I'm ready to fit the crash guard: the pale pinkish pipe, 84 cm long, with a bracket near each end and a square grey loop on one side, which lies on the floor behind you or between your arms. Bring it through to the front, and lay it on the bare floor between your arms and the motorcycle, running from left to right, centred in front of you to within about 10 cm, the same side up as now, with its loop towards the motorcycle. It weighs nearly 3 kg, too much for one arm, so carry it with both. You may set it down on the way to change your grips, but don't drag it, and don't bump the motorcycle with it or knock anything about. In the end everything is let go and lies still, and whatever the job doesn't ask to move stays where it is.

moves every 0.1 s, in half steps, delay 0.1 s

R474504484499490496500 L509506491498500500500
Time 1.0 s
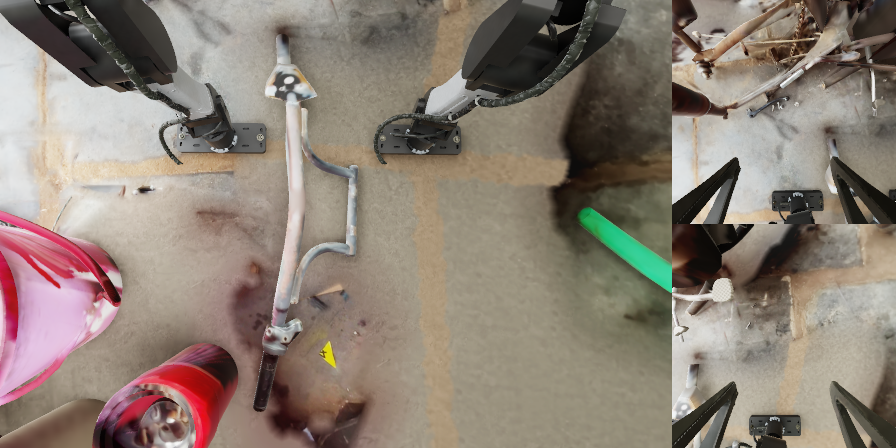C585 R569604387499588547600502499093 L431604387501588548600500500093

R448508470499480494500 L521512483496498501500
R447506465499478494500 L519512483
R444500457501474492500 L524510475496496501500
R443500453502472490500 L523510471496494501500
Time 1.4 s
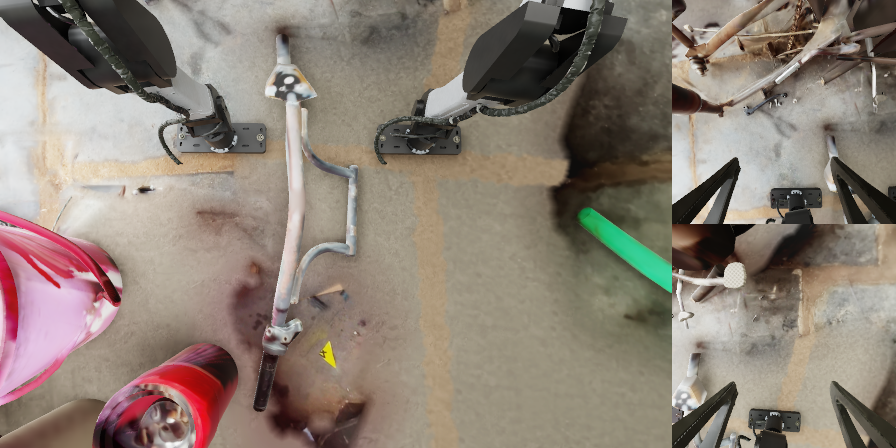C585 R563606383496589545600500508093 L434606386500589546600500499093

R439508450500468490500 L527514470494494501500
R438512444500466490500 L528518466494494501500
R442514442500464488500 L528520464491492503500
R451512450500468490500 L521518467491492503500
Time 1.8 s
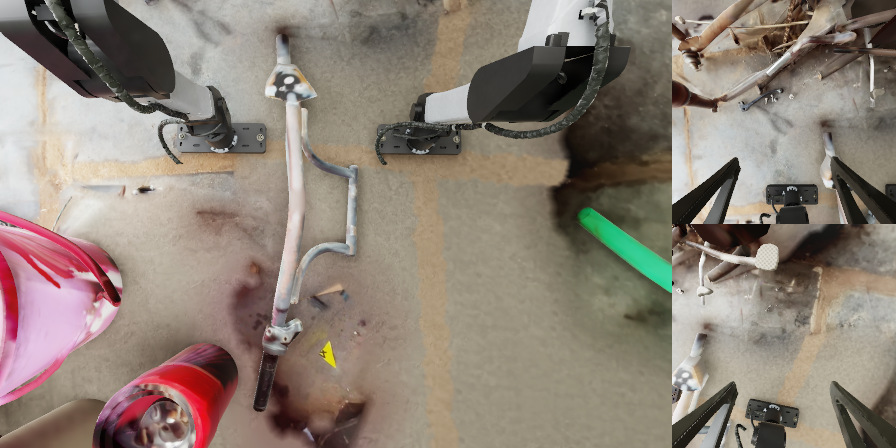C585 R552608376492590544597496525093 L439608382500590544600501499093

R453512450500466488500 L522520465492492501500
R451516448500464488500 L522524461491492503500
R462514456500470490500 L520520465492494501500
R463516454500468490500 L522518463492494501500
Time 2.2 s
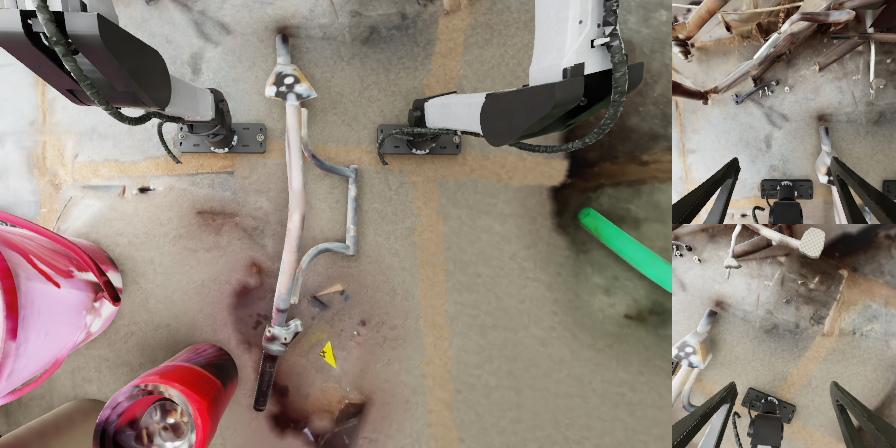C585 R542611367488591540589492545093 L444612379499591541600501499093

R459518449502464490500 L520522461491492503500
R449524439500454490500 L527532454490492502500
R449522437500452490500 L528532452490492502500
R452520442500454490500 L524530453490490502500
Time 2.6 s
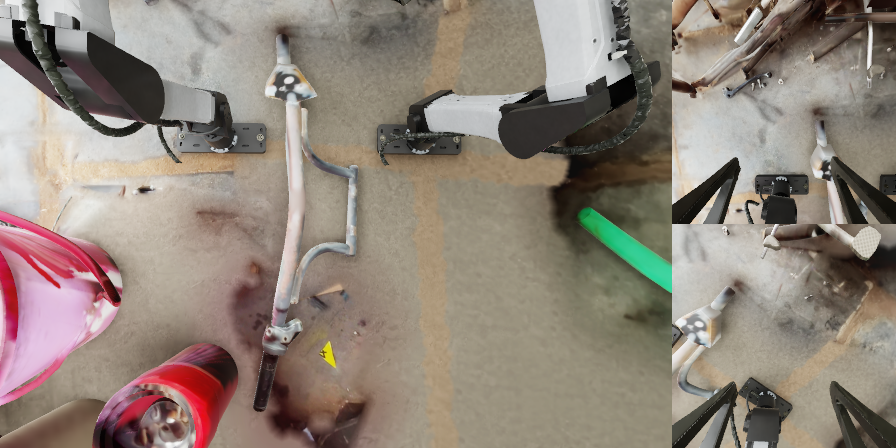C585 R534614359483592536576489564093 L449615374499593538600502499093

R452522442498454490500 L521530455490490502500
R454522442498456490500 L521532455489490504500
R455522440498456490500 L519532454489490504500
R455522438498456490500 L519532454489490504500
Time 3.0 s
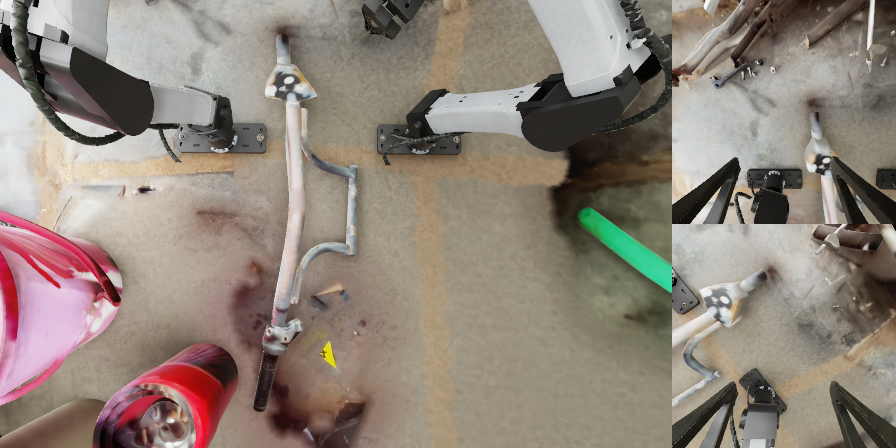C585 R525618349479593529553487584093 L455620369498594534600502499093

R455522438498458490500 L517530454489490504500
R455522436496458489500 L515530454489490504500
R456522434496460489500 L513530454489492504500
R470514457497474493500 L504522464491490505500
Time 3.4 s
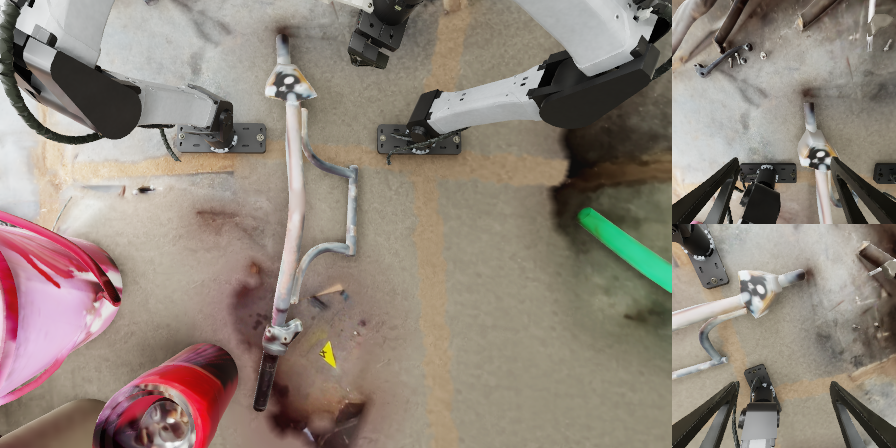C585 R517621338477595520527486595093 L461625363498595530600503499093

R473514455497476493500 L502520464491492505500
R468514446497472491500 L504522462491492505500
R470514449497474493500 L502520464493494505500
R468514444497474493500 L502520462491494505500
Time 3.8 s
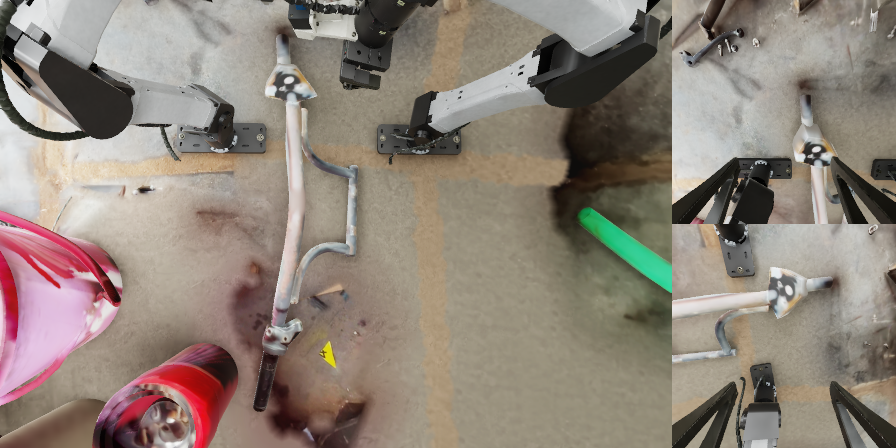C585 R512624329479597514508487599093 L464629359498596526600502499093

R469512438499472494500 L504520462493492507500
R470508443499474496500 L501520466493494507500
R467508438499472496500 L502522464493494507500
R466504434498472498500 L500522464491492507500
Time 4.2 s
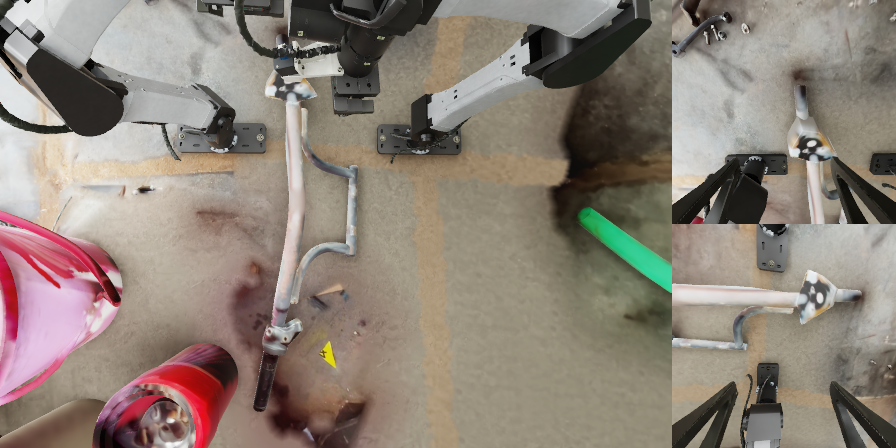C585 R508627319484598510490488599093 L468632355498597524600502499093

R467498436498474500500 L499518465493494507500
R466498432498472500500 L502518464493494507500
R469496428498470500500 L502520462491492509500
R472496433498472500500 L499518465493494509500
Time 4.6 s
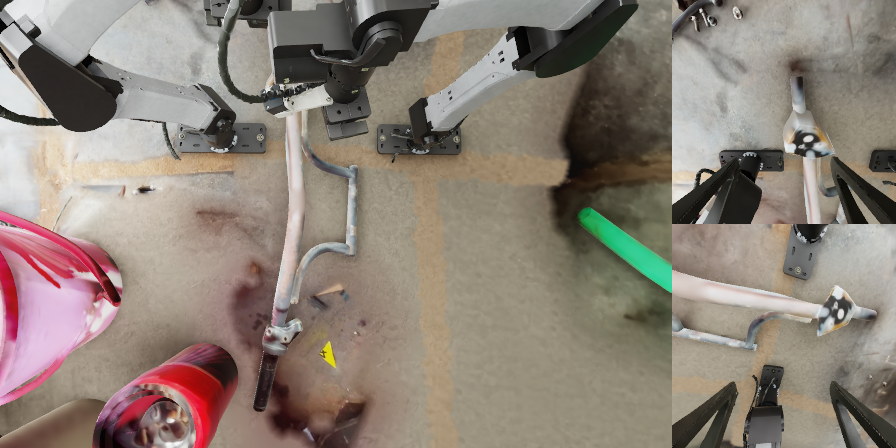C585 R504629309487599508473489596093 L471634351498598522600503499093

R473498427498470498500 L499520465491492509500
R474498423498468498500 L500522462490492511500
R475496425498470500500 L500520464490494511500
R478498422500468500500 L500520462490494511500
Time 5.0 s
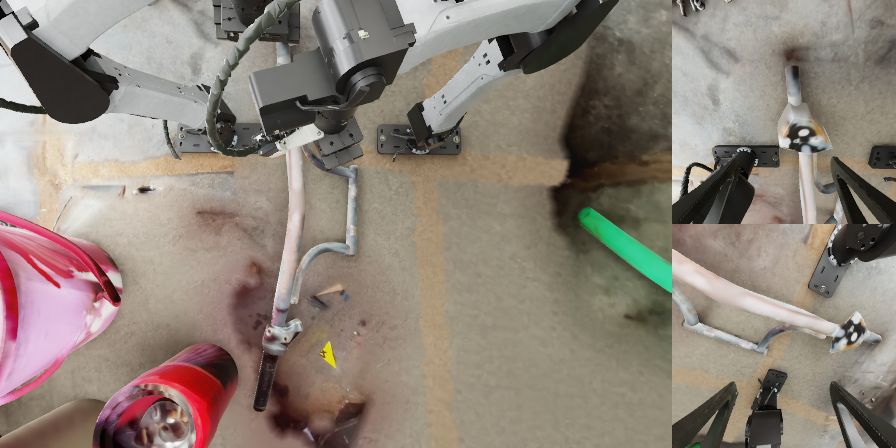C585 R500630298489599506456489589093 L474637346497598519600503499093

R478498418500466498500 L500520460490492511500
R478498420500466498500 L498520459490494511500
R478502420500466498500 L498520459490492511500
R482504418500464498500 L498518459490492511500
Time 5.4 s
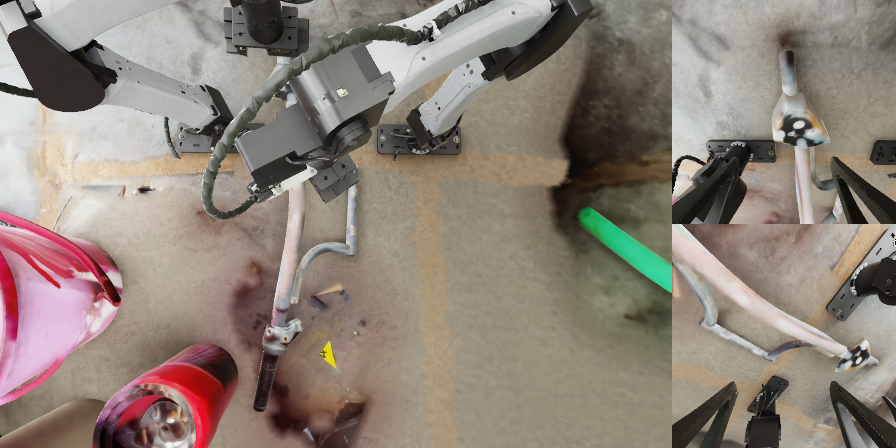C585 R497631286490599506442489581093 L477639342495598517600505499093

R482502418498464498500 L500518460490492511500
R481504414498462500500 L501518458490492511500
R481506412498462498500 L499518457490492511500
R484508410498462498500 L499516457492492511500
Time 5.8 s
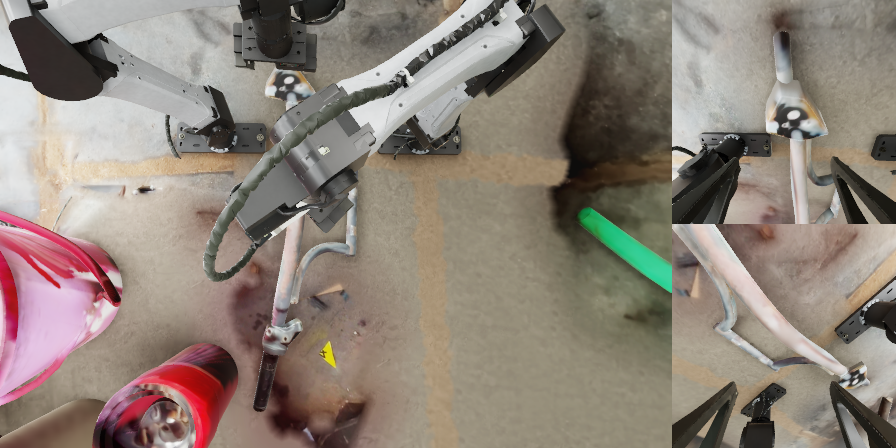C585 R494633273491599505428490569093 L480642336494599514600507499093

R484510408498462498500 L499516457492492513500
R486514409498462498500 L499516455492492513500
R486516409498462498500 L497516455492492513500
R486520409498460498500 L495514455492492513500
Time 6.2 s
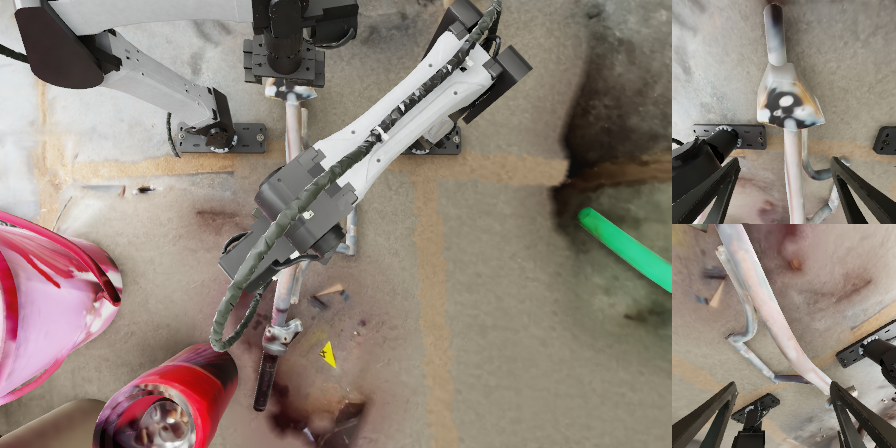C585 R491636260491599504417490555093 L483644330492599511600508499093

R484522408498460498500 L495514455492492515500
R485522415498462498500 L493514456494492515500
R490516436498470500500 L489510466496492514500
R494516448498474498500 L489506470496492512500
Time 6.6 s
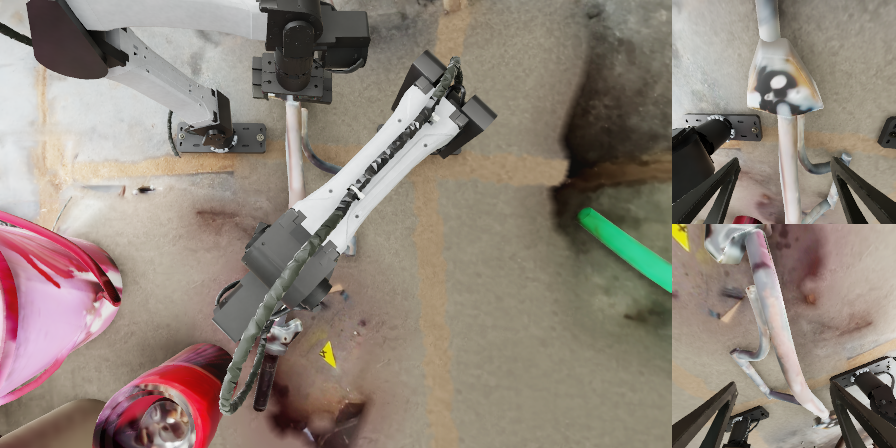C585 R487640246490600503409490539093 L486646324489599508599511499093

R495514457498476498500 L486504474496492512500
R493514454498478500500 L486506474496492514500
R498518459498480498500 L485504477498494514500
R500516464498482498500 L485502481498494512500
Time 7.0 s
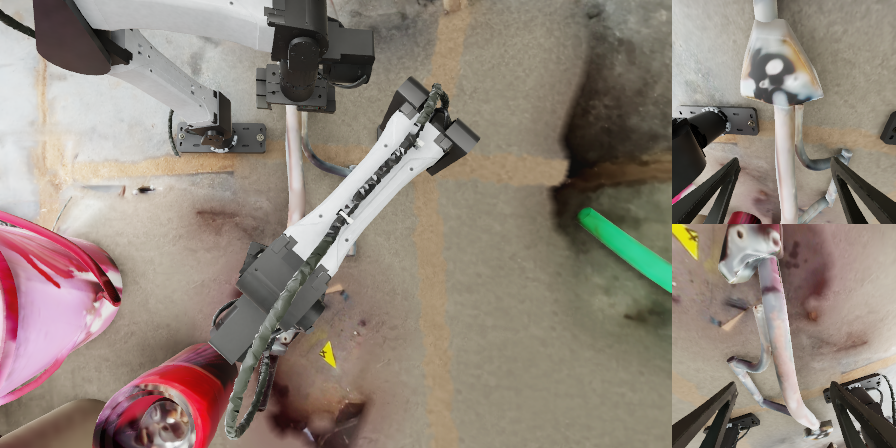C585 R485642240490599502405490530093 L487648320488599507599512500093

R497510467498484498500 L484500485498494512500
R497508469498486498500 L484498487498496510500
R500508472498488498500 L484498487498496512500
R506510475499488496500 L484498487498498512500
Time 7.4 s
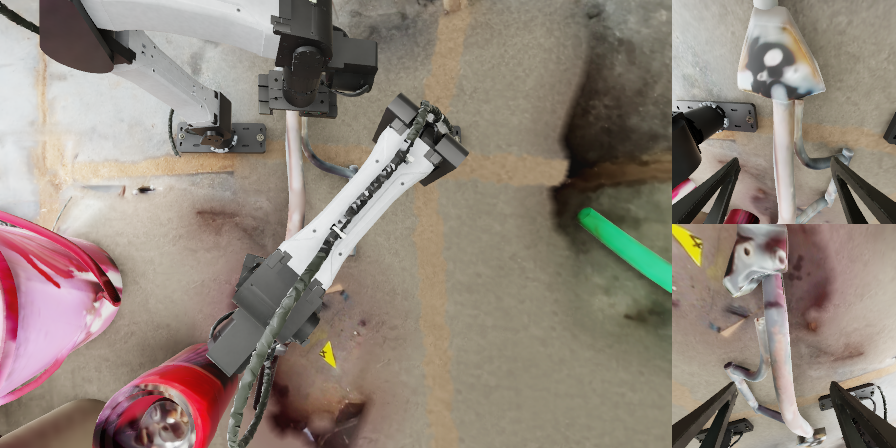C585 R483644237489599501404489525093 L487648318486599506599513501093

R506512477499488496500 L484498487498496512500
R505508481499490496500 L485496490498498510500
R506506485499492496500 L485494494499498508500
R508504487499492496500 L485492496499498508500
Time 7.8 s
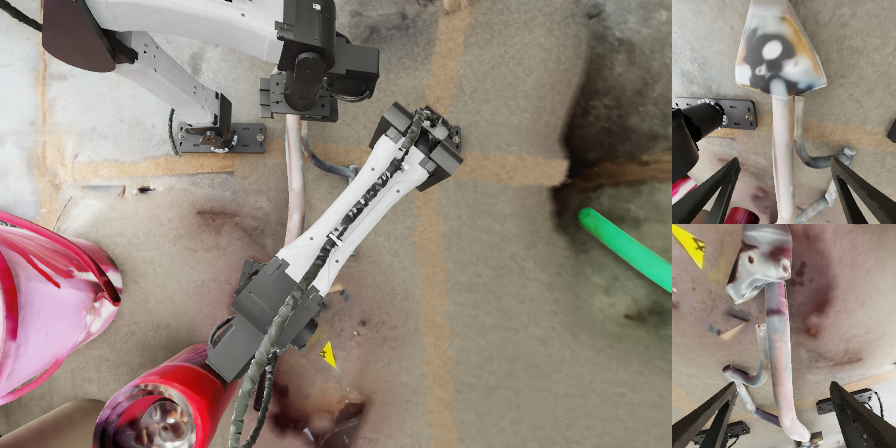C585 R483645235489599500403490522093 L488649316485599505599515501093

R508504487501494496500 L482492497500498510500
R508504489501494496500 L482492497500498510500
R510504489501494496500 L482492497500498510500
R511504494501496496500 L482494497501498508500
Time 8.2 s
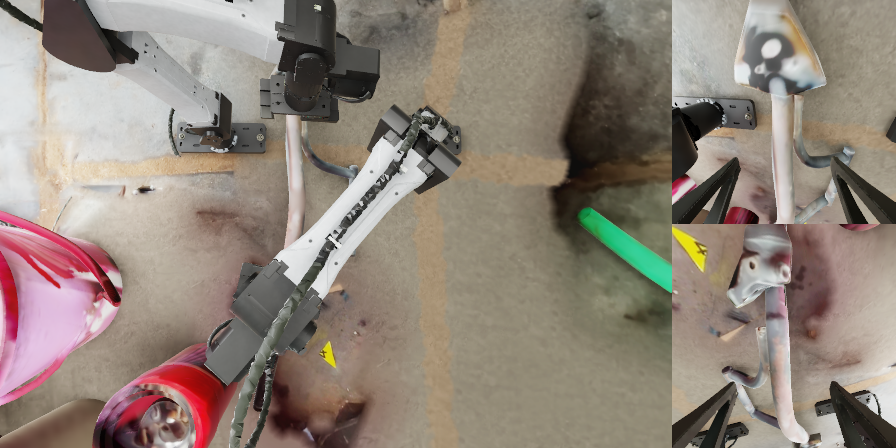C585 R483645234489599500403490521093 L488649316485599505599515502093

R509502497 L484494500499498508500
L486496500499500506500
L492498501
hold
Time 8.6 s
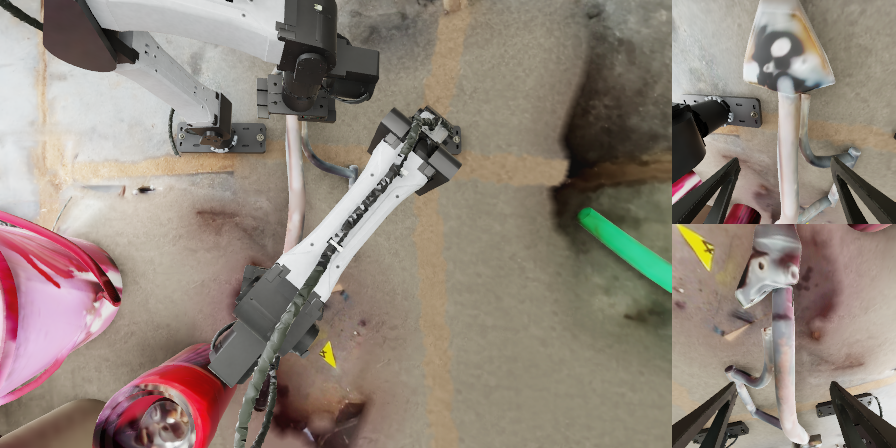C585 R484645233491600500402491520093 L486648316482598505598518502093

hold
hold
hold
R500530500 L502530498
R500558498 L502558498
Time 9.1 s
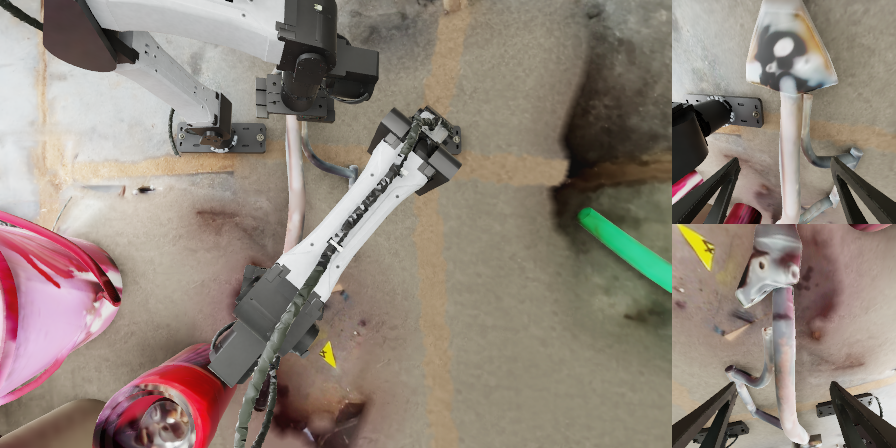C585 R484646233491600500402491520093 L485648316481598505598519502093

R502576500 L502578498
R497548493495498505500 L506566499
R490528484491498509500 L514556498499498494500
R489516482488498510500 L516550499499498492500
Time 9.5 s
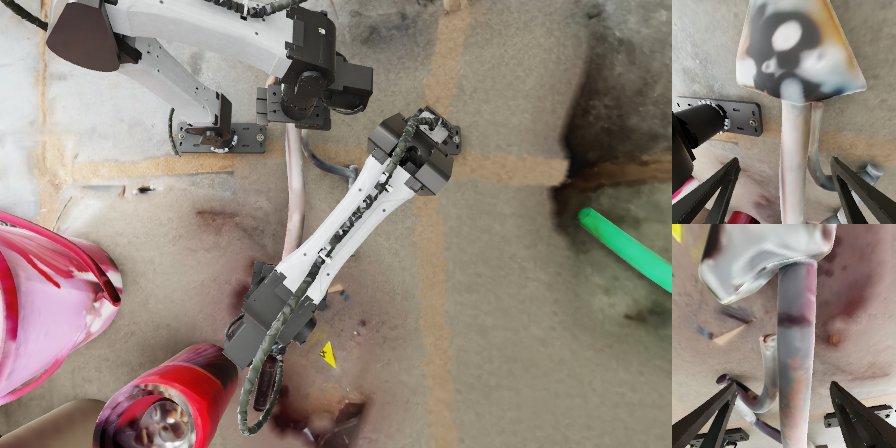C585 R486659235495600505402494519093 L484657316479598505598521502093

R494518489491500509500 L512550498501498494500
R497516493493500507500 L510544500
R495506493491500507500 L510536500
R495500491491500507500 L508532499
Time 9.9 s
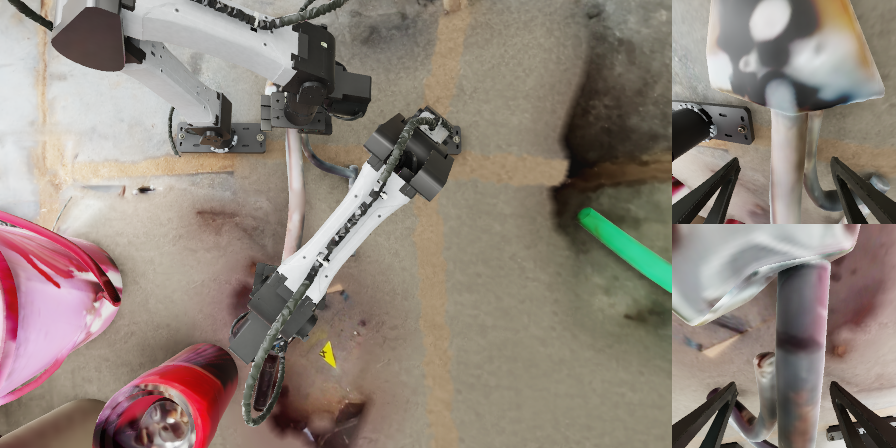C585 R485664234494600503402494519093 L485663316480598504598520503093

R495496493493500507500 L506528499
R497496495493500505492 L504528499500498498493
R498500498495500505492 L504528499500498498493
R500502498495500505500 L502528498500498498495
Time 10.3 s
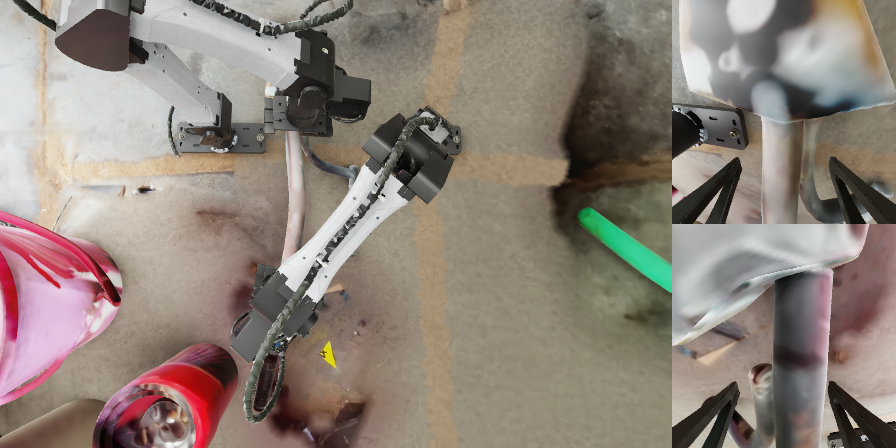C585 R485666233493600502402493519088 L485666316481598504598519503088

R500498500495500505487 L500522500500498498486
R498492498495500505487 L500516500500500498486
R498486498495500505493 L500514500500500498493
R498484498495500505500 L500512500
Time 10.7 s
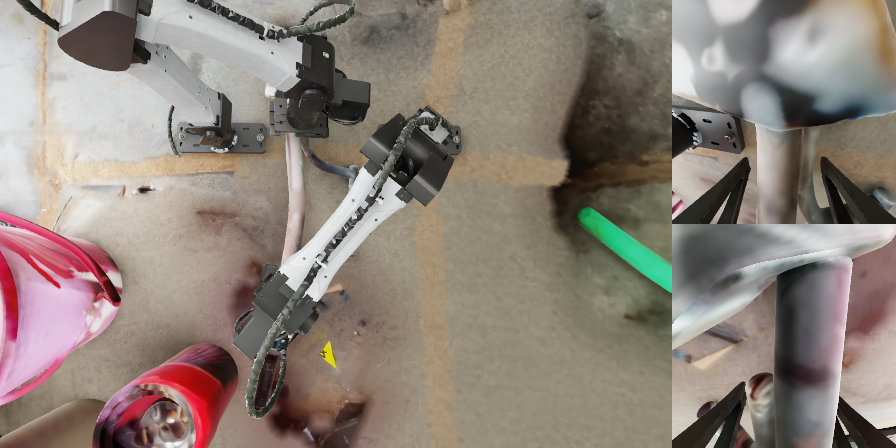C585 R485668233493600502402493519073 L486668316481598504598519503073

R500484500 L498512500
R500484500 L498510500
R500482500495500503460 L498508500500500500460
R498480498495500503460 L500506500500498500460
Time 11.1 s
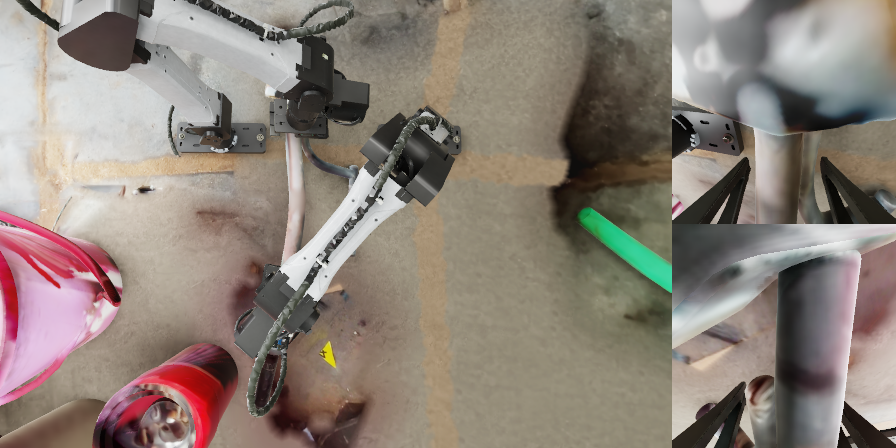C585 R485669234492600502402492519063 L486668316482598504598518503063

R498484498496500501460 L500504500500498500460
R502484498498498502460 L496502499502500502460
R502484498498498502460 L496502499502500502460
R502486498498498502460 L496502499502498502460
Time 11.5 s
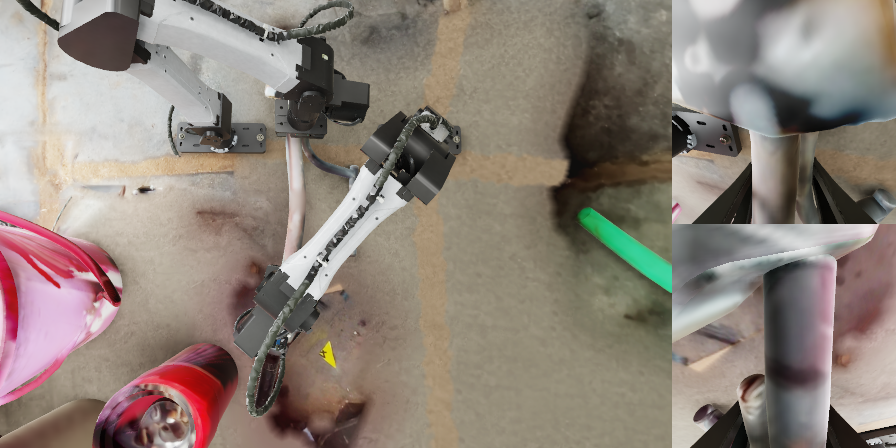C585 R485669233491600501402491520049 L486669316482598504598517503052

R502486498 L496502499
R502486498 L496502499
R502486498 L496502499
R502486498 L496502499
R502486498 L496502499
R502486498 L496502499
R502486498 L496502499
R502486498 L496502499
R502472498 L498480500500500500490
R500456498500500500490 L500458500
R502432500 L500434502
R502408500498498502490 L497410504500498500490
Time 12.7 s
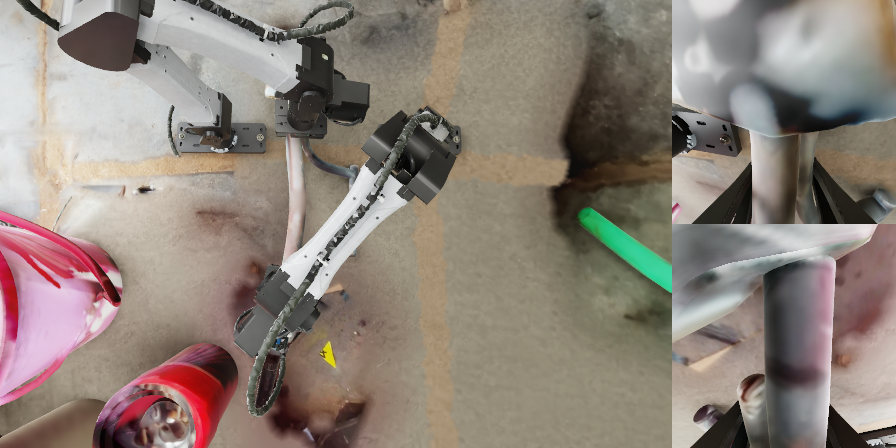C585 R485668233492600501402492520049 L486668316483598504598517503052

R515404523498488502490 L482406526500488502490
R524410542497478506490 L461412544499478504490
R535426562495468507490 L444432562499470506490
R539436573493462507490 L435444567501466508490
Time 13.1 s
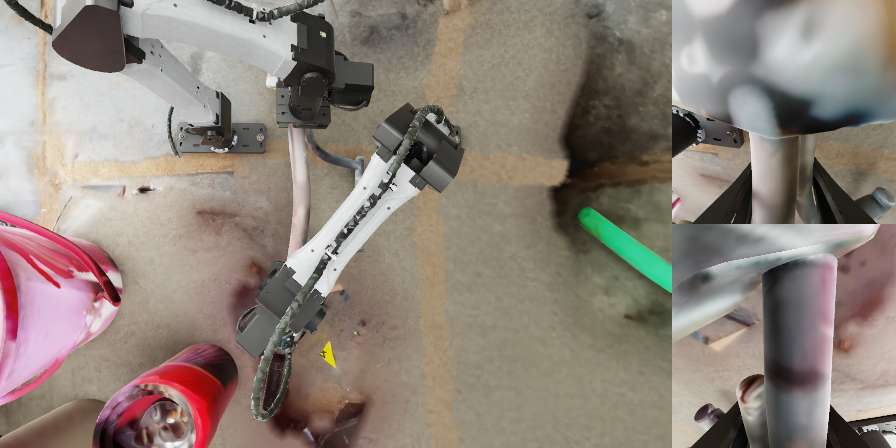C585 R490662237495600503401494516049 L487662319486599503599514507052

R524446554491470509490 L442454550501474508490
R519452549491472509490 L440460545501476508490
R514458553491472509490 L436466547500476510490
R508464550491474509490 L439468541500478510490
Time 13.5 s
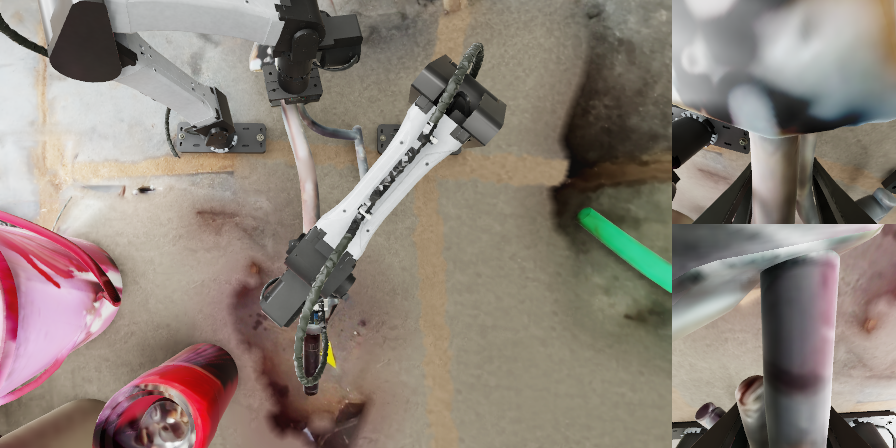C585 R499659249496600502400496499049 L483659329486599500596514523052

R512464552491472509490 L437468541501476508490
R514466555491470509490 L435470540501474508490
R511468548491474509490 L438470533501476508490
R510468550491472507490 L436468533501476508490
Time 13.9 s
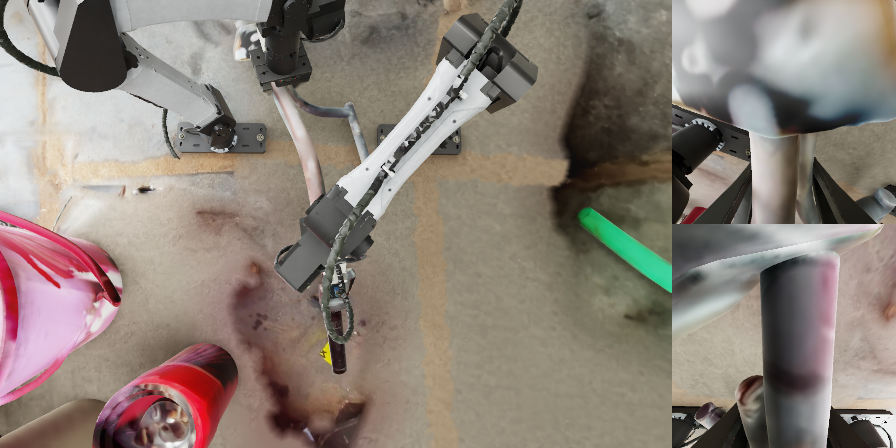C585 R504658259495600500401496485049 L477659337486599497592514536052

R512470554491470507490 L435470530503474509490
R507474546493476507490 L439470525502478510490
R510474550493472507490 L438470523503476509490
R510476554493470505490 L433468524503474509490
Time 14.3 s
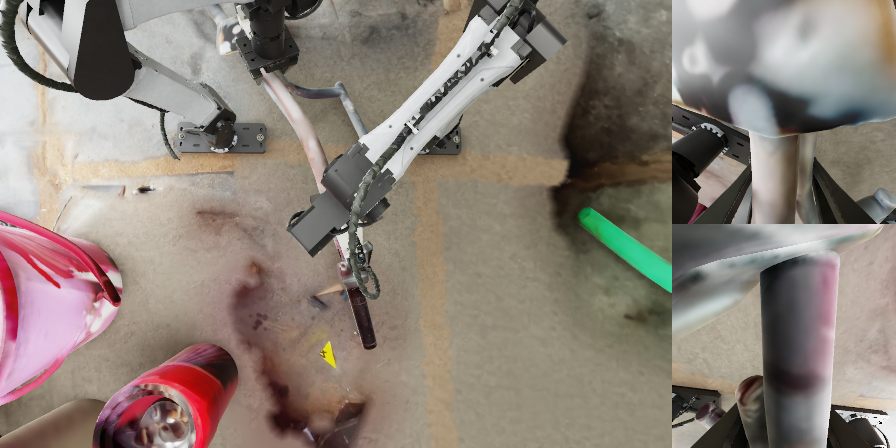C585 R509657270496600498404495472049 L472659342486599494586515548052

R505478545493476505490 L438468519503478509490
R506478550495474505490 L438468519505476509490
R507480556495472503490 L437468516505474509490
R503480543495478503490 L443468513505480509490
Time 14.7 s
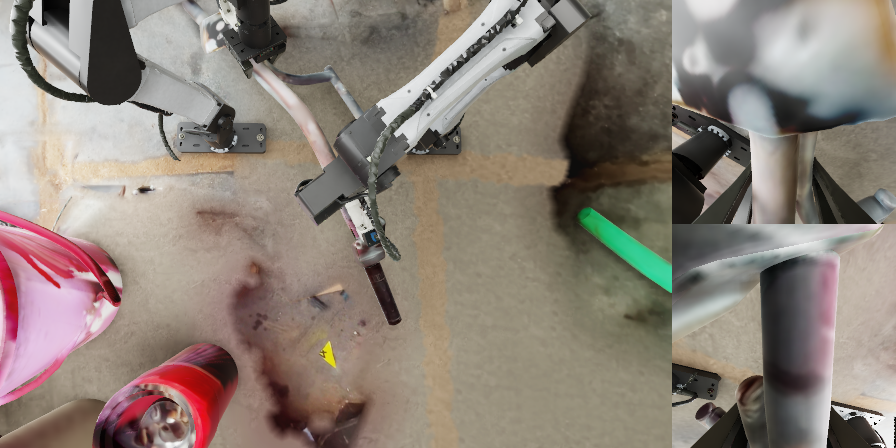C585 R513656280496600497409495459049 L466659346487599491579516559052

R506480550495474503490 L439468515505476509490
R507482558495472503490 L437468512505474509490
R505484545495476503490 L444470509505480509490
R505492543496476501490 L448480510505480509490
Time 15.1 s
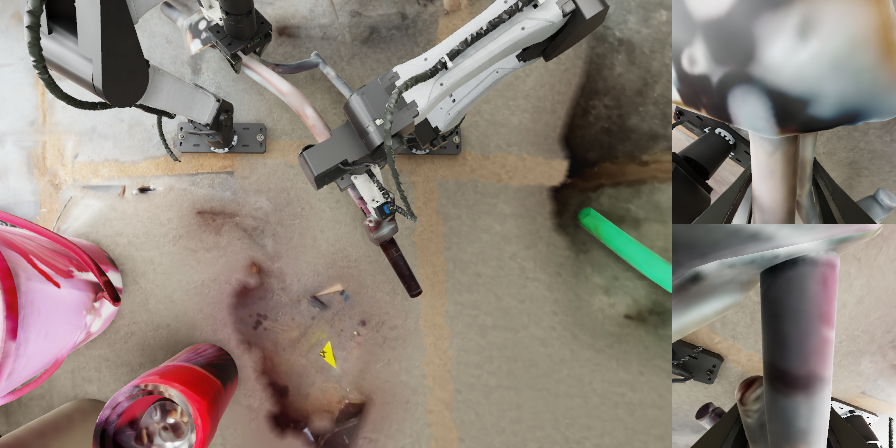C585 R515656290496600495416494446049 L459659349488599488570517570052

R503502543496478499490 L450488508507480509490
R499500530494484499490 L456488507507486509490
R500516516496488499490 L467502507507492509490
R496524501496496499490 L475510504507498509490
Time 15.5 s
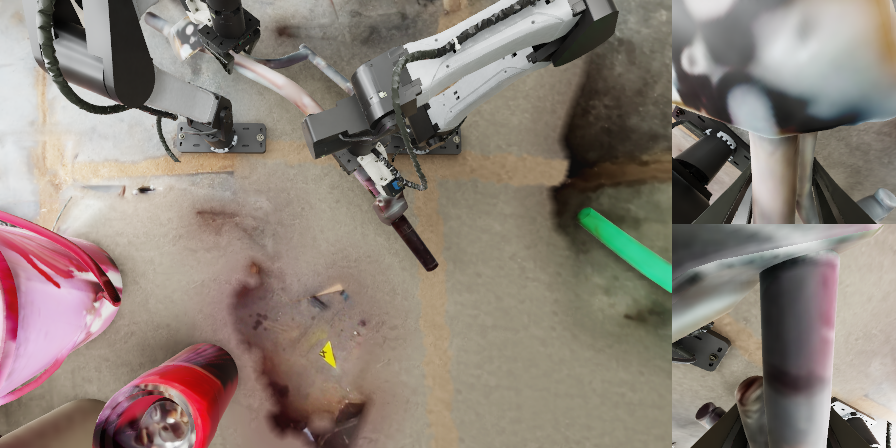C585 R517658297496600494422493437049 L455661350489599486562517577052

R492528497 L477514505507500509490
R490524496 L479512507507502509490
R491518495 L482506511507504509490
R489516494494504499490 L482504511507504509490
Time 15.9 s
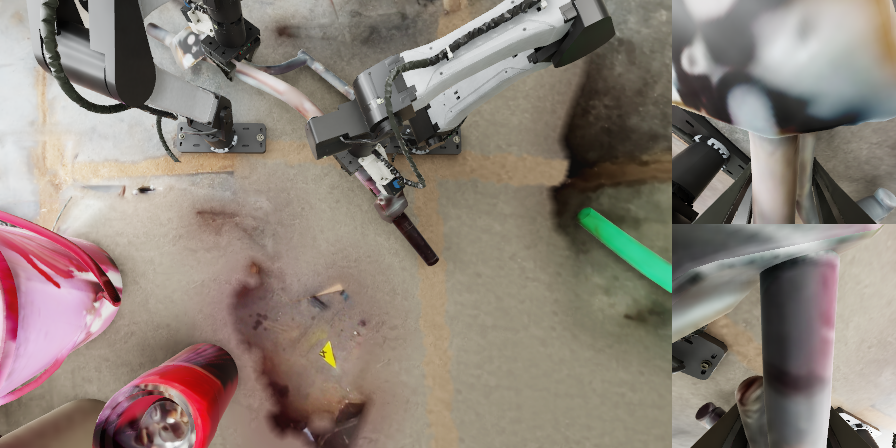C585 R518664298496600494424493435049 L454666349489598486559517579052

R489512492494504499490 L482504511507504507490
R489506492494504497490 L484502512505506507490
R489504490494504497490 L484504510505506507490
R489504490494504497490 L484508510505506507490
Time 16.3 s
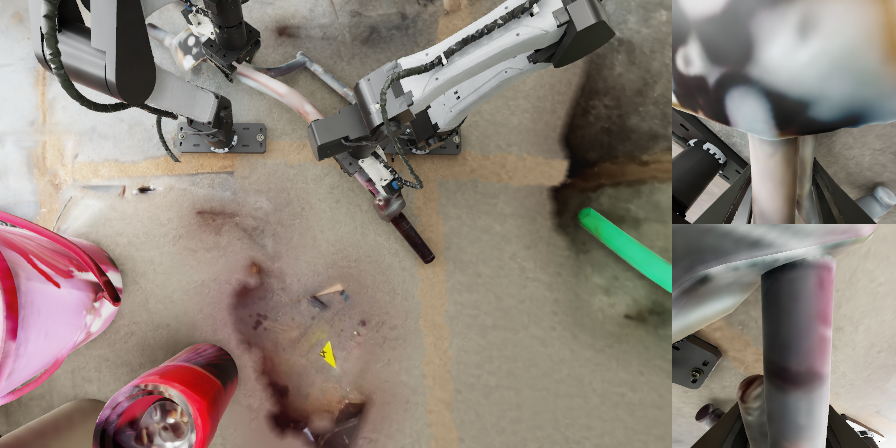C585 R518667298495600494425492435049 L454668349489599487559517579051

R489506490495504495490 L484512510505506507490
R489502490495504495490 L484512510503506507490
R489498490495504495490 L484510510503506507490
R489498490495506495490 L484510510503506507490
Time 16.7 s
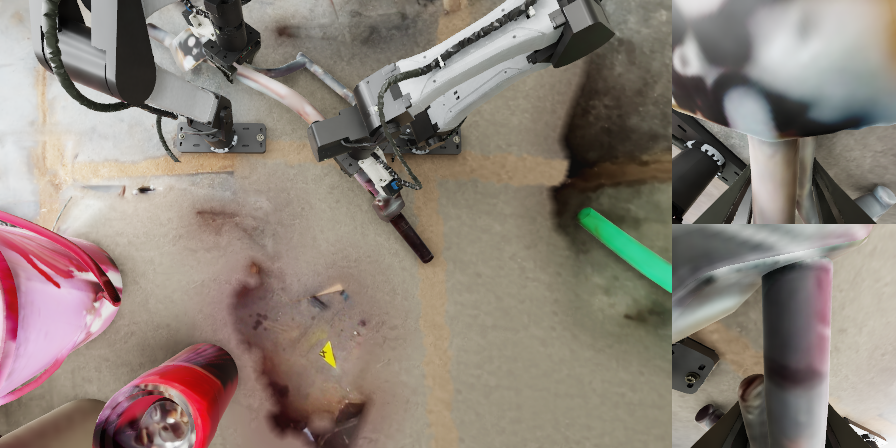C585 R518669298495600494425492435049 L454669349489599487559517579051

R491498491495506495490 L484510510503506507490
R491498491495506495490 L484510510503506507490
R493498493497504495490 L484508510503506507490
R493498493497504495490 L484508510503506507490
R493500493 L486508510503506507490
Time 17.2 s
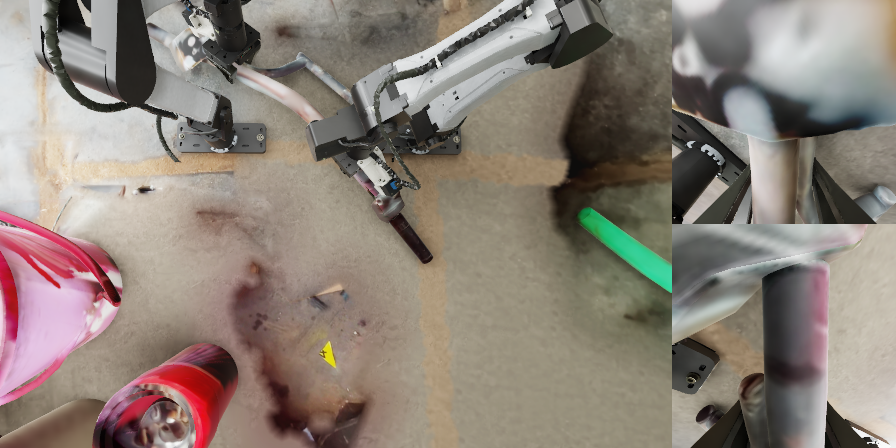C585 R518668298497600493424493435049 L454669349489599487559517579051

R493500495 L486508510505506507490
R493500495 L486508510505506507490
R492500497 L486508510505506507490
R494500497 L486508510505506507490
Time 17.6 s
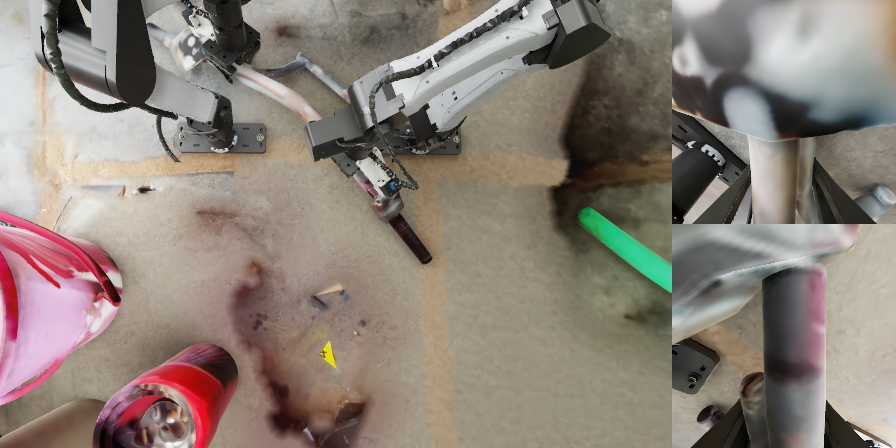C585 R518668298498600493424494436049 L454669349489599487559517579051

R494500497 L486508510505506507490
R494500497500502502526 L486508510505506507490
R494500497500502502526 L486508510505506507490
R494500497500502502523 L486508510505506507490
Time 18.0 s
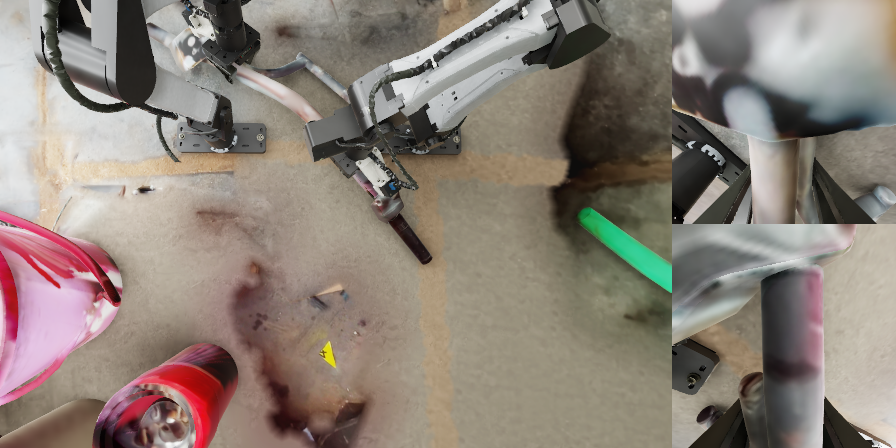C585 R517668297497600491424492436062 L454669349489599487559517579051

R507510509 L486508512505506507490
R514512512507500495500 L486508510505506507490
R514512512507500495500 L486508510505506507490
R518466513516502502519 L486508510505506507490
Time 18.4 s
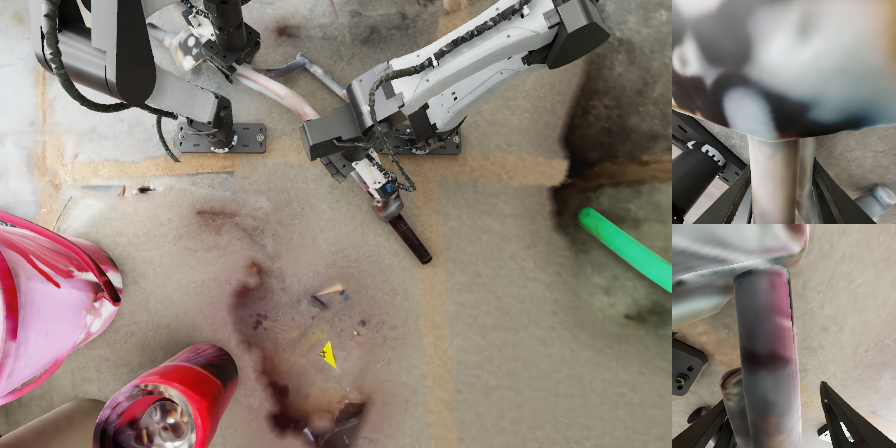C585 R515667296495599489423490437074 L454669349489599487559517579051

R519418511526502512519 L486508510505506507490
R517372509533504521510 L486508510505506507490
R514350512536508526500 L486508510505506507490
R518402527524556514500 L486508510505506507490
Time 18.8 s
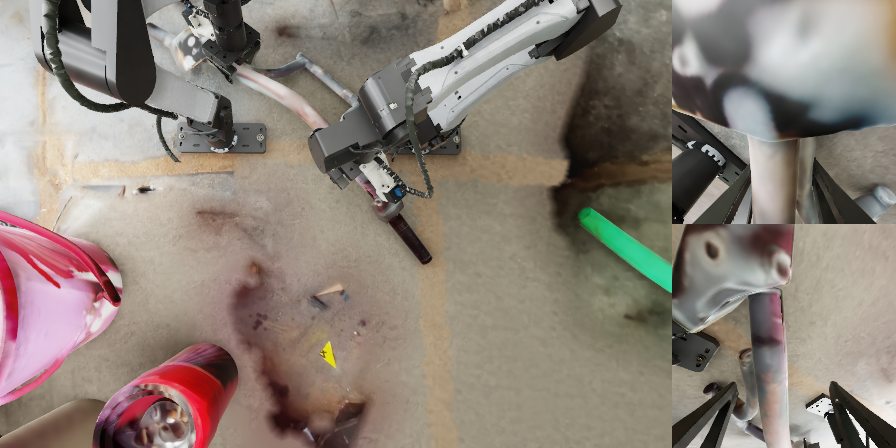C585 R515654293486599497426488434092 L454669349489599487559517579051

R521456536510600504500 L486508510505506507490
R518492539496634501500 L486508510505506507490
R512496526487648506500 L486508510505506507490
R503494517482654511500 L486508510505506507490
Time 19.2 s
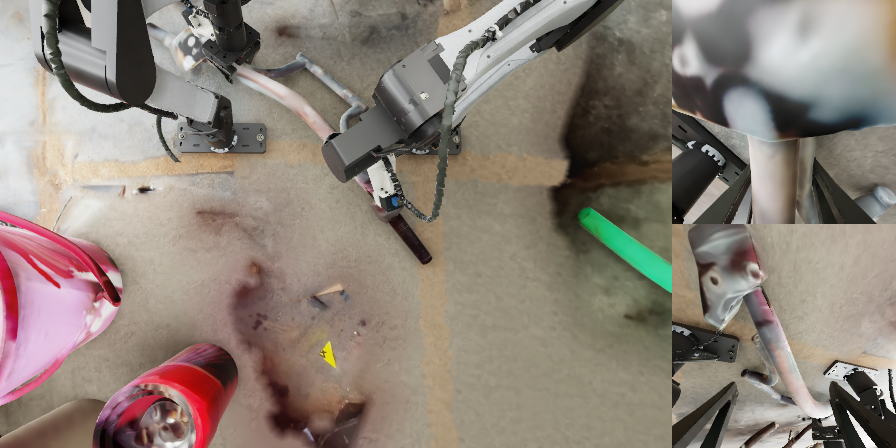C585 R518646295484599507405487470092 L454669349489599487559517579051

R500494510478658513500 L486508510505506507490
R498494510477658515500 L486508510505506507490
R497494508477660517500 L486508512505506507490
R497494506477660517500 L486508512505506507490
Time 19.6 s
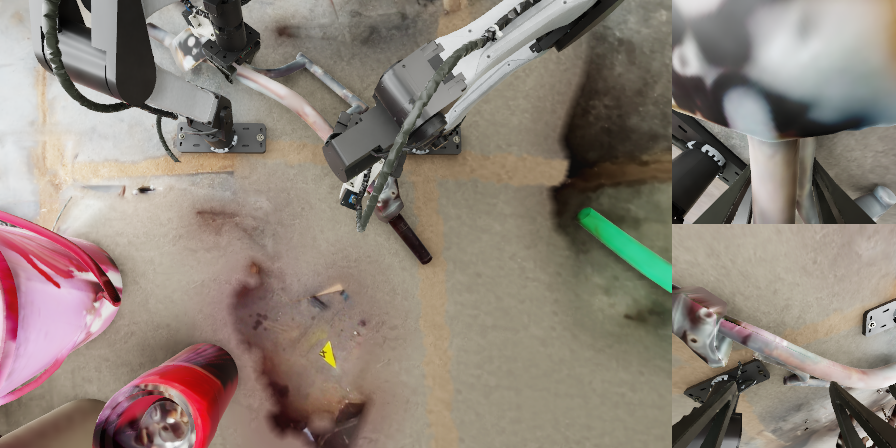C585 R519646296486599509412483544092 L454669349489599487559517579051

R495494505475660516500 L486508510505506507490
R495494505475660516500 L486508510505506507490
R495494505475660516500 L486508510505506507490
R495494505475660516500 L486508512505506507490
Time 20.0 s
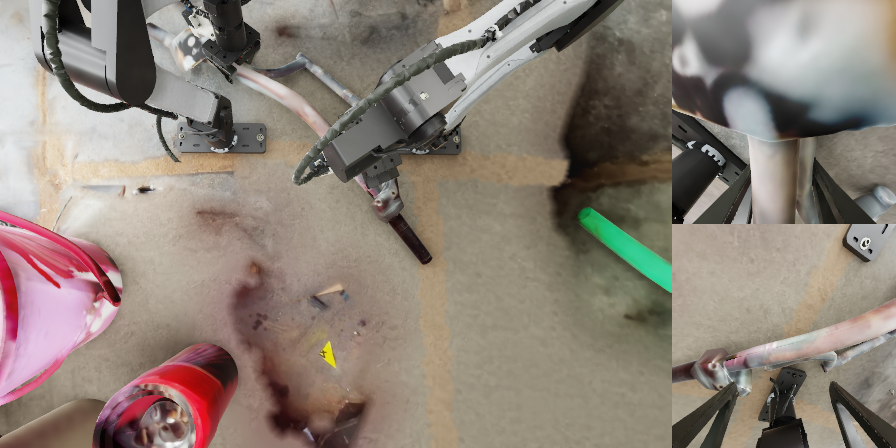C585 R519646296486599509469487594092 L454669349489599487559517579051

R495494505475660516500 L486508510505506507490
R495494503475660516500 L486508510505506507490
R495494503475660516500 L486508510505506507490
R495494503484616514500 L486508510505506507490
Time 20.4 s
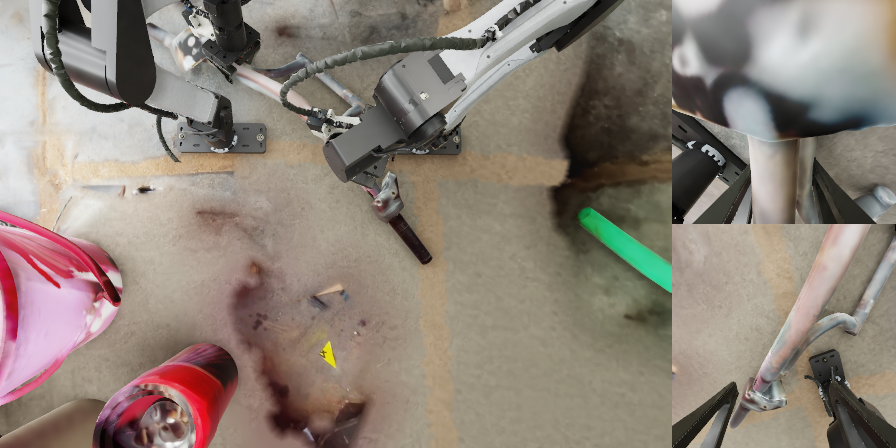C585 R519646296486599509544498590092 L454669349489599487559517579051

R495494503490572511500 L486508510505506507490
R495494505497536508500 L486508512505506507490
R495494505499518506500 L486508510505506507490
R495494505501508504500 L486508510505506507490
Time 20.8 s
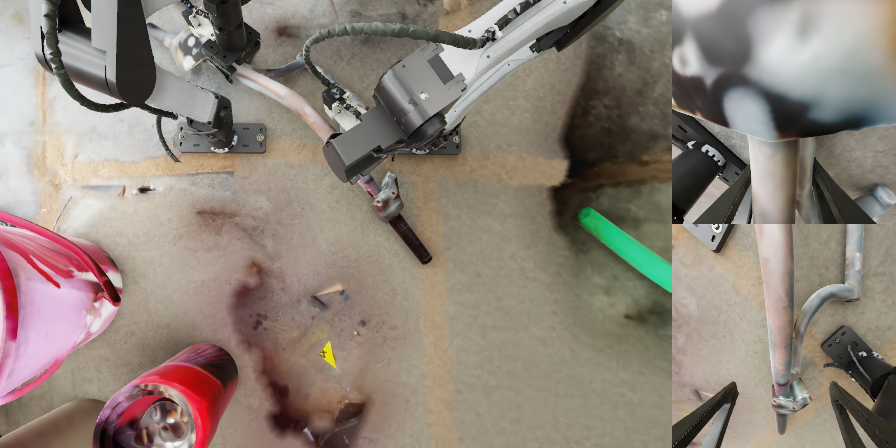C585 R519646296486599509575505566092 L454669349489599487559517579051

R495494505501504504500 L486508510505506507490
R495494505 L486508510505506507490
R495494505 L486508510505506507490
R495494503 L486508510505506507490
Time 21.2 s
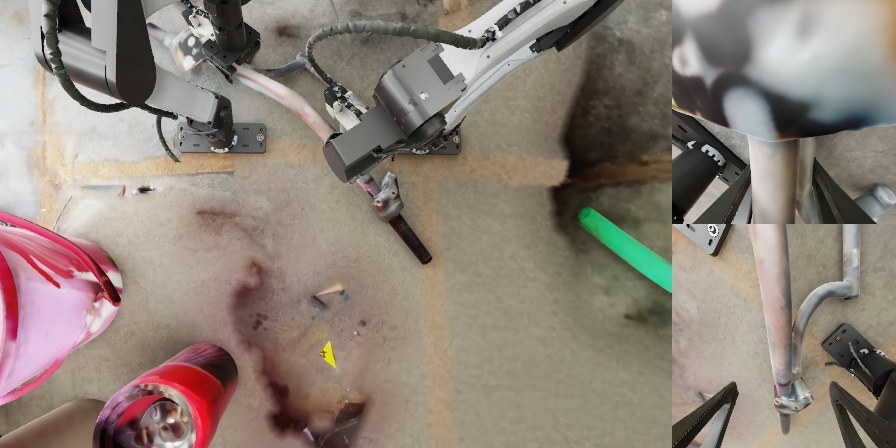C585 R519646296486599509577505564092 L454669349489599487559517579051

R495494503 L486508510505506507490
R498494502 L486508510505506507490
R498496502 L486508510505506507490
L486510510505506507490
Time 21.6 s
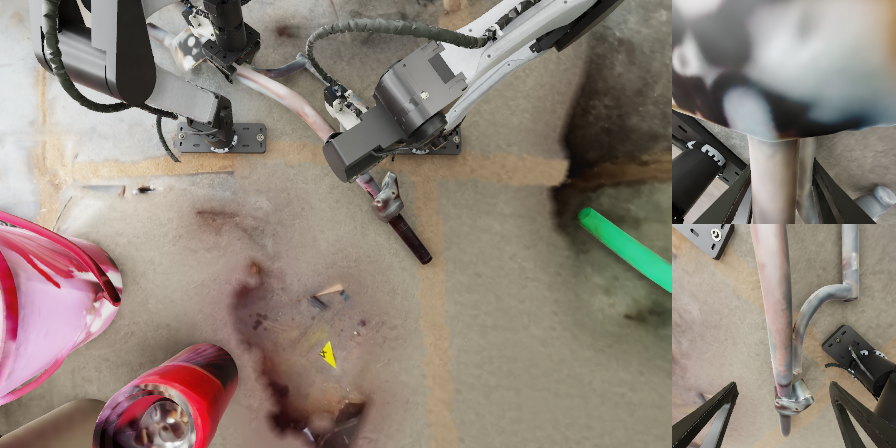C585 R518645297485598509577506564092 L454669349489599487559517579051

L486508510505506507490
L486508510505506507490
L486508510505506507490
R500530500 L486508510505506507490
R500556500 L486508510505506507490
R502576500 L486508510505506507490
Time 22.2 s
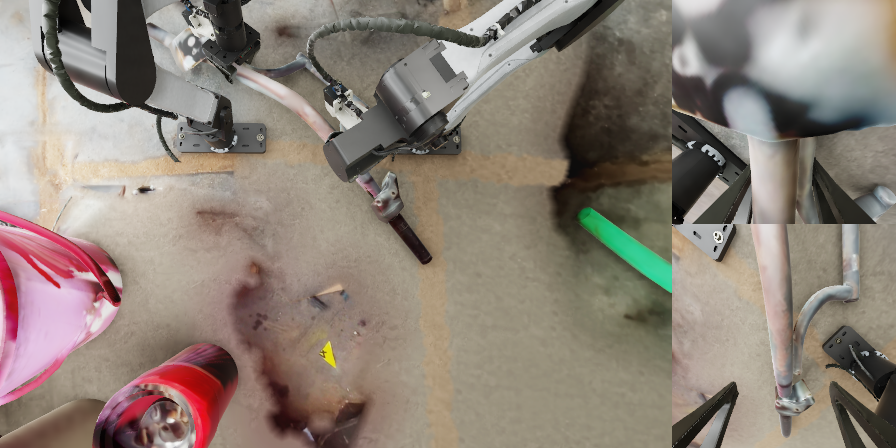C585 R518647297484598509577506564092 L454669349489599487559517579051

R498564498 L486508510505506507490
R491552493 L486508510505506507490
R489544492 L486508510505506507490
R493546495 L486508510505506507490
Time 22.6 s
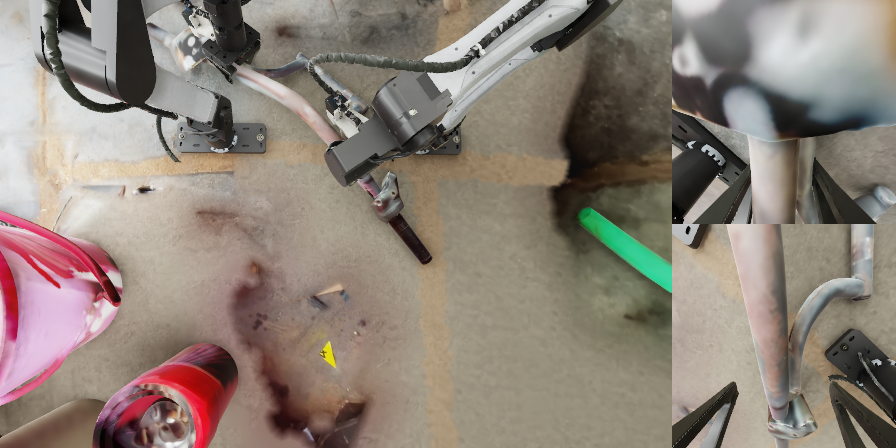C585 R519655297485598510577505564092 L454669349489599487559517579051

R497542495 L486508510505506507490
R497538495 L486508510505506507490
R498534498 L486508510505506507490
R498530500 L486508510505506507490
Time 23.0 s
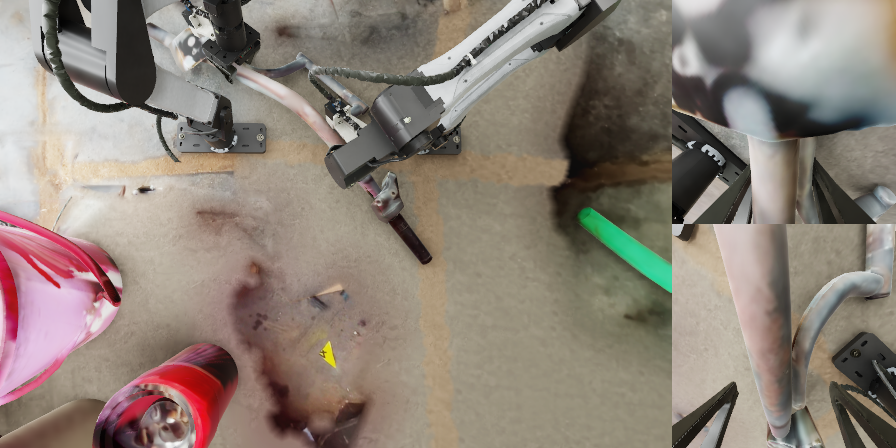C585 R518660297484598509577507564092 L454669349489599487559517579051

R500530500502500498493 L486508510505506507490
R502532500502500498493 L486508510505506507490
R502532500 L486508510505506507490
R502526500502500498486 L486508510505506507490
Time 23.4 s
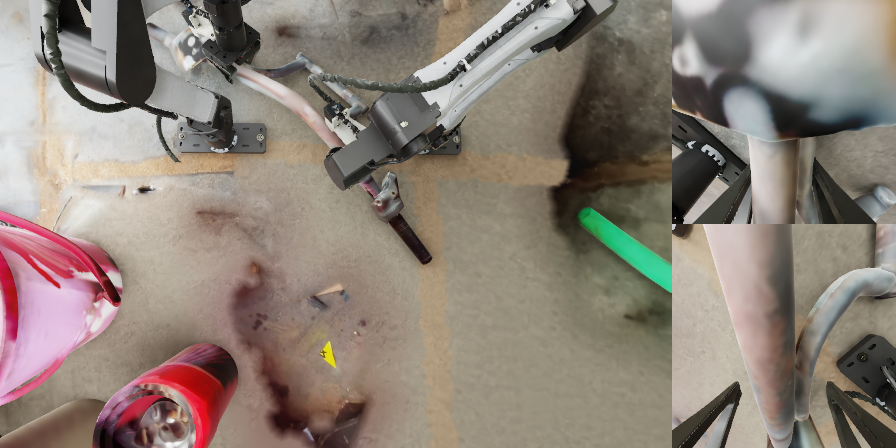C585 R518663297483598509577507564086 L454669349489599487559517579051

R502520500500500498486 L486508510505506507490
R504518501500500498493 L486508510505506507490
R506518503 L486508510505506507490
R506516503 L486508510505506507490
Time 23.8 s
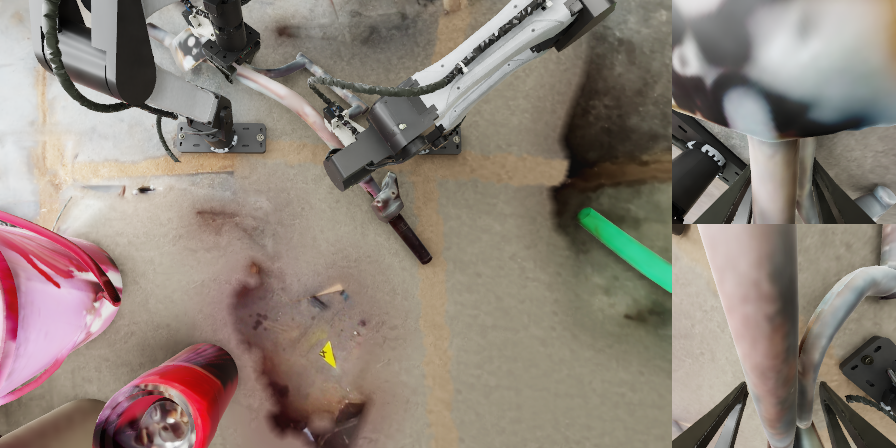C585 R517663297483598509576508564072 L454669349489599487559517579051

R506516503 L486508512505506507490
R506512501503500496460 L486508510505506507490
R504508501501500496460 L486508510505506507490
R502504500500500498460 L486508510505506507490
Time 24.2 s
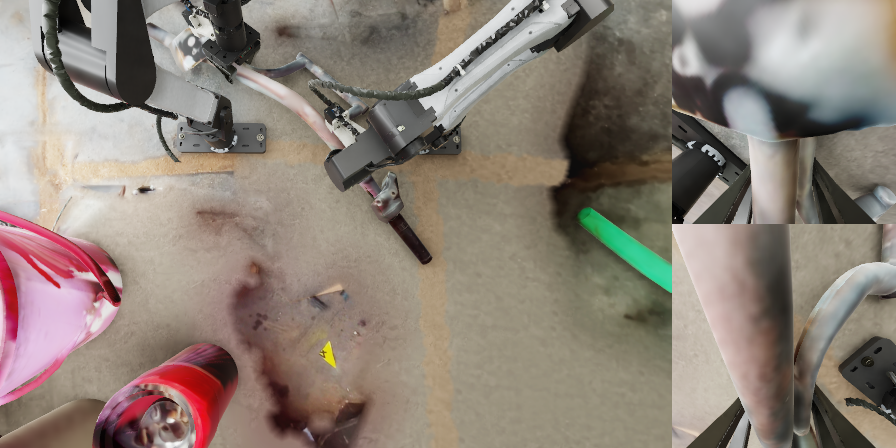C585 R518665297484598510577507564051 L454669349489599487559517579051

R502504498500500498460 L486508510505506507490
R502504498500500498460 L486508512505506507490
R502504500500500498460 L486508510505506507490
R502504500 L486508510505506507490
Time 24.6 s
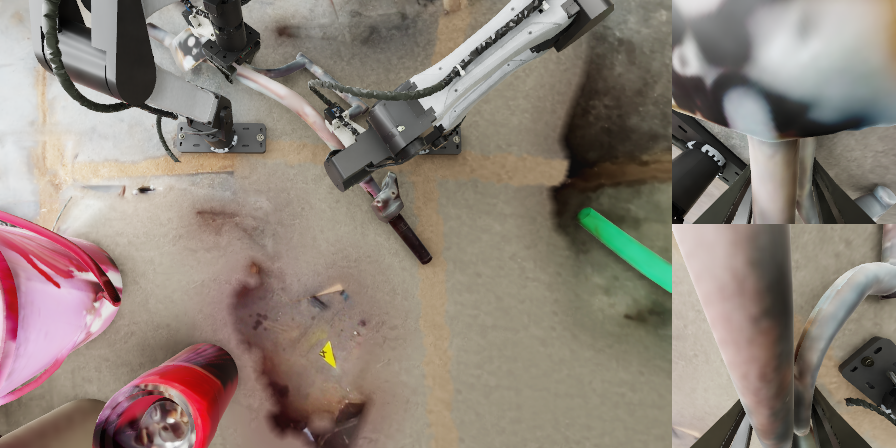C585 R518665297484598510577506564049 L454669349489599487559517579051

R502504498 L486508510505506507490
R502504498 L486508510503506507490
R502504500 L486508512505506507490
R502504500 L486508510505506507490
R502504498 L486508510505506507490
R502504500 L486508510505506507490
R502504500 L486508510505506507490
R500480500 L493484505501502504490
R500456498500500500490 L500458500500500500490
R498434500 L498434502
R494410501 L494412501
R475404516497494504490 L467402507500494502490
R457412530497490506490 L436404508501490504490
R442430546497484506490 L411418510501484504490
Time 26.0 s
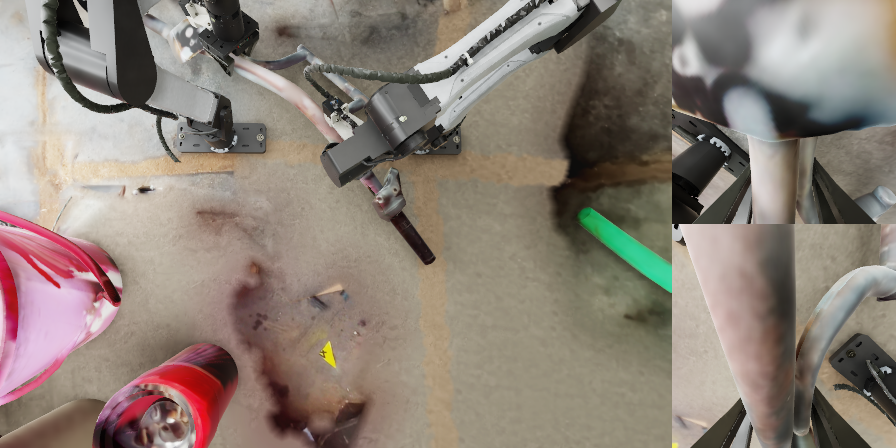C585 R517658299486598511576504564049 L453663351491599487560516578051

R436440547497482506490 L403428509501482506490
R442448535495484507490 L416436505501486506490
R442452533493484507490 L416440505501486508490
R440454535493484507490 L412442505499486508490
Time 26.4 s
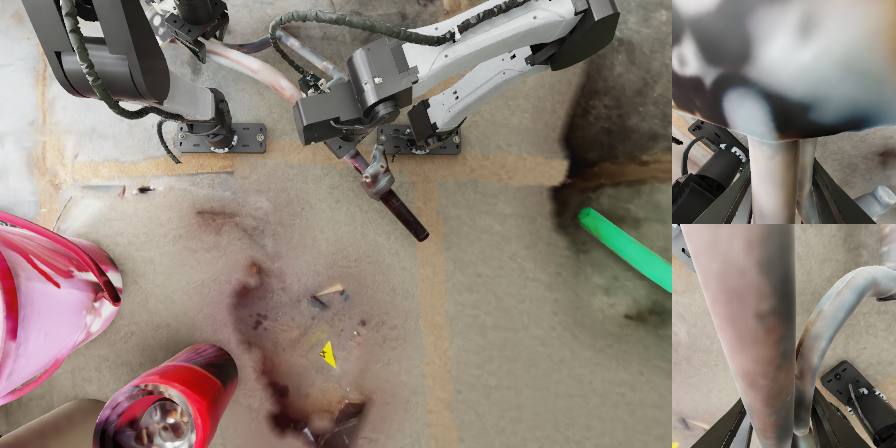C585 R508653308486598511571502570049 L440658355493599488553514583051

R440456531491486507490 L418444505499486508490
R436458535493484509490 L412444505499486508490
R436460536493484507490 L410444504501484508490
R440462533493484507490 L417446503501486508490
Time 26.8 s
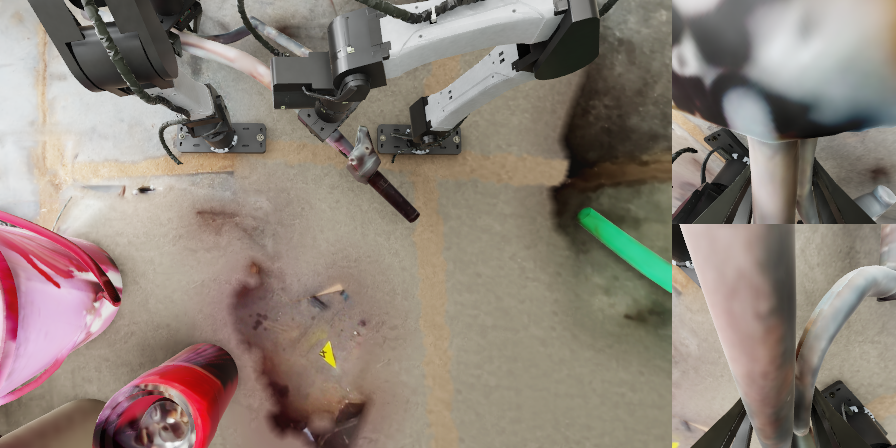C585 R499652315485598509566503575049 L428657357494599486547515587051

R438464533495484507490 L413446503503486509490
R436466535495484507490 L411446502503484509490
R440464531495484507490 L415448499503486509490
R436466535495482507490 L411448498502484510490
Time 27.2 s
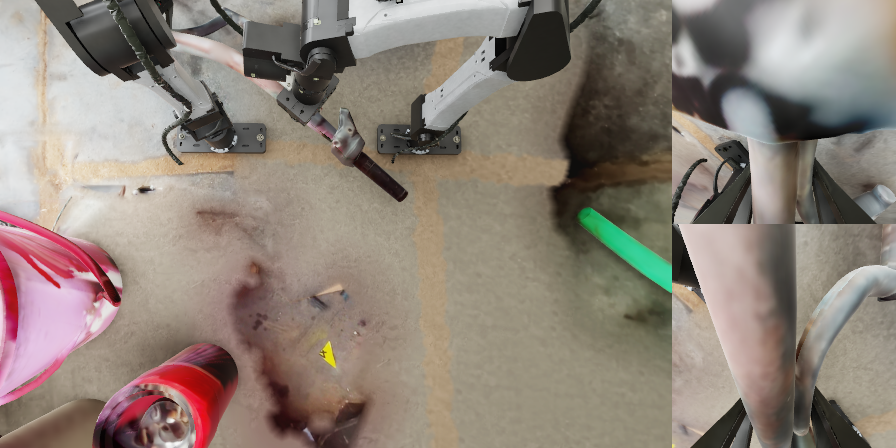C585 R489651322484598508559503580049 L415656358495599486540515590051

R435468538495482507490 L407450498502482510490
R440468535495482507490 L413450497502482510490
R437472543497480508490 L408454492502480510490
R438472547495476507490 L407456487502476510490
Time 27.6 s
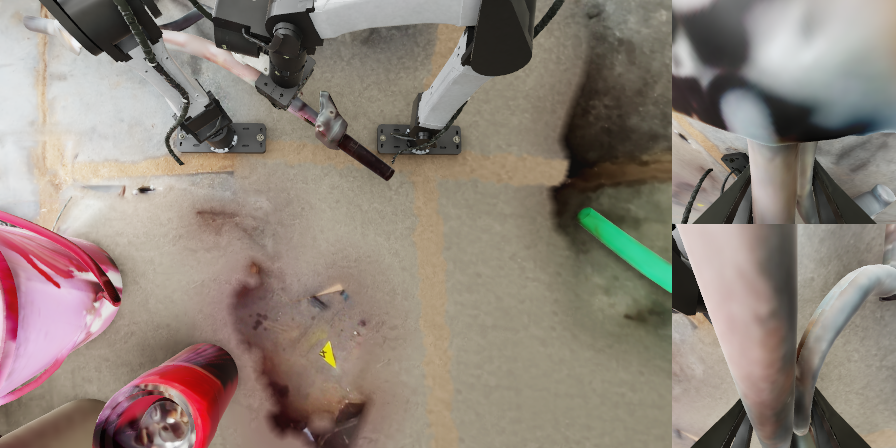C585 R480653329484599506552504585049 L403657359497599485532515593051

R445470544495478507490 L415456487502478510490
R453476553495474507490 L426460484502474510490
R464478563495470505490 L436464484502470510490
R476472547495476505490 L454458487502476510490
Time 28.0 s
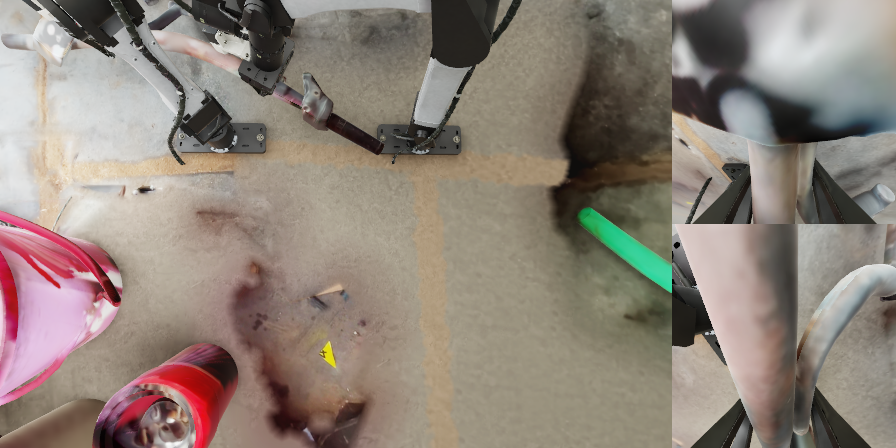C585 R472655337484599502540504591049 L392660357500599484520515597051

R502472551495476507490 L481458491500476510490
R526472555495478507490 L507458493500478510490
R532470552495480507490 L515458494500478510490
R552474545497482506490 L535462493500480510490
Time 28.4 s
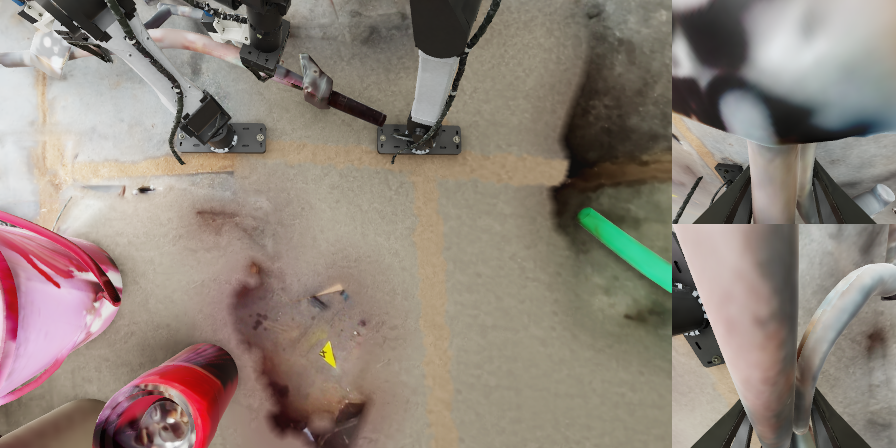C585 R472657346484599499528506596049 L390662356502599483508517598051

R567474537497484506490 L554464492502482510490
R569470527497486506490 L554458488502484510490
R580462519497490508490 L567450488502486510490
R585456511499492508490 L572444491504490511490
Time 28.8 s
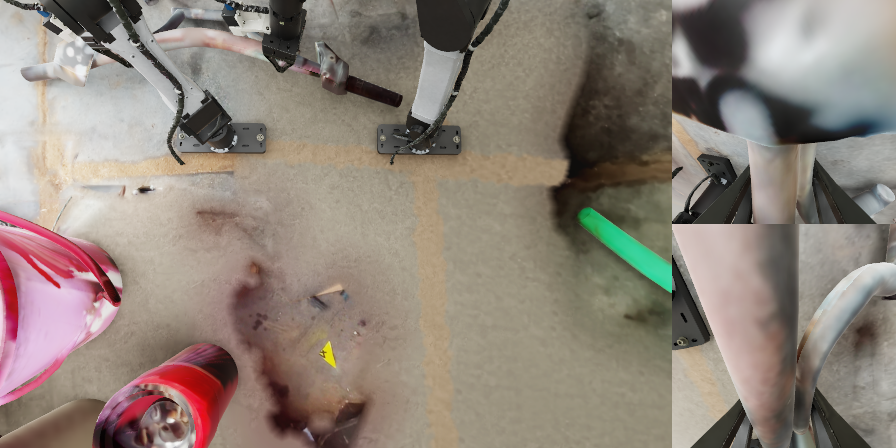C585 R480661353485599495521508598049 L398666356503598481500519598051

R580458506499494508490 L568446490504492511490
R585456501499496506490 L573450489503492509490
R587458499497498506490 L575452489503494509490
R580458496497498506490 L568454490503494509490
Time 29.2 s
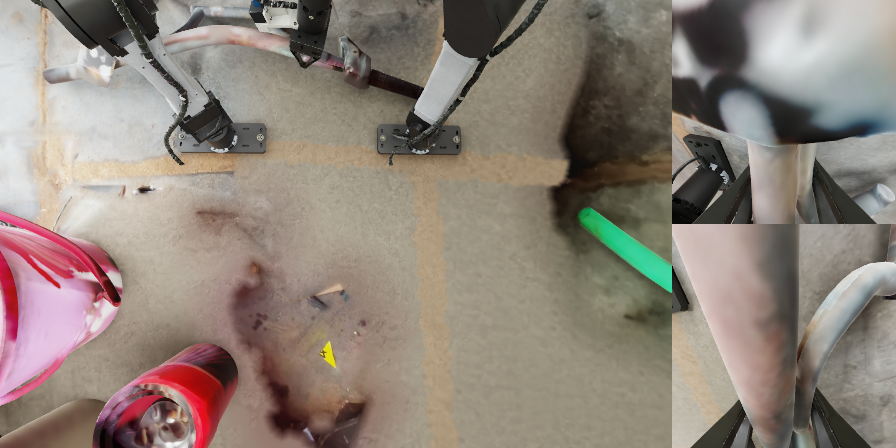C585 R493661356485599495518508598049 L411666357503598481497519598051

R583456497499498506490 L572452491503494509490
R583454497499500508490 L572450493503496509490
R576456496499500508490 L566452494503496509490
R580452494499500508490 L568452492503496507490
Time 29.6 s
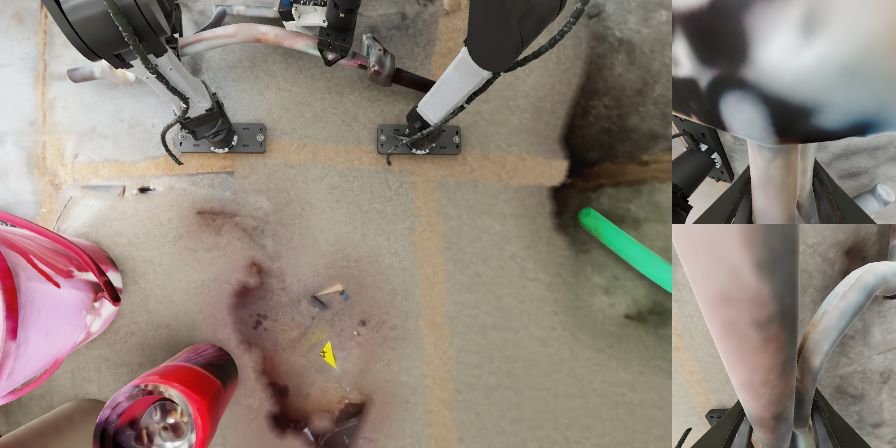C585 R507661357485599494517508598049 L424665358503598481496519598051

R580452494497500508490 L570450493503496507490
R574454493499500508490 L564450494503496509490
R576452494499500508490 L566450494503496507490
R578452494499500508490 L567450496503496507490
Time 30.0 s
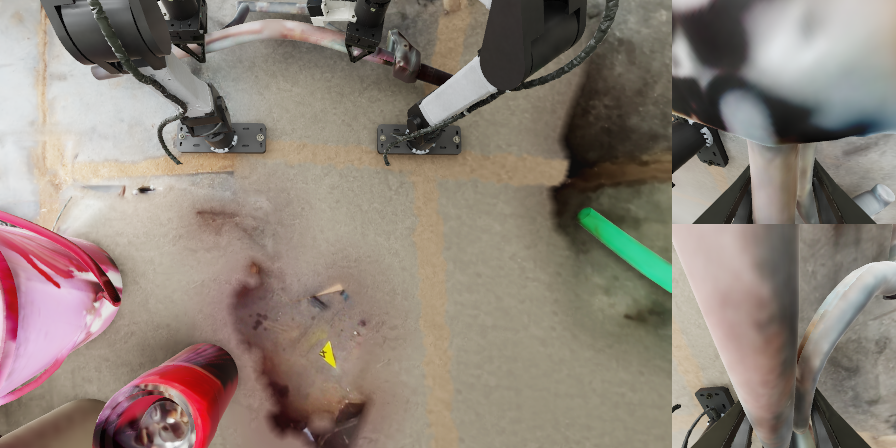C585 R520659359486599494517508598049 L437663359503598481496519598051

R568454494498500510490 L559450497505496509490
R570462495500500510490 L561454501505496509490
R565468496500502510490 L558460505507498509490
R547470495500502512490 L540460506507498509490
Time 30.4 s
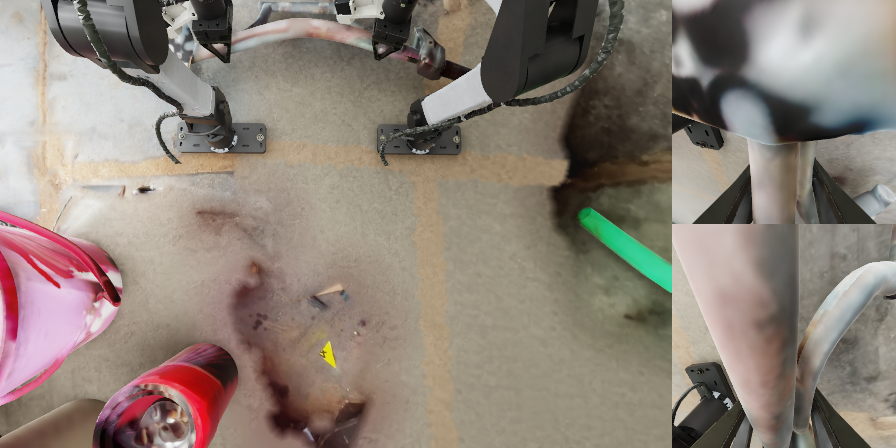C585 R533658359487599493516509598049 L451663359503598480496520598051

R526488492500504510490 L517482507507500507490
R507502491500504510490 L501498508507500507490
R500508490500506510490 L493504509507502507490
R499506492501504508490 L493506507505502505490
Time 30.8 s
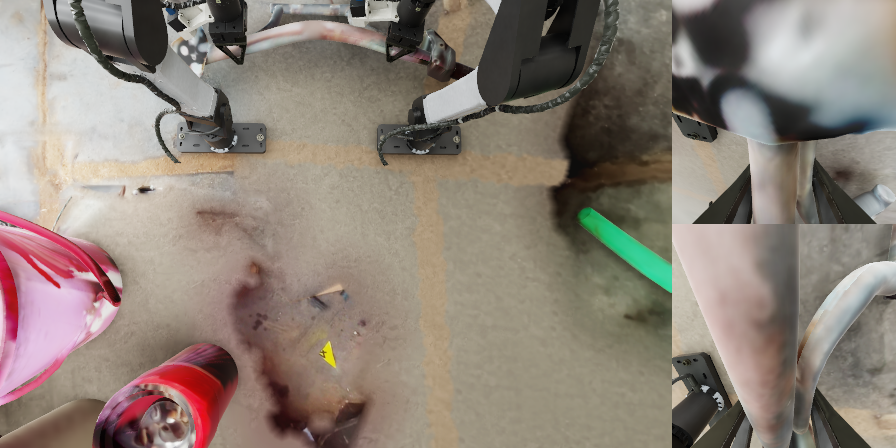C585 R538661360485599493516509598049 L456665358502598480495520598051

R497500493501504508490 L493502509505502505490
R496496497501504508490 L490500511507500505490
R494496497501504508490 L489498508505500505490
R493494491497504508490 L490496502
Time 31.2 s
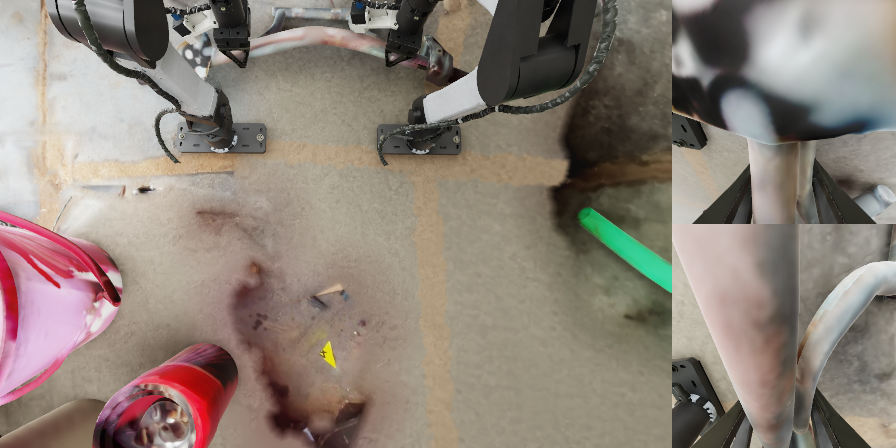C585 R539665360485599495516507598049 L456669360501598482496518598051

R494496487495504507490 L488498496
R494502485495504507490 L488504496
R494508485495504507490 L488510496
R494510485495504507490 L488510496
R495510483493504507490 L488510496
R495508483493504507490 L488510496
R495508483493504507490 L488510496
R495508481493504507490 L488510496
R495508483493504507490 L488510496
R495508483493504507490 L488510496
R495508483493504507490 L488510496
R495508483493504507490 L488510496
R495508483493504507526 L488510496499500504524
R495508483493504507526 L488510496499500504524
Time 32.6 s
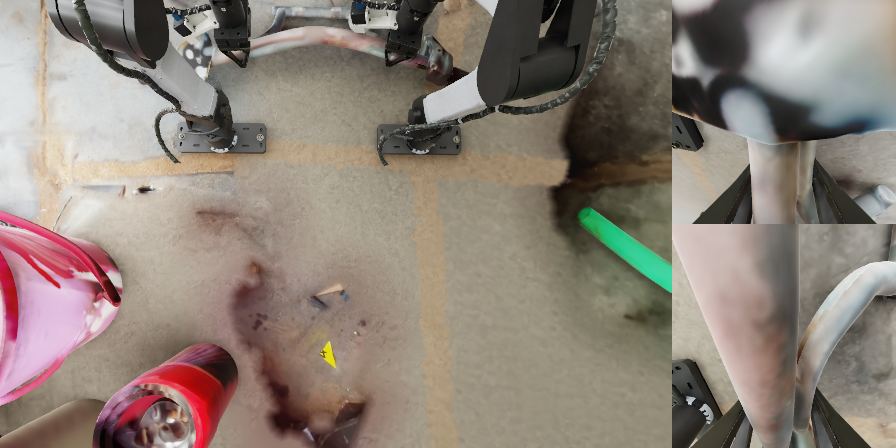C585 R539665360485599496516506598050 L456669360501599483496517598052

R495508483493504507523 L488510496499500504521
R493498491495502507500 L491502503
R493496495497502508500 L493500505
R493496495497502506500 L496500501
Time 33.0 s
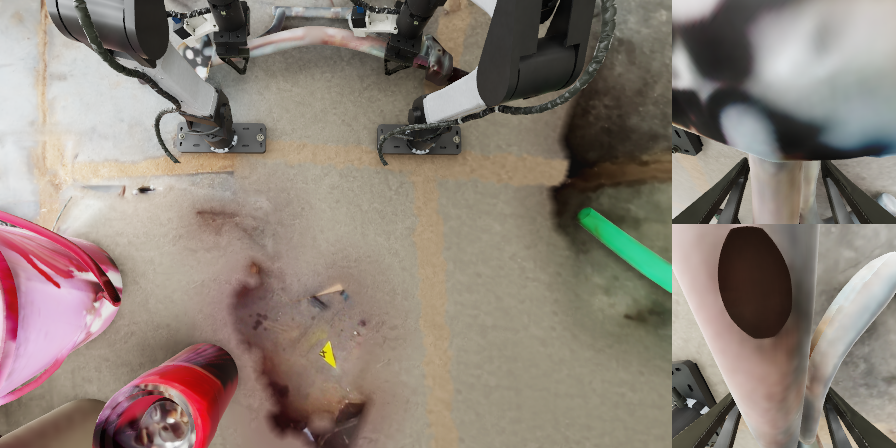C585 R539667359484599494517508598074 L455670359500598483495517598074

R495466495499500504519 L498468502502500500519
R497434495500500502519 L500436500502500500519
R498396500503500492510 L500398500508500499510
R500376502504500485500 L500372500514500500500
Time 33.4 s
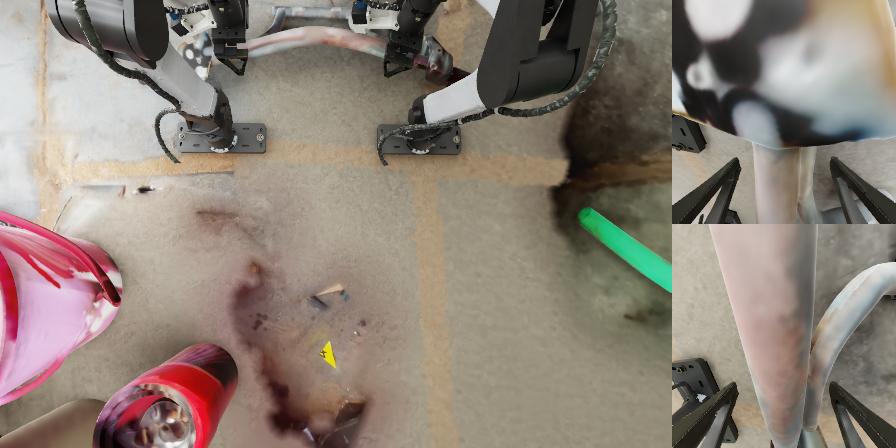C585 R538662359482598494518509598092 L455667360500599484495516599092

R505380493504500476500 L498370490514500500500
R513390482499500469500 L497378479512500502500
R520432477496502473500 L496422475
R521466479495504479500 L498458475
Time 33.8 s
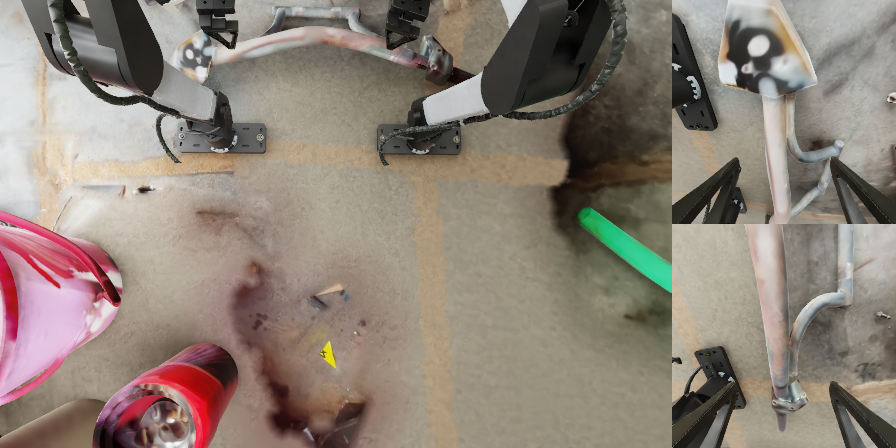C585 R536642362487599500517502599092 L455648363501600496495504600092

R523496483492504485500 L499484478
R516498490496500487500 L502488486
R510498498499498492500 L503488492
R508498501501498492500 L503488494
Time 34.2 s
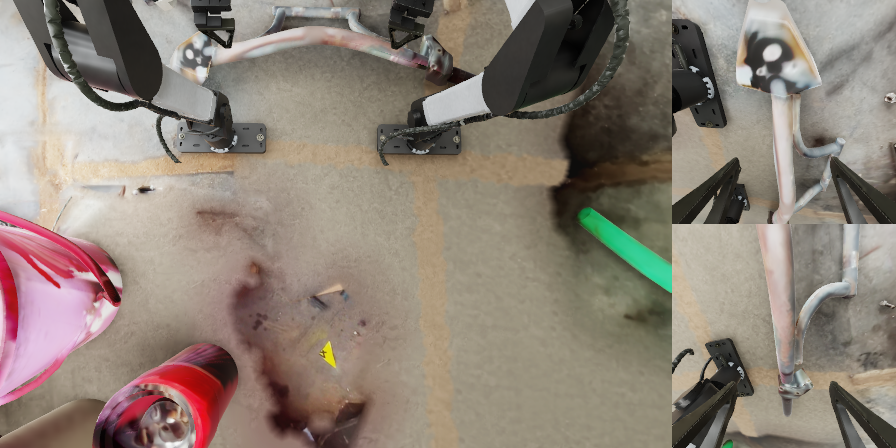C585 R538640359492600497519505598092 L454645361500600494495506600092

R506498503501498494500 L503488496
R501496504 L502490500
R501496504 L502494500
R499496504
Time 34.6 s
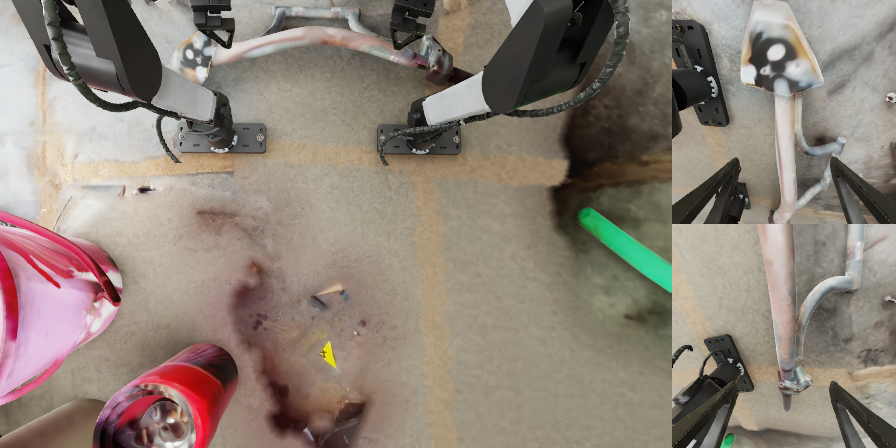C585 R539640359496600496519504598092 L455644360499600494495506600092

hold
hold
hold
hold
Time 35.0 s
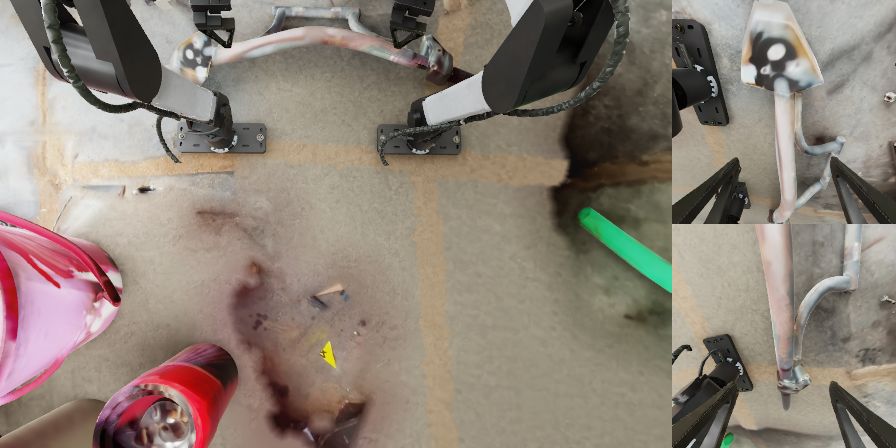C585 R539640359496600497518504598092 L455644360499600494494506600092

hold
hold
hold
hold
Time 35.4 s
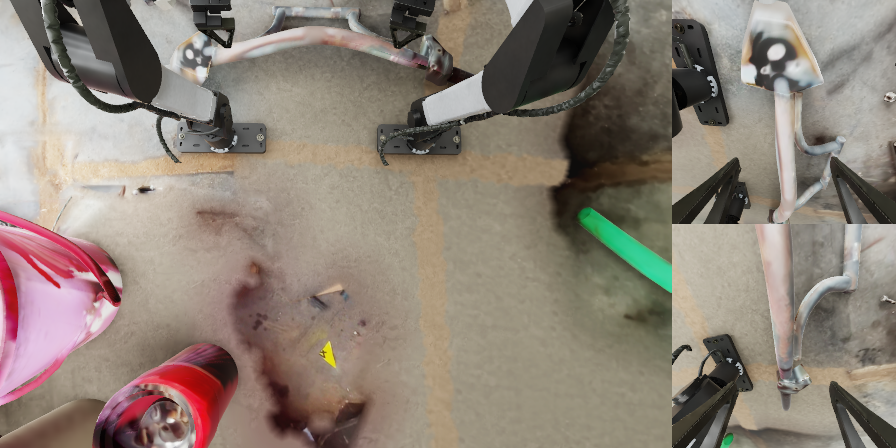C585 R539640359496600497518504598092 L455644360499600494494506600092

hold
hold
hold
hold
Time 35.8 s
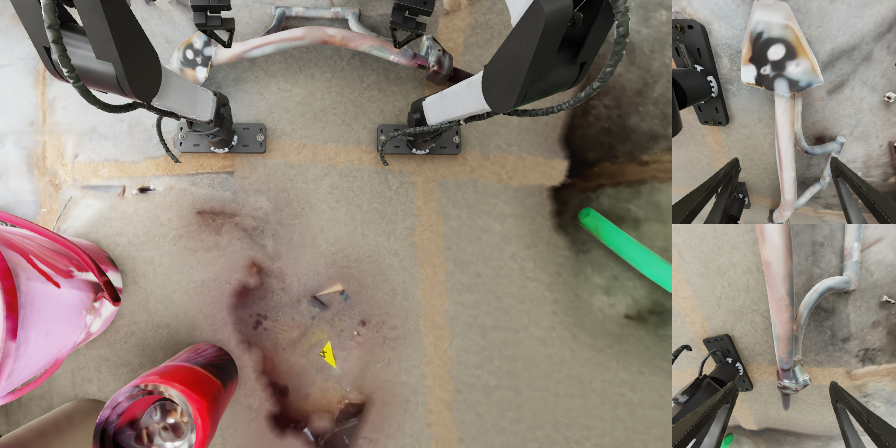C585 R539640359496600497518504598092 L455644360499600494494506600092

done
